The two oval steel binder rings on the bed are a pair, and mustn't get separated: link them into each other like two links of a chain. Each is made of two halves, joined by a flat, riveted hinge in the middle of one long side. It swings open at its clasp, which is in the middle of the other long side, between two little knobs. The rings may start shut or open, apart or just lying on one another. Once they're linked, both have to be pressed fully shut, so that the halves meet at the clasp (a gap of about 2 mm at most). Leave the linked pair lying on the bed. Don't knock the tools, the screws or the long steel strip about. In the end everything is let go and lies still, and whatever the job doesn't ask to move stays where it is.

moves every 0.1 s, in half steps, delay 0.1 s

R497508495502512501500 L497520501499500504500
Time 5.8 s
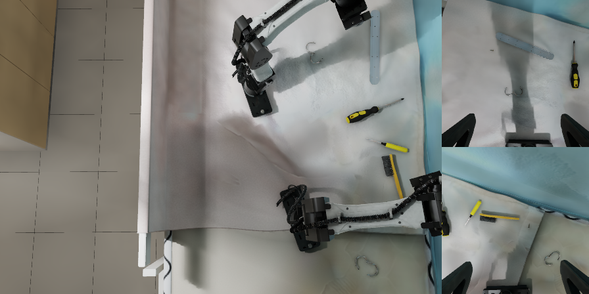C580 R632747257542590512527500404094 L590745388544589514529501404094

R493516489505522504500 L497542501497500509500
R489526482507534504492 L495566503496498513500
R485524476509544503492 L496574507496498513500
R486512479507538498495 L497556508499498508500
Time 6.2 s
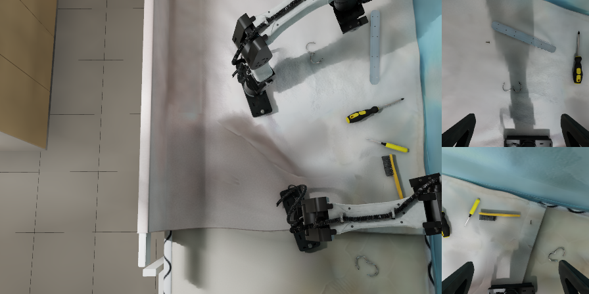C580 R631752256538592511519503402089 L589754388537592510529499404094

R485508474508540496495 L499554510503498505500
R487512470508542496495 L498558512503498503500
R485518468508542496500 L497564509503498505500
R485520468507542498500 L496564511503498503500
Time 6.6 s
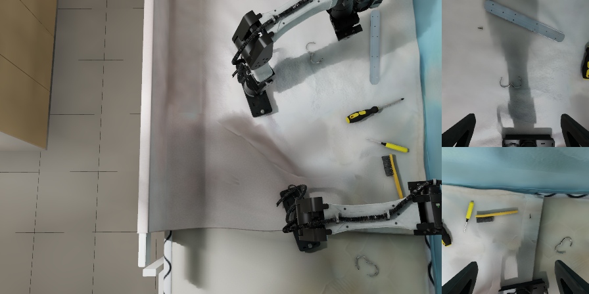C580 R629755254538592508504506400082 L588765388530595507530498404094

R487520468508542496500 L498562514503498503500
R487516470506540496500 L498560514503498503500
R487518470506542496492 L498562514503498503500
R487518468505542497492 L499570515503498505500
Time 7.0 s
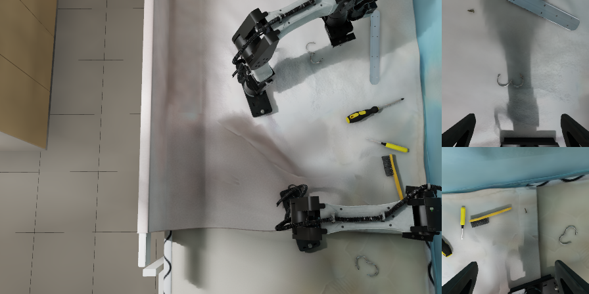C580 R627761249536593503484510402080 L586780388523597505531498405094

R487520468505542497500 L499570515502498507500
R484524465507544498495 L499576515501498511500
R482528465507548498495 L501582517498498512500
R485518470505540497500 L499564515499498510500
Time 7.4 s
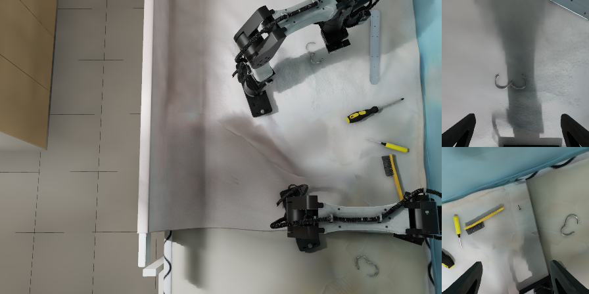C580 R624767245534594500466512407071 L586791389518598504531498405094

R485520470505542497495 L498562514498498512500
R483526467507548498495 L498560512498498512500
R479536461508554501494 L494568511497498516500
R478538459508558501500 L491570510496498518500
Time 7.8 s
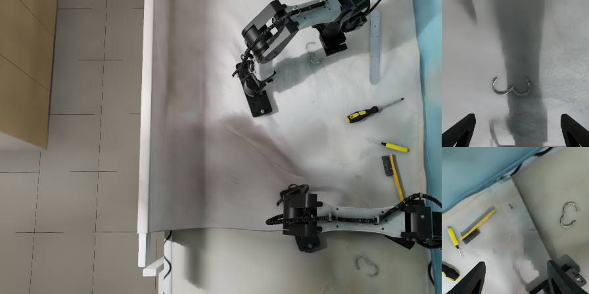C580 R622772241531595497448514416065 L586802390512599502532498405094

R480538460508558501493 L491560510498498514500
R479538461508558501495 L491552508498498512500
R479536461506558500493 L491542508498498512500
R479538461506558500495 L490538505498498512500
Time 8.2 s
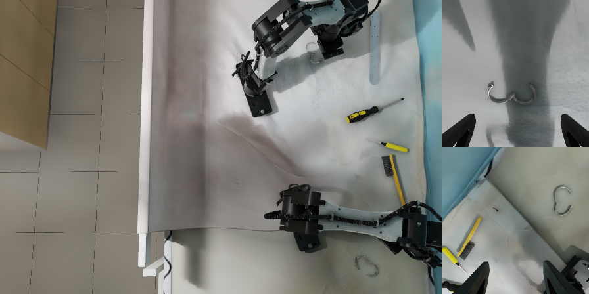C580 R619780236526596494427516434057 L585811390505600500532498405094

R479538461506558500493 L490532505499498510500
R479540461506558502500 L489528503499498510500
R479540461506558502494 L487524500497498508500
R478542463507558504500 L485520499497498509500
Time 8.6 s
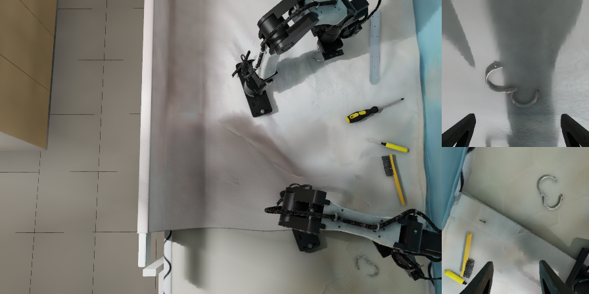C580 R616787231521597492411516456048 L586815392503600500532499405094

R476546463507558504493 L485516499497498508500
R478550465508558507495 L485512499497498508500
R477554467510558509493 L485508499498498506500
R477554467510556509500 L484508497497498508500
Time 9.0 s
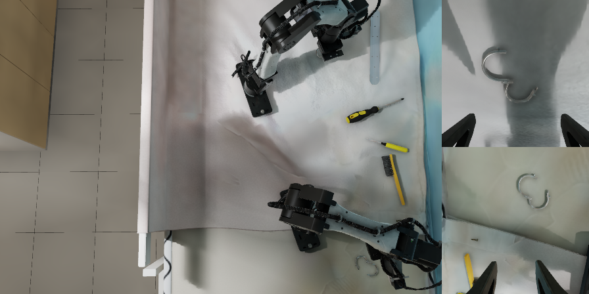C580 R613795226517598491403515483040 L586816392503600500532499405094

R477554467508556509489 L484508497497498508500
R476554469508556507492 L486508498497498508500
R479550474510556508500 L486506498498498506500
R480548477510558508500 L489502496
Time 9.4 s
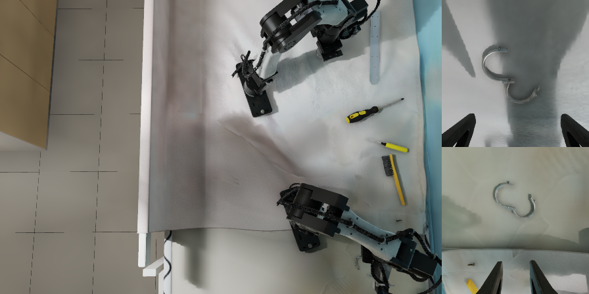C580 R610803221511599492401511510029 L585817392501600499533499406094

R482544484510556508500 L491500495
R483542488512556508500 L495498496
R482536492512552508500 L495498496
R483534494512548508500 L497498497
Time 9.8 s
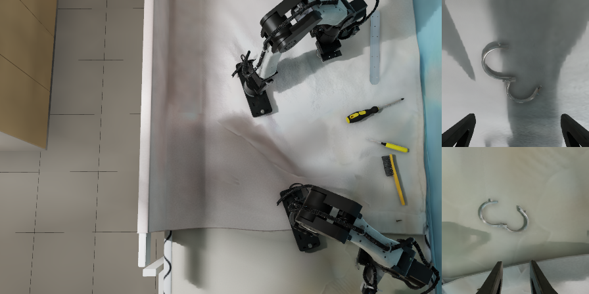C580 R609809217507600494407508535029 L585817392500600499533499406094

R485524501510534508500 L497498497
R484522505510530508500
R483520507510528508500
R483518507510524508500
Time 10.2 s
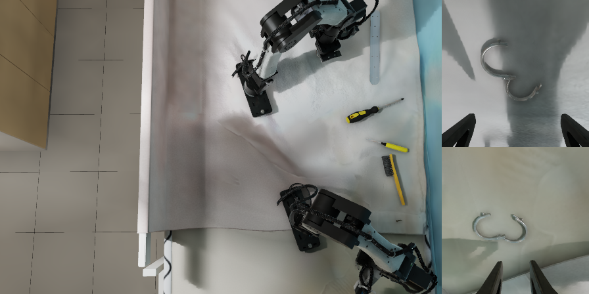C580 R609813215504600495413506550029 L584817391499600499534499406094

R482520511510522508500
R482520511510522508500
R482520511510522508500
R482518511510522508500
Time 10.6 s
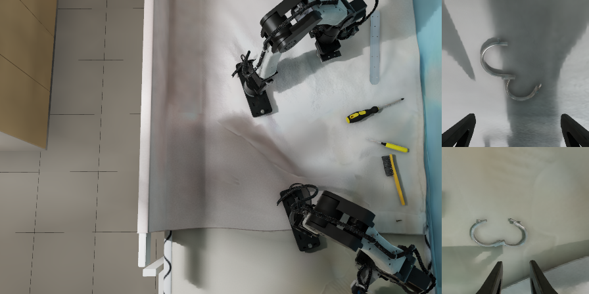C580 R609815215503600496418505557029 L584817391499600499534499406094

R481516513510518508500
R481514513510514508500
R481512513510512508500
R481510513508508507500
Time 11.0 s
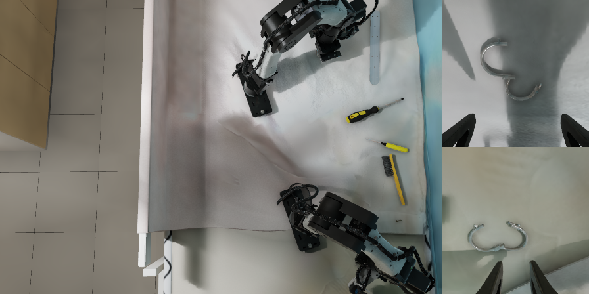C580 R609816215503600497422504562029 L584817391499600499534499406094

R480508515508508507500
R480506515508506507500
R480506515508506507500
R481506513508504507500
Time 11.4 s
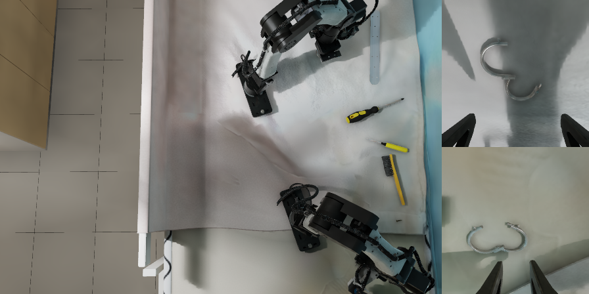C580 R609816215503600498423504563029 L584817391499600499534499406094

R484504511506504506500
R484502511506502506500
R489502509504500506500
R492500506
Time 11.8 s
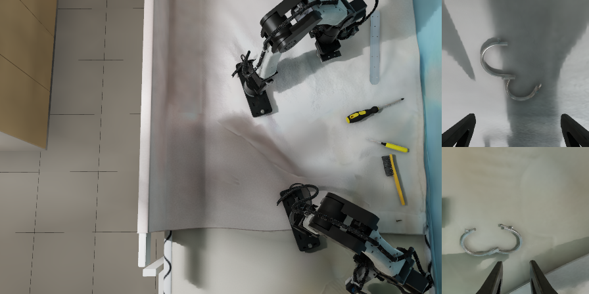C580 R608817216501600500424501565029 L584817391499600499534499406094

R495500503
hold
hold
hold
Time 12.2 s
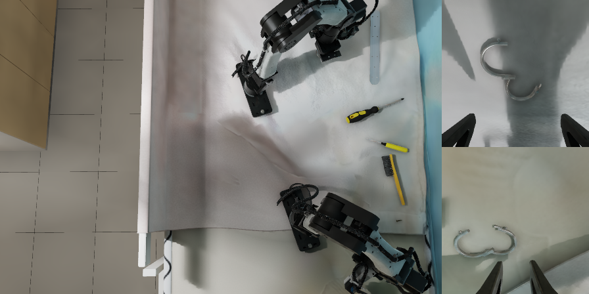C580 R607817217500600501424499565029 L584817391499600499534499406094

hold
R496504492498496499500 L506498502500512500500
R491508489498494499500 L509498503500522500500
R488514485498490499500 L517498506500536500500
R492520485499486497500 L523498508500546500500
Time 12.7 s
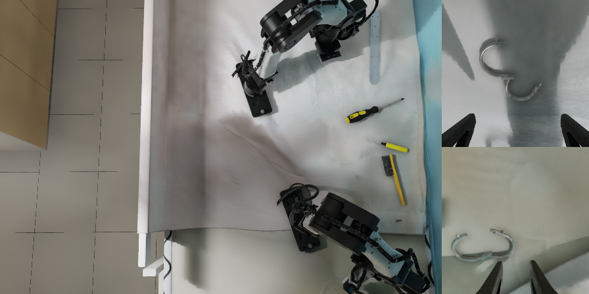C580 R606817216499600502424498565029 L584817391499600499532499405094

R501524485497484495500 L532498511500552500500
R509526484496484494500 L538502513500556500500
R515518486494486492500 L539508511499558502500
R520510485494490492500 L535512507499558504500
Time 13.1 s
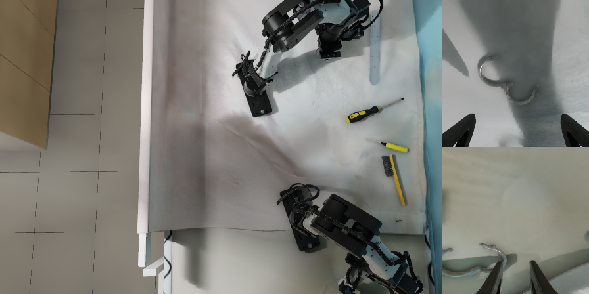C580 R602821216496600504421495561029 L587816393500600499509499400094

R518504485494492492500 L533512509499558502500
R517502487494494492500 L533514509499558502500
R516500489494496494500 L529516507499558502500
R516500490494496494500 L531516508499558502500
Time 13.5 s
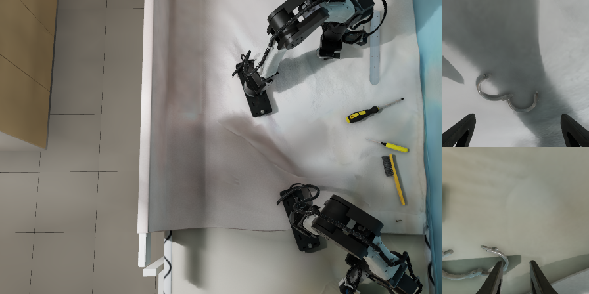C580 R603822215497600503420496560029 L590817393500600499485499401094

R513500492496496494500 L527518507500554500500
R508500494 L527518509500550500500
R505500497 L525518508501546498500
L527518509501542498500
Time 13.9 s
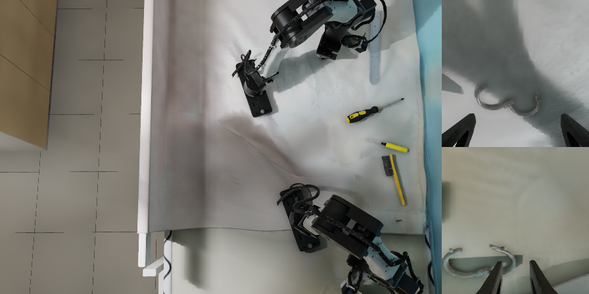C580 R604822214500600501419499559029 L591819394498600499463498407094

L528516509501536496500
L528516509501532496500
L528516509503526497500
L527516509503522497500
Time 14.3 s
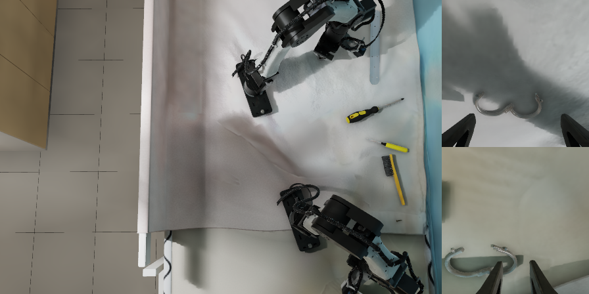C580 R604822214500600501419500558029 L591820394497600499450497413094

L527514509501520496500
L525514508501516496500
L523514508501512496500
L523514508501510498500
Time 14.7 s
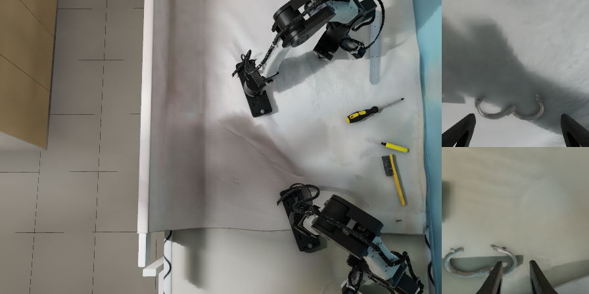C580 R604822214500600501419500558029 L592820394498600499445498417094

L521514507501508498500
L519512506501508498500
L519508506501506498500
L517502506
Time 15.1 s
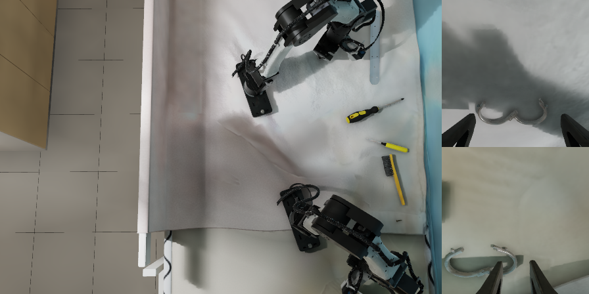C580 R604822214500600501419500558029 L593822394497600499443498418094

L511500504
hold
hold
hold
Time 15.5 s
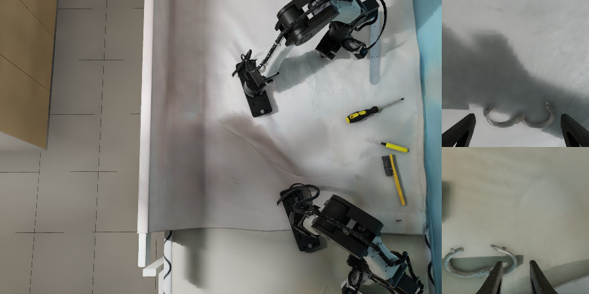C580 R604822214500600501419500558029 L595822395499600500441499419094

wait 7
R503502503496502494500 L498506493
R506506506493500489500 L497510491
R508504503491502489500 L497510491
R516500497491502489500 L496516492
R519500494492502491500 L493522496
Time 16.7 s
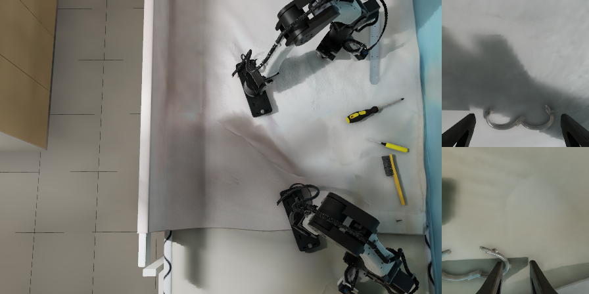C580 R602824216501600501419500558029 L595822394499600500441500420094

R517504493494502492500 L491522495499498502492
R515508494496502494500 L491518495499498502492
R513506494496502494492 L493510496500498500489
R513506494496502494492 L495508496500498500493
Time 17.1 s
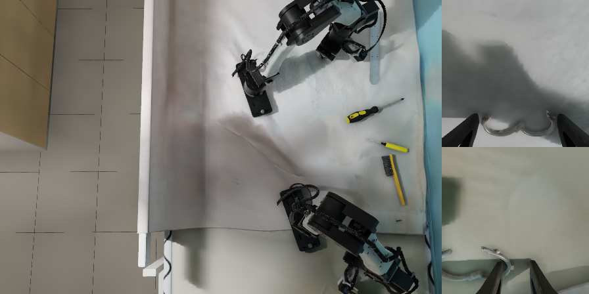C580 R603824216503600499419503558027 L595824394499600500440499420085

R509506497497500495489 L493508496499498502491
R507506498497500497493 L491508495499498502495
R504508501499500497491 L491508495499498502491
R501508503500500500494 L489508494497498501493
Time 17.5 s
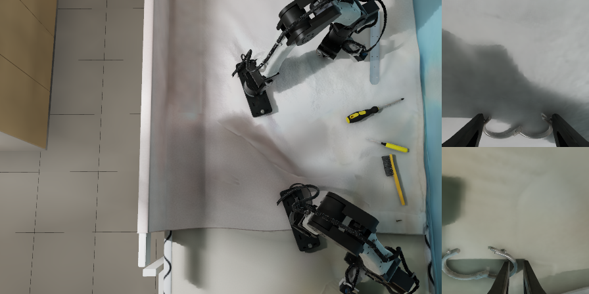C580 R604824215505600498419505558013 L596824394500600501440501420074

R501508503500500500489 L488508492497498503489
R502508501500500500492 L485508489494498504493
R504508501 L483508488494498504490
R504508501 L484508486494498506493
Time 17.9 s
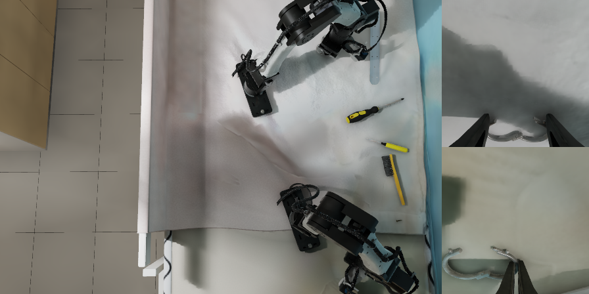C580 R604824215505600498419505558005 L597824395501600503441503419061

R504508501 L484508486494498506500
R504508501 L484508486494498504500
R502508501 L484508486494498504500
R501508503 L484508486494498504500
R501508503 L483508488494500506500
R501508503 L483508488494500506500
R501508503 L484508486494500504500
R501508503 L483508488494500506500
R501508503 L483508488494500506500
R501508503 L485506489494500504500
R501508503 L485508487494500504500
R501508503 L483508488494500506500
R501508503 L483508488494500506500
R501508503 L488502492494496506514
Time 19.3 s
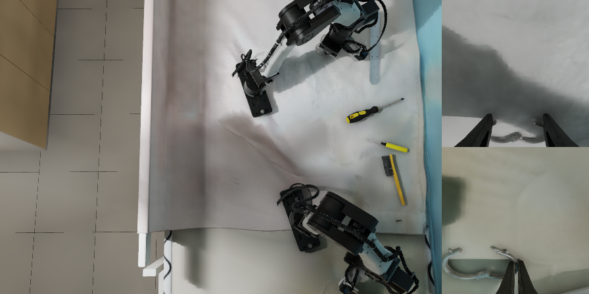C580 R604824215505600497419505559005 L597824395501600503441503419056

R501508503 L491498495494492504514
R501508503 L497494501494494504524
R501508503 L502492507494494504517
R501508503 L494490511494496504516
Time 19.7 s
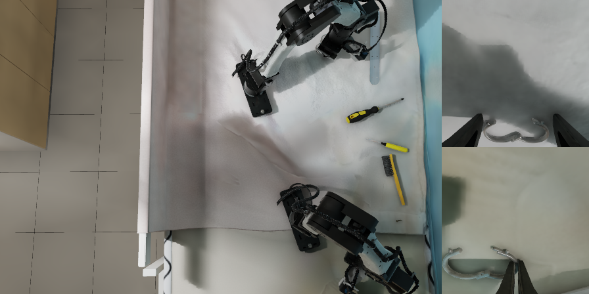C580 R604824215505600497419505559005 L596824395501600502442502418081

R501508503 L491490514495496503508
R501508503 L484492518495498503505
R501508503 L481492519
R501508503 L482494515
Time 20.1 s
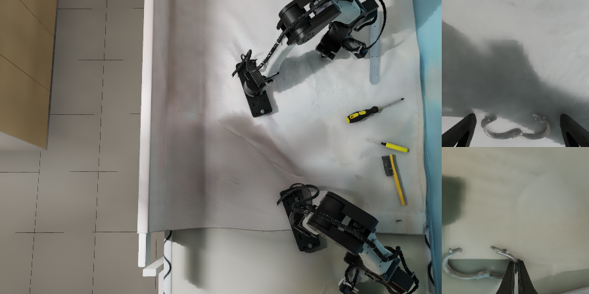C580 R604824215505600497419505559005 L595824397499600502444501417093

R501508503 L482494511
R501508503 L480494508
R501508503 L483494507
R501508503 L484494505
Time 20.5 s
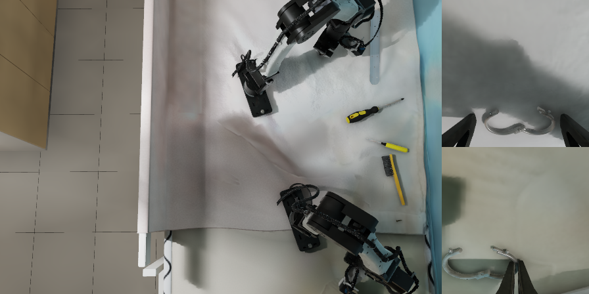C580 R604824215505600497419505559005 L594824399499600501444501417093

R501508503 L484496505
R501508503 L484496503
R501508503 L484496503
R501508503 L485496501
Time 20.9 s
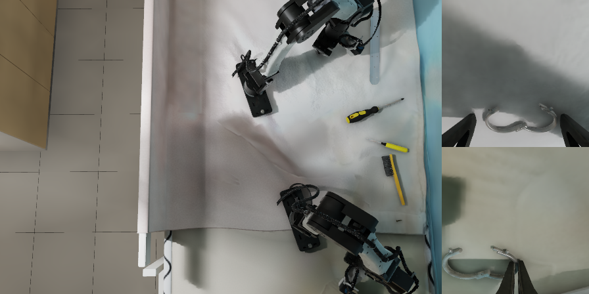C580 R604824215505600497419505559005 L593824400499600501443500418093

R501508503 L485496499
R501508503 L487496500
R501508503 L487496500
R501508503 L487496500
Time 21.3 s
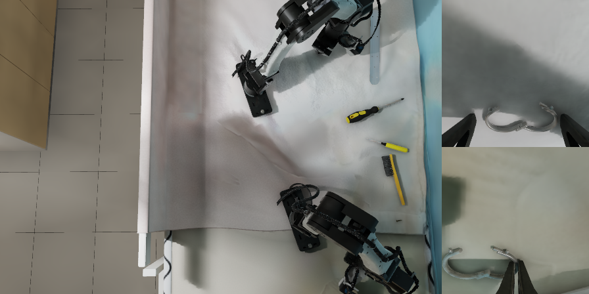C580 R604824215505600497419505559005 L593824400499600501443500418093

R501508503 L488496498
R501508503 L493496496
R501508503 L496496494
R501508503 L496496494
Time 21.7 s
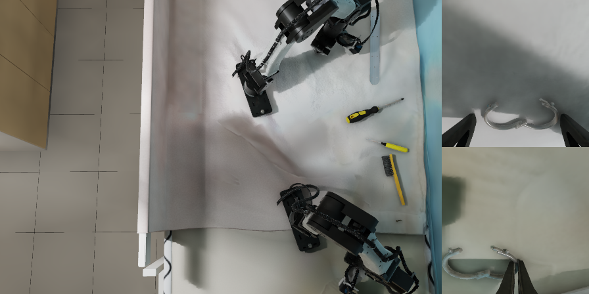C580 R604824215505600497419505559005 L592825400499600501443500418093

R501508503 L496496494
R501508503 L497496495
R501508503 L497496495
R501508503 L499496496
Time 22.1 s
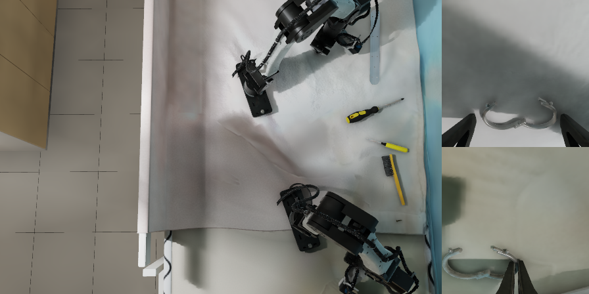C580 R604824215505600497419505559005 L591824400499600500443500418093

R501508503 L499496497
R501508503 L501496498
R501508503 L502496501
R501508503 L504496501
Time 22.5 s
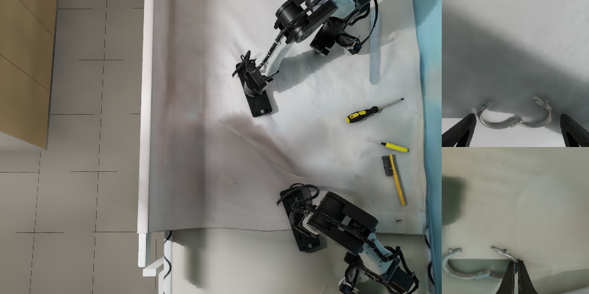C580 R604824215505600497419505559005 L591824399498600499443498418093

R501508503 L505496504
R501508503 L505498504
R501508503 L507498504
R501508503 L504500508503500497492
R501508503 L501504511503500499492
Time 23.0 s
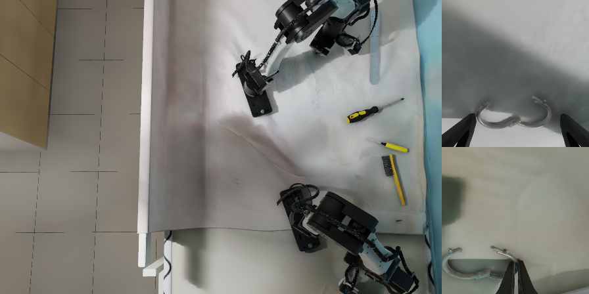C580 R604824215505600497419505559005 L590824399498600499443497418092

R501508503 L501504511503500499490
R501508503 L501506511503500497494
R501508503 L503506509503500497492
R501508503 L503506509503498497494
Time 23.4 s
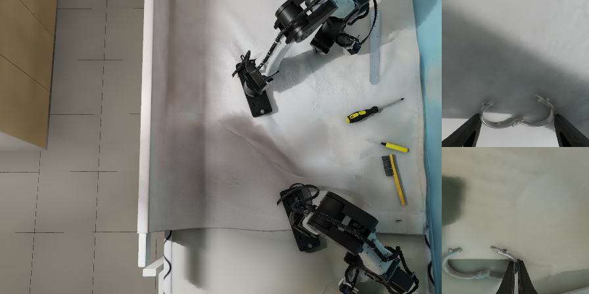C580 R604824215505600497419505559005 L590824399498600498443497418080

R501508503 L503506509503498497490
R501508503 L503506509503498497493
R501508503 L503506509503498497491
R501508503 L505506510503500497494
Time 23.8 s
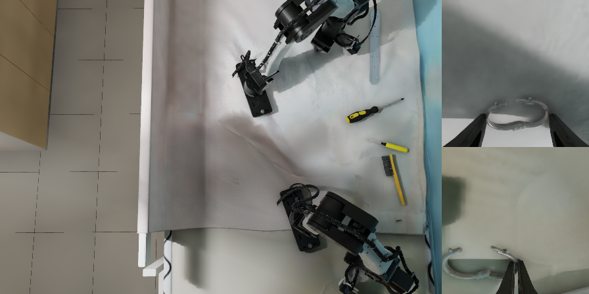C580 R604824215505600497419505559005 L590824399498600498443497418069

R501508503 L504506508503500499491
R501508503 L503506505503500499493
R501508503 L501506504502500501488
R501508503 L501506503502500501490
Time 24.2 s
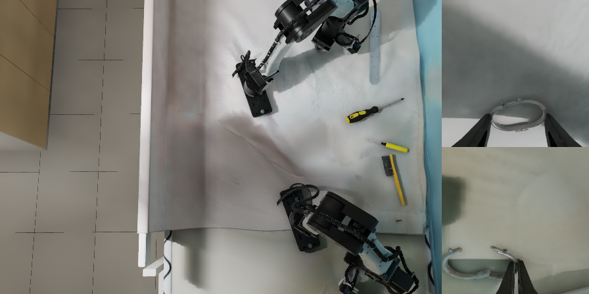C580 R604824215505600497419505559005 L590825400499600499443499418059

R501508503 L501506503502500501491
R501508503 L501506503502500501492
R501508503 L501506503502500501492
R501508503 L501506503
R501508503 L501504503
R501508503 L501506503
R501508503 L501506503
R501508503 L501506503
R501508503 L501504503
R501508503 L501504503
R501508503 L501504503
R501508503 L501506503
R501508503 L501506503
R501492503 L501502503502500501514
R499478502 L501500503502500501514
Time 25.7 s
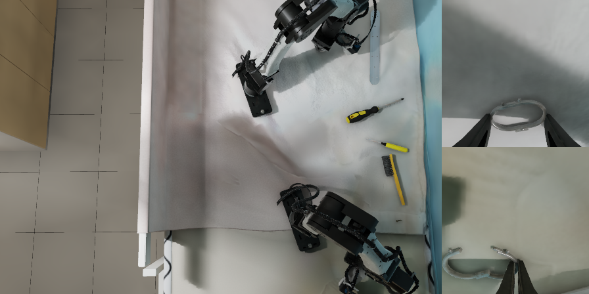C580 R604824215505600497419505559005 L590825400499600499443499418060

R504462508500486500497 L501488503502500501510
R506446513499470502497 L499474502
R515434526499456502497 L499458502
R521430532498448499497 L499444502
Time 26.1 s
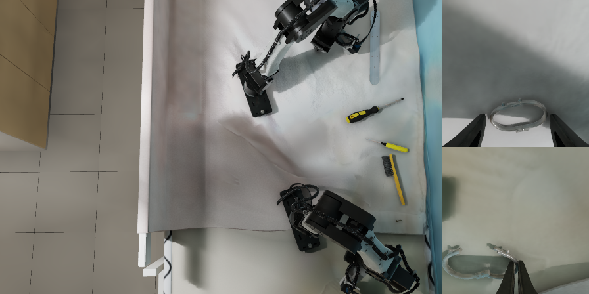C580 R604822217504600498415504553005 L590825400499600499443499418071

R518440546499446502497 L504438514502490501486
R512450554501446504497 L514436528503478499486
R510460558501446504497 L517452537503470499478
R510464558499448502497 L517468539503464499485
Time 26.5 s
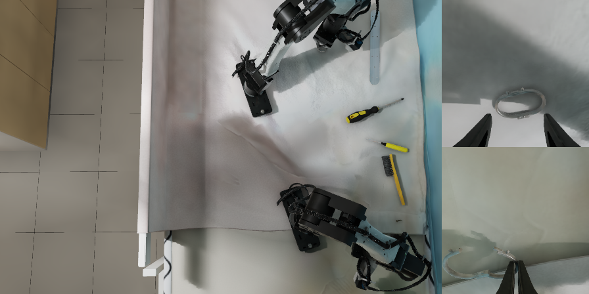C580 R607816223503600499405503531005 L590821401498600499445498417058

R510468554500448500497 L510492528499466502478
R509472549500448500497 L506512519499468504485
R507476542500450500497 L504522512498470506492
R506478540500450500497 L507522511499474502500
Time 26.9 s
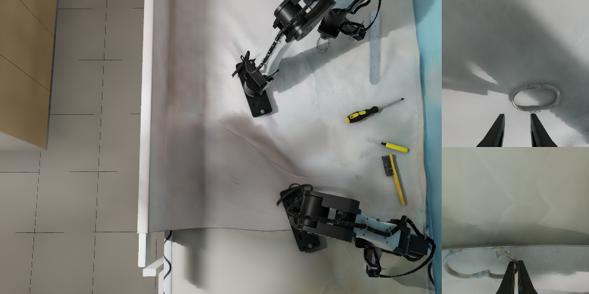C580 R608815234501600501400501501005 L591820406499600499459499409029

R505478535500454500497 L511518512502476501500
R505480531500458500497 L511516512503480499500
R504480520499470497497 L508514509502484501500
R503480516499474497497 L504512506502488501500
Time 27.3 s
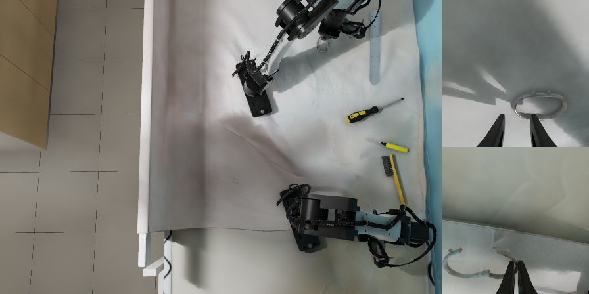C580 R609815240499600501402500481005 L592822406499600499467499406028

R501480515501476498497 L504512506501488503500
R500480513500480500497 L504510506499490502500
R500482513500480500497 L504508506501492503500
R500482513500480500497 L504506506502494501500
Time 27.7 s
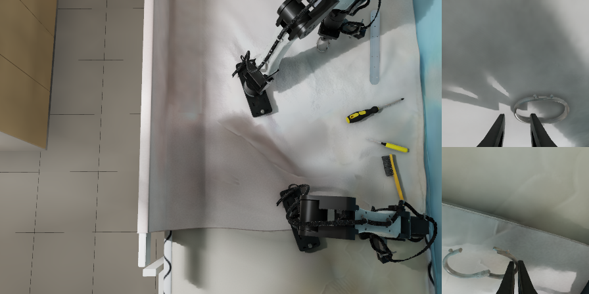C580 R609815243499600501405499470005 L592823406499600499470499405028

R500482513501480498497 L504504506
R501482511501482498497 L504504506
R499482508501486498497 L504502506
R499482508501488498497 L504502506
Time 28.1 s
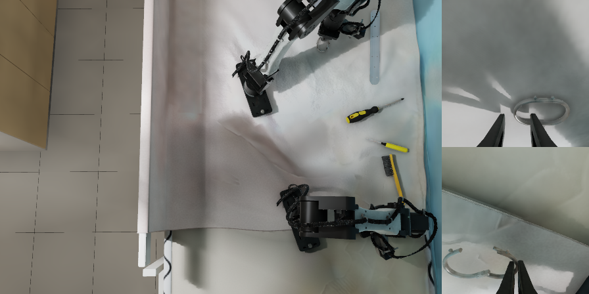C580 R609815244499600501407499463005 L592823406499600499471499404028

R501482504501490498497 L504500506
R499482504501492498497 L504498506
R499482502 L506496506
R499482502 L506494506
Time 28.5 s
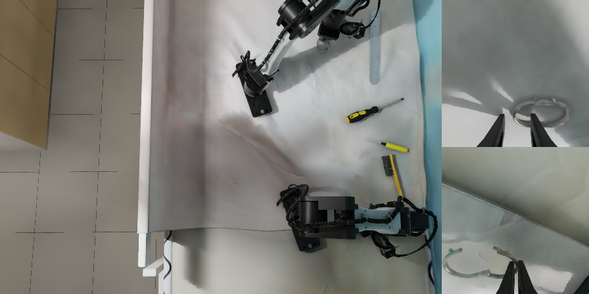C580 R609814245499600501409499460004 L592824406499600499473498404028

R501484503 L506494506
R504488501 L505496504
R508490501 L504498501
R508494501
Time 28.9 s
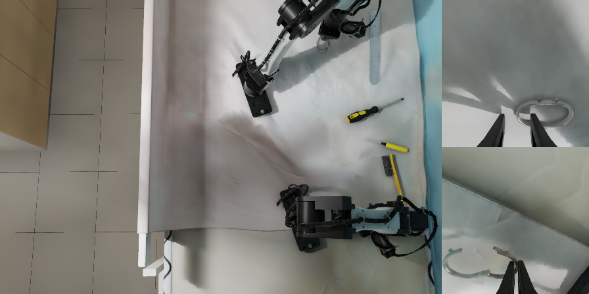C580 R608813245498600501409499458004 L592824407499600500473499404028

R506496500
hold
hold
R501500511503492499497 L498508499500500500487
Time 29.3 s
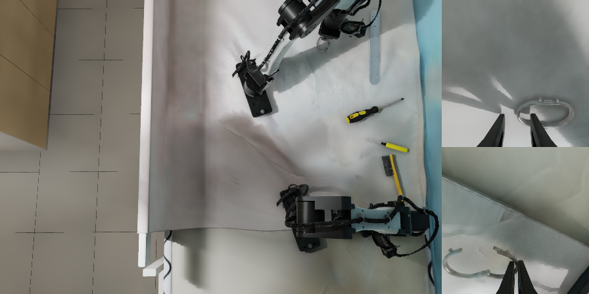C580 R608813245499600501410499457004 L592824407499600500473500404028

R500498519505482497497 L496516499500500500487
R497500535508470496497 L497516497500500500487
R492500544510462495497 L495514496497500501493
R487504553512458496497 L492512493497500501488
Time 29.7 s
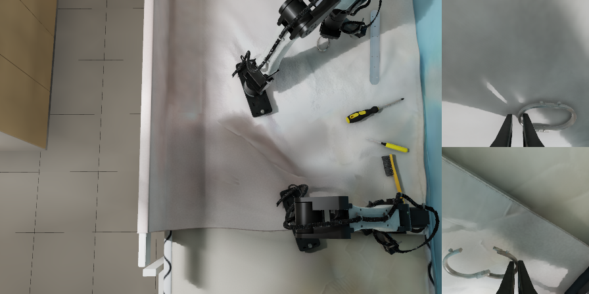C580 R609812247501600502413501451004 L593824408500600501473500404012

R480508554513458498497 L490510492497500503491
R473514556513458500497 L492508491
R469518557513458500497 L492508491
R467520556513458500497 L492490485
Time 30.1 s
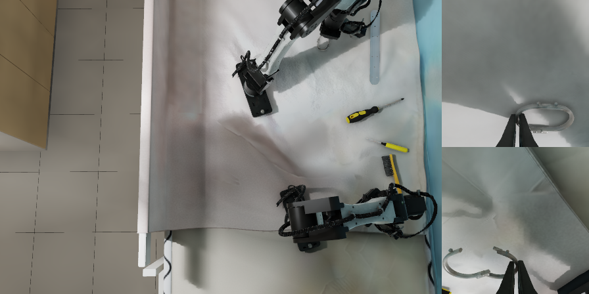C580 R608810257503600509428508431004 L593825408500600500473500404005

R469520555513460498497 L492470480
R472520552514462496497 L491452457493498502496
R475520549514464496497 L490434434489494501496
R483518539512472496497 L493430432488496498496
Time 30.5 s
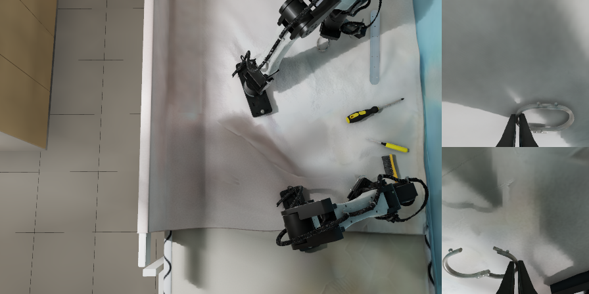C580 R602811266501599514445513417004 L593824406498600499474499404005

R484518535512474496497 L495430420487494496496
R484520535513474494497 L492440409482490496496
R482520536511472493497 L491448398482490498496
R481520538513472494497 L490454389480490498496
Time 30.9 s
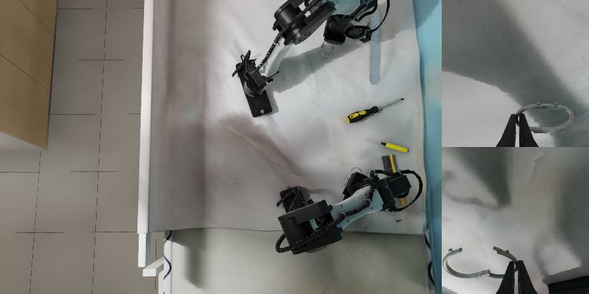C580 R600812270500598519457517411004 L594817399500600498475498403005

R481520538512472496497 L490458389480488498496
R482520536512472496497 L489460393480488498496
R481520538512472496497 L491464392478488497496
R481522538513472494497 L491466392478488497496
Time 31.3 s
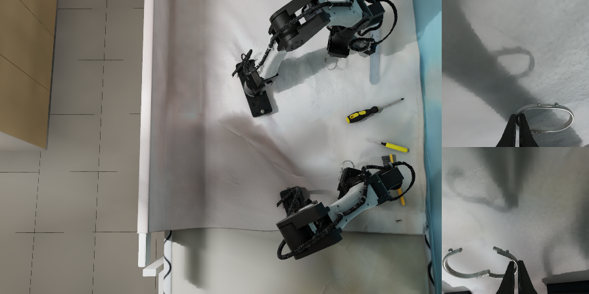C580 R595814276497597522473521406004 L595813383501600492477492403005

R480522535513472494497 L491470394478486497496
R481520534513472494497 L491472394480486498496
R483520532515472494497 L493474393480486498496
R486518531515472494497 L496476398480486498496
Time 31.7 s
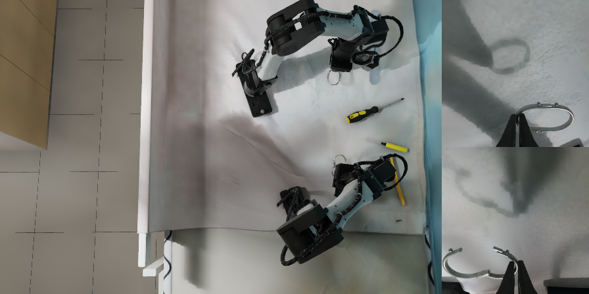C580 R591815281495597525488525404004 L595812368501599485480486403005

R486520529515472494497 L500478399478486495496
R486520529515472494497 L502480399479484493496
R487520527513472494497 L507482401480486491496
R487520525512474496497 L514482399480486489496
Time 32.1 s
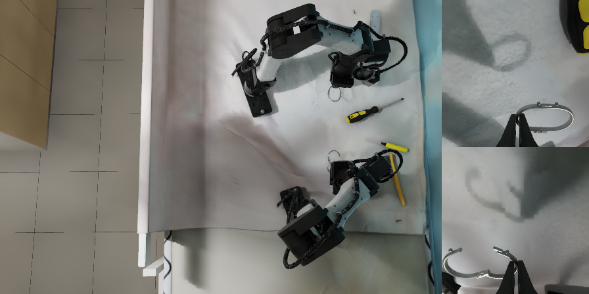C580 R589816284493595529502529404004 L595812354500598480484480403005

R488520523512476496497 L518486401478486489496
R489522522511478497497 L517488404478486489496
R487524519509478499497 L517492403476486490496
R487524521509478499497 L518494401476484490496
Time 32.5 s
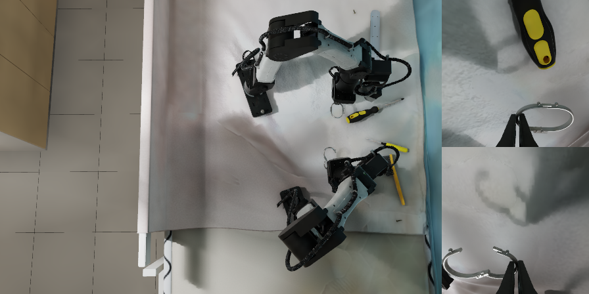C580 R587817287492594532514533407004 L596813340502597474487475404005

R490522518508482501497 L516494419478486491496
R491522516508484501497 L517500422477486492496
R491522514508484501497 L517506422477486492496
R491522514506484500497 L516514419477488494496
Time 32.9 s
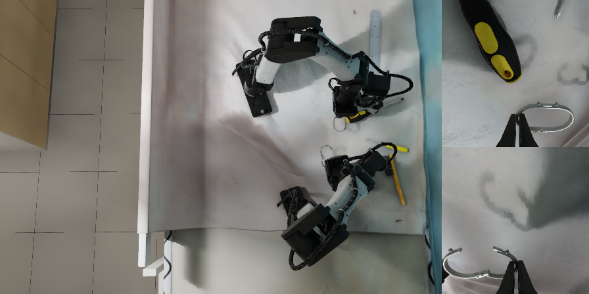C580 R586818289490594533521535409004 L597814330506595469491470405005

R489522513506486500497 L513518422476490496496
R492522510506490500497 L514510444480492496496
R493520508506492502497 L514506452481492494496
R496520507506494502497 L513504454481494494496
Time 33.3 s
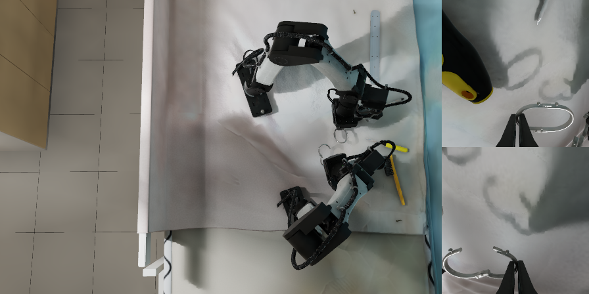C580 R586818290488593534528536411004 L598818321508593464496464407005

R496518507504496501497 L508504456483496494496
R496518507 L507506460484498497496
R494518504 L506502464485498495496
R495514503 L505502466487500496496
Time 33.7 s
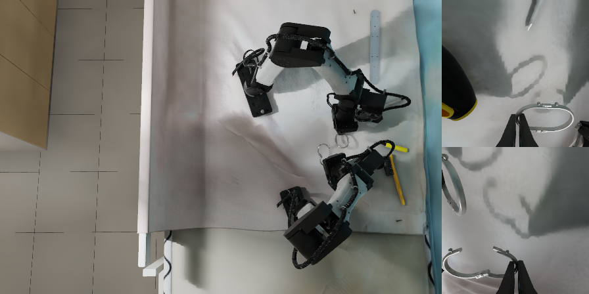C580 R585819291488593535530537412004 L599820317511591461498461408005

R499508504 L503500472487500496496
R503502505 L503500472486502498496
L502502473486500498496
L500500475488502498496
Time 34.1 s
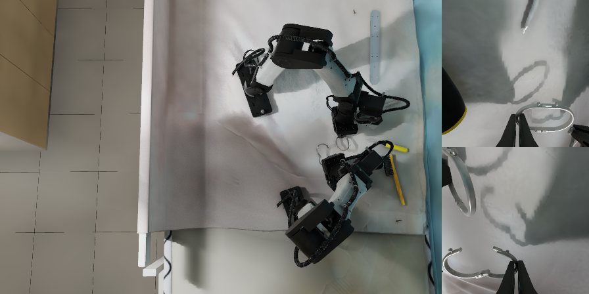C580 R585821291487592536530538412004 L600822315512591459499459409005

L500500475488502498496
L500498475489502496496
L499496479489502496496
L498494480491504497496
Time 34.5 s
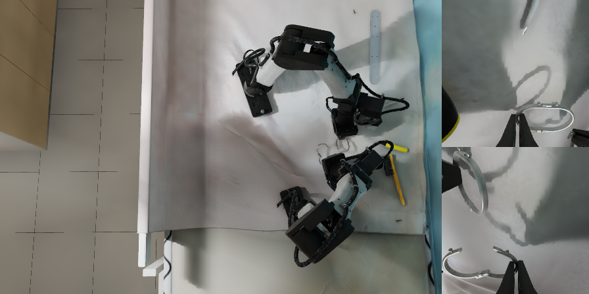C580 R585821291488592536530538413004 L600823314513590458500458409005

L500492481491504497496
L502490482491504497496
L500490481491504497496
L499492485492504497496
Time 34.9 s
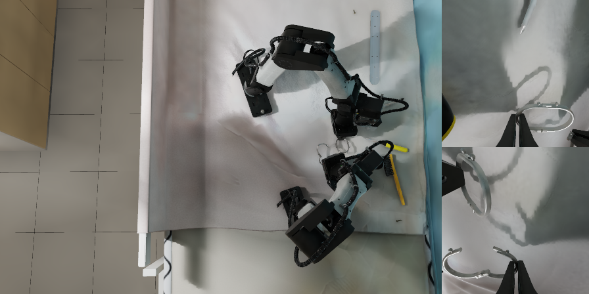C580 R585821291488592536530538413004 L600823313513590458500457410005

L499494491494502498496
L499494496
L501496498
L503496499
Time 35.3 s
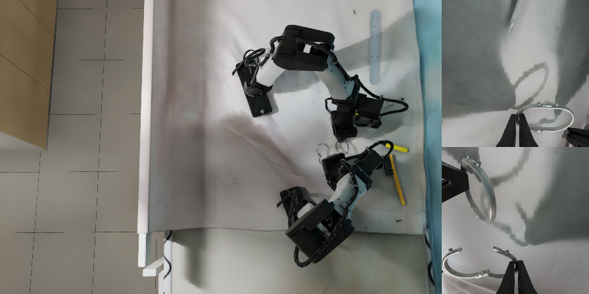C580 R585821291488592536530538413004 L600823311513588455498454411005

L502496501
L502496501
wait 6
L495492503
L489488503
L482484503499502497496
L478484503
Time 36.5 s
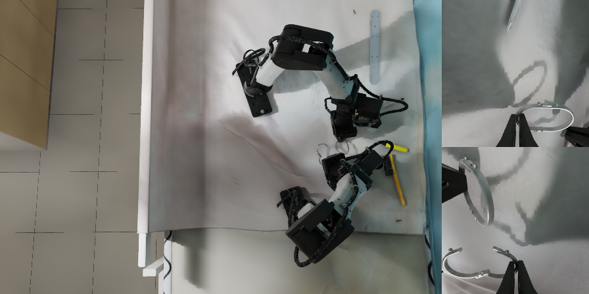C580 R585821291487592536530538413004 L599822311513588454498454411005

L473490499501504498496
L470494496500506500496
L466498493502508501496
L471498493502508501496
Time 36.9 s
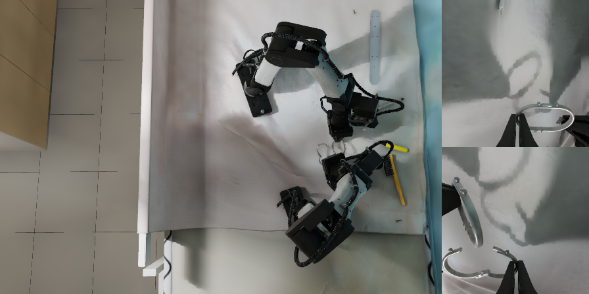C580 R585821291487592536530538413004 L596820311514587453496453412005

L477498494
L480498498
L482500498502504501496
L480498498
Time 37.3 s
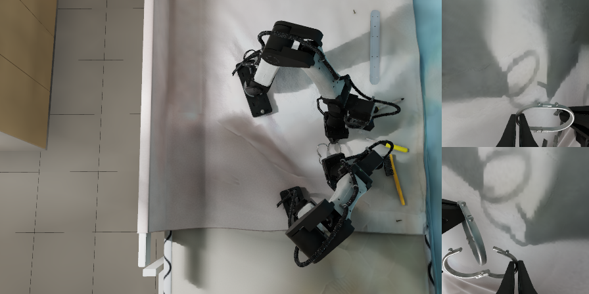C580 R585821291487592536530538413004 L593820310512587453493453412005

L482498498500504500496
L484498499
L489498501
L494498500
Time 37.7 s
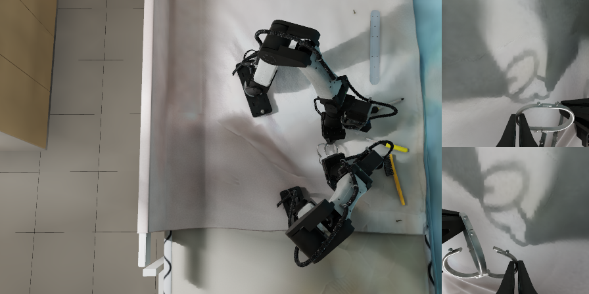C580 R585821291487592536530538413004 L590820309511587452491453412005

hold
hold
hold
R500510500496500507497 L498508499503502503496
R501518498490500511497 L496518501504502508496
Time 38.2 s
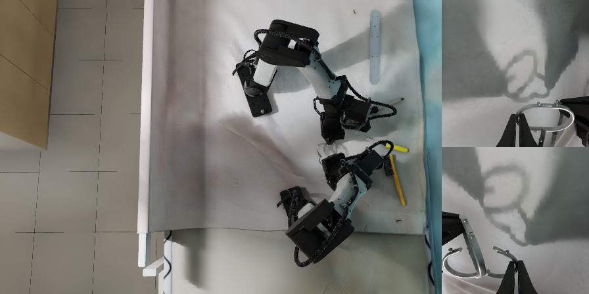C580 R585821291487592536530538413004 L590820309511587452491453412005

R504524501487502515497 L496528501505502510496
R511518506487502513497 L497536501506502513496
R511510506493502508497 L501526503506500508514
R511502504 L506514502503500505509
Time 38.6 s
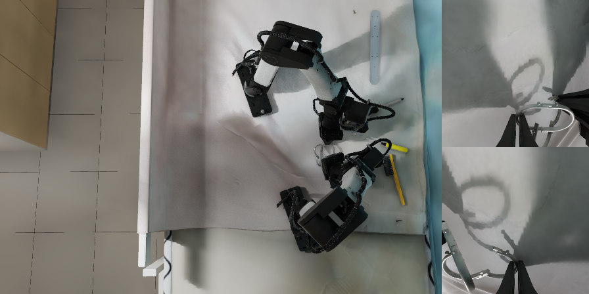C580 R584825291479593530527535410004 L588823309508588454493455411006

R507502498 L508502503500500500506
R507502498 L508498503
R505502497 L506488506497498495500
R508502496 L506476508497496491500
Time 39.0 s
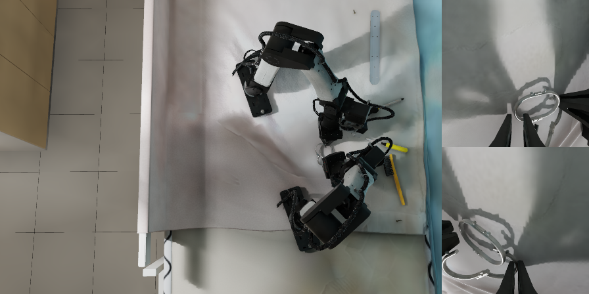C580 R585825292478593530527535410004 L588823309507589454493455411013

R506500496498502499514 L504460514494496485500
R506498494499504497513 L506452519492494480500
R507494492500504494510 L502454532496494488500
R507494485499506491500 L496462543497496495500
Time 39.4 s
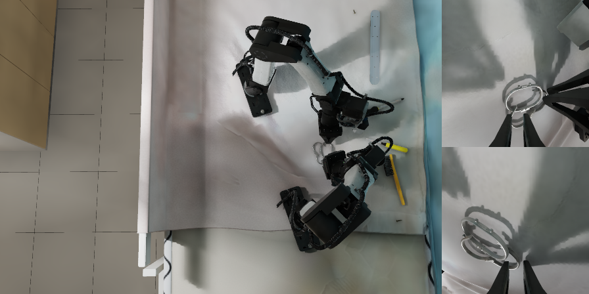C580 R585825293477592532527537411016 L588816311515586451490452413013

R509482484505506485500 L486468561
R511472485511508478500 L473472575504502506500
R512472489513508481500 L469480563504504508500
R511468487506506487500 L462484565504508508513
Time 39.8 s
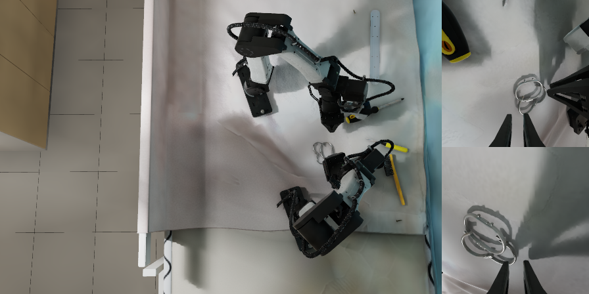C580 R585823291483593534528537411016 L589810318522584450492451413013

R509466484501504496500 L458486568503510509513
R508472484 L464490558503508509507
R503470503489504494516 L463488553502510507514
R499468521480506489516 L463484553500512506514
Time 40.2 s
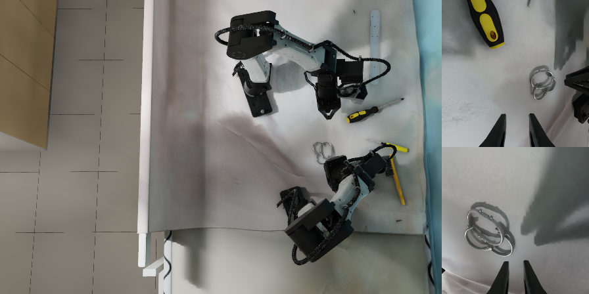C580 R586820289486593535526538411020 L585807330521585452494452413029

R495476534471508486524 L468482559499510504521
R498486533469514486516 L471480556499510504514
R503496516474520489508 L477480532499514502507
R508500509476522490516 L481478525497514501514
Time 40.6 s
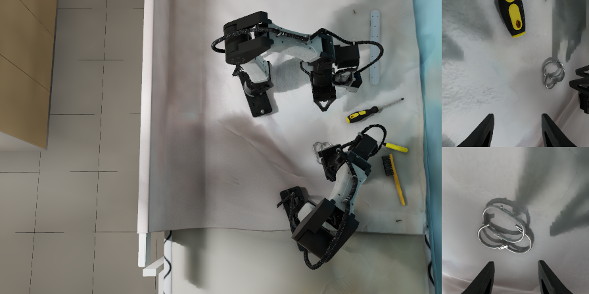C580 R583818295489596524532527409047 L582806339520586452495452412053

R509496511478520489516 L484478522497512501514
R508494515480516489508 L489480522497508501507
R508492515484514491516 L490482518497508501514
R508492509486514491516 L491482516497508501514
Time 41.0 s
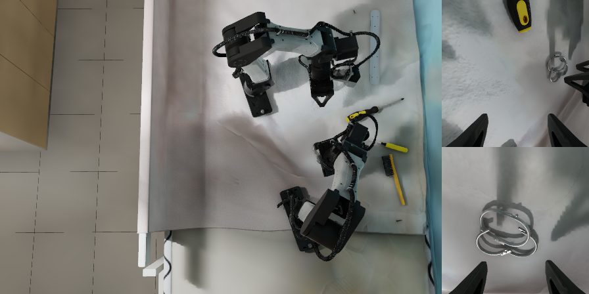C580 R582819297492599514528516405066 L580805343519586452493453412069

R506494508486512491509 L491482516497506501507
R504494508486510491517 L491484516497506501514
R505494510486510491516 L491484516495504503514
R506492508488510492508 L492484512495504503507
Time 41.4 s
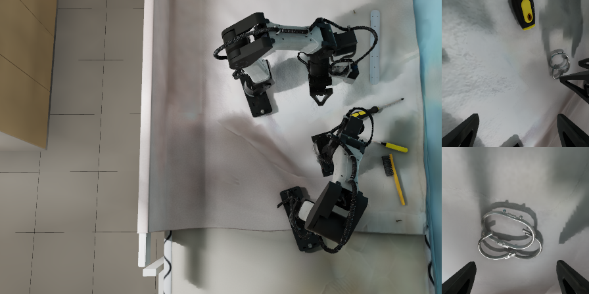C580 R581820299495600508526509404090 L579804346519586452492453412090

R506490506490508492500 L495484509495504503500
R508490501494508494500 L495486503495506503500
R507490498496506494500 L496488501497504503500
R508490496496506494500 L496488501497504503500
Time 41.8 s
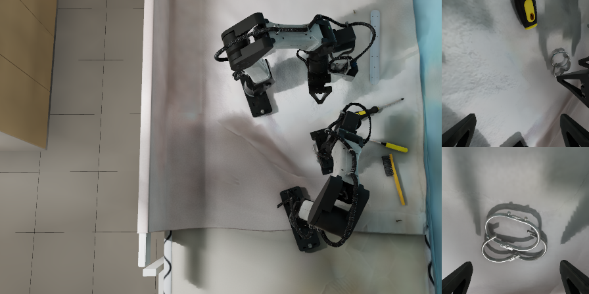C580 R581821300496600505524506403094 L579803347519586452491453412093

R507490498496506494500 L497488501496504505500
R507490498497506495500 L498488499496502505500
R504490499 L498492499496502505500
R503492499 L494500498496502505500
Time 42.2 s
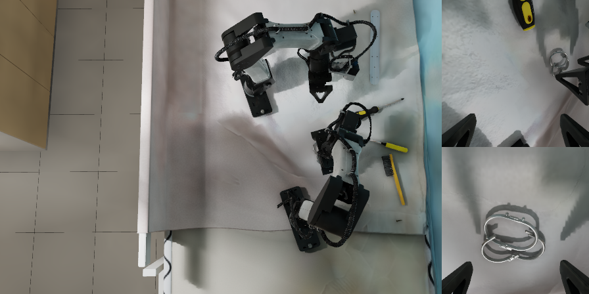C580 R582820300497600504523504403094 L579802348519585452490453412093

R502494501 L494502498
R501494503
R501496503
R501496503
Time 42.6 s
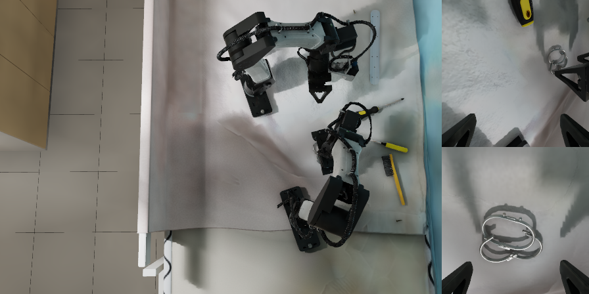C580 R582820299498600503521503402094 L578802347517585450490451413093

R501496503
hold
hold
hold
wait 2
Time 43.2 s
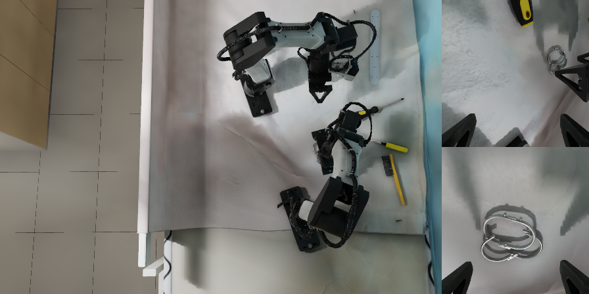C580 R582819300498600503521504402094 L578802347517585450490451413093

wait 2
R501508504
R501514509500498500500
R501520511
R501526511
R501528511
R499532508500496500500
R498534506
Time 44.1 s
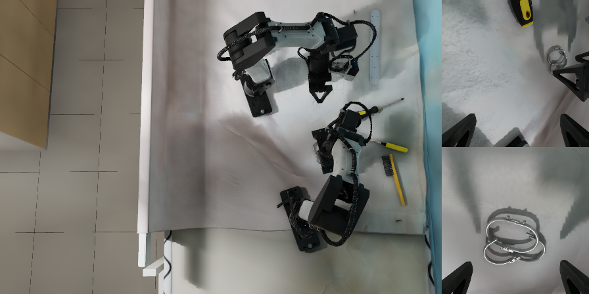C580 R583820301499600504521505402094 L578802347517585450490451413093

R497536501
R495534496495496503500
R494530492495496503500
R494528492495496503500
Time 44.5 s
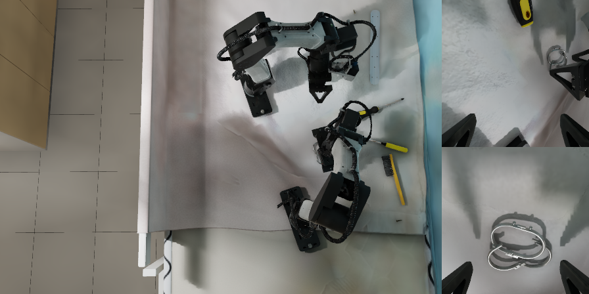C580 R583821302499600505522506403094 L578802347517585450490451413093

R494526492
R494526492
R492526491495498503500
R492522491
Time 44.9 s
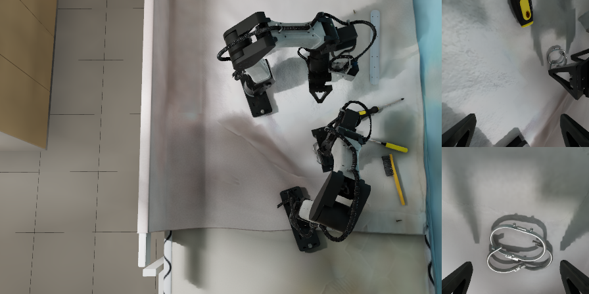C580 R583823302499600505522505403094 L578802347517585450490451413093

R495512496
R497504501
hold
hold
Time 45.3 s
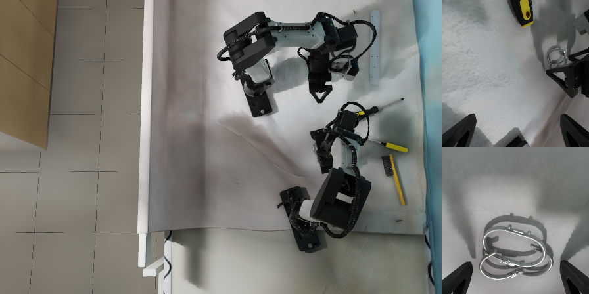C580 R583825301498600504523504403094 L578802347517585450490451413093

hold
hold
R497500497500500500494
R493500496500500500494
R494504494500500500490
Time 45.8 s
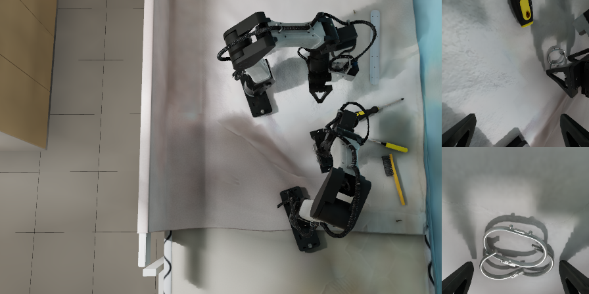C580 R582825301498600503523504403090 L578802347517585450490451413093

R499504497500500500493
R500504500502502501491
R499504502502502501494
R499504502502502501491
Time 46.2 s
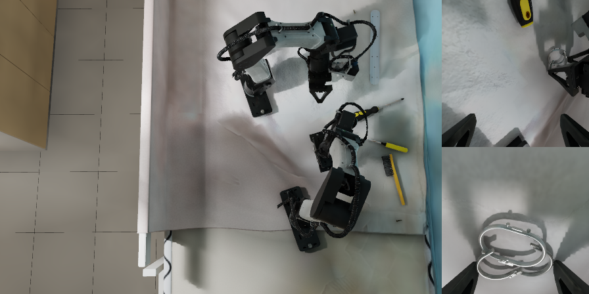C580 R582825301499600502524503403078 L578802347517585450490451413093

R499504502502502501493
R497504501502502501490
R497504501502500501494
R497504501502500501491
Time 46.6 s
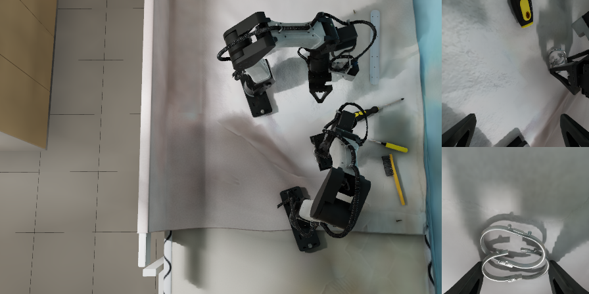C580 R582825300499600502524502403067 L578802347517585450490451413093

R497504501501500503494
R497504501501502503487
R497506503502502501489
R497504503502500501491
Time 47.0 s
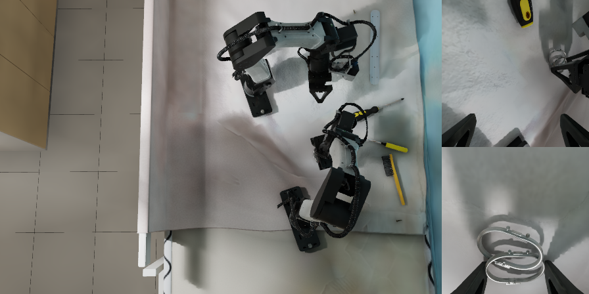C580 R582825300499600501524502403060 L578802347517585450490451413093

R497504503502500501491
R497504503501502503491
R497504503
R497504503
R497504503
R497504503
R497504503
R497504503
R497504503
R497504503
R497504503
R497504503
R497502503502502501518
R497500503502502501518
R498498499501502503512
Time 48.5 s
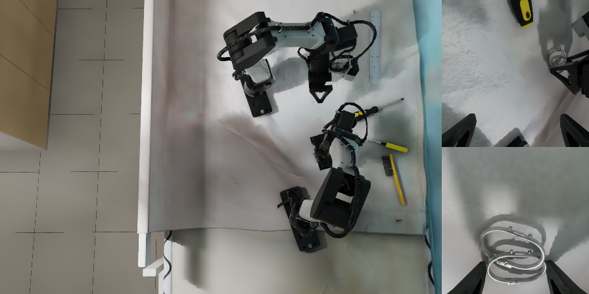C580 R582825300499600502524502403064 L578802347517585450490451413093

R500496494
R501480492499502502506
R501464492497502501506
R501436492497502501516
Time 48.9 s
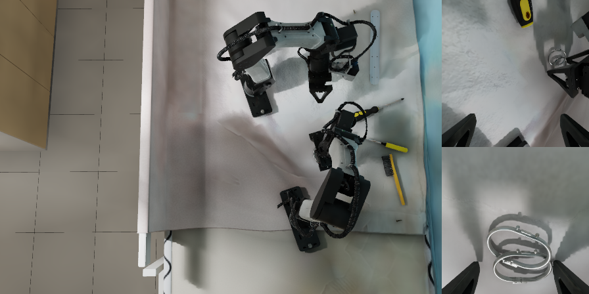C580 R582825302499600504525504403080 L578802347517585450490451413093

R501408496499502502513
R505394504502502501506
R503400499
R497432484
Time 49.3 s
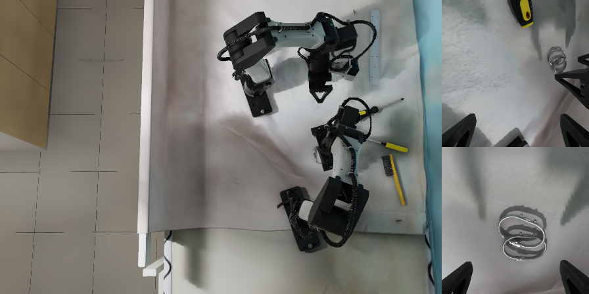C580 R582816303500600505525505403094 L578802347517585450490451413093

R494456479495502503500
R497468482
R499470489
R502470494
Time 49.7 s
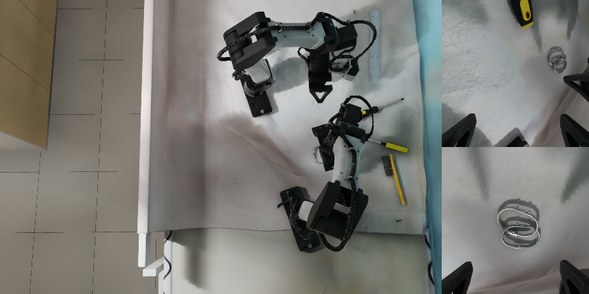C580 R582812301499600502525503403094 L578802347517585450490451413093

R503470497
R502474501
R502484501
R501494498
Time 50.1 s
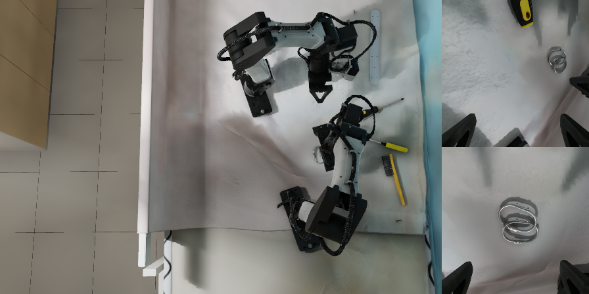C580 R581809301499600504525504403094 L578802347517585450490451413093

hold
hold
hold
hold
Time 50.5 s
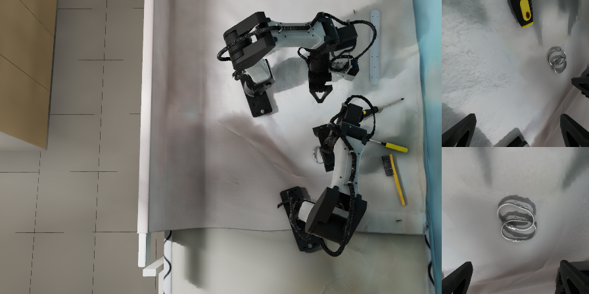C580 R581809301499600503525503403094 L578802347517585450490451413093

hold
hold
hold
hold
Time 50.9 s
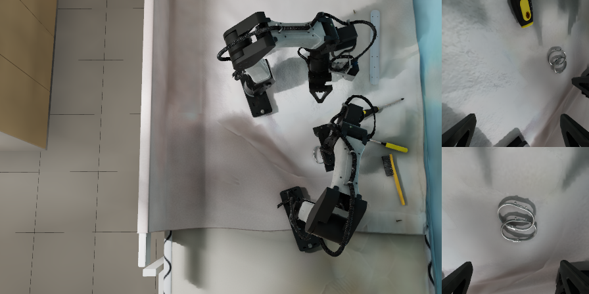C580 R581808301499600503524503403094 L578802347517585450490451413093

hold
hold
hold
hold
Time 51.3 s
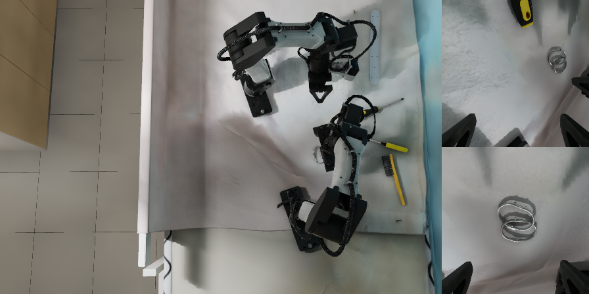C580 R581808301499600503524503403094 L578802347517585450490451413093

hold
hold
hold
hold
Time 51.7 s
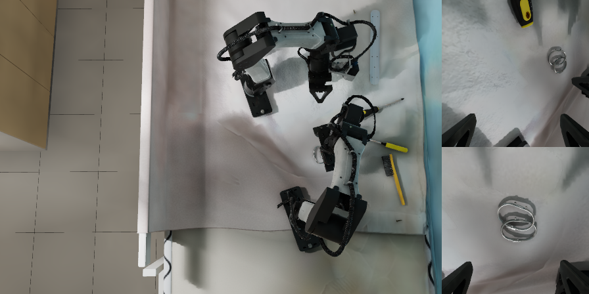C580 R581808301499600503524503403094 L578802347517585450490451413093

done
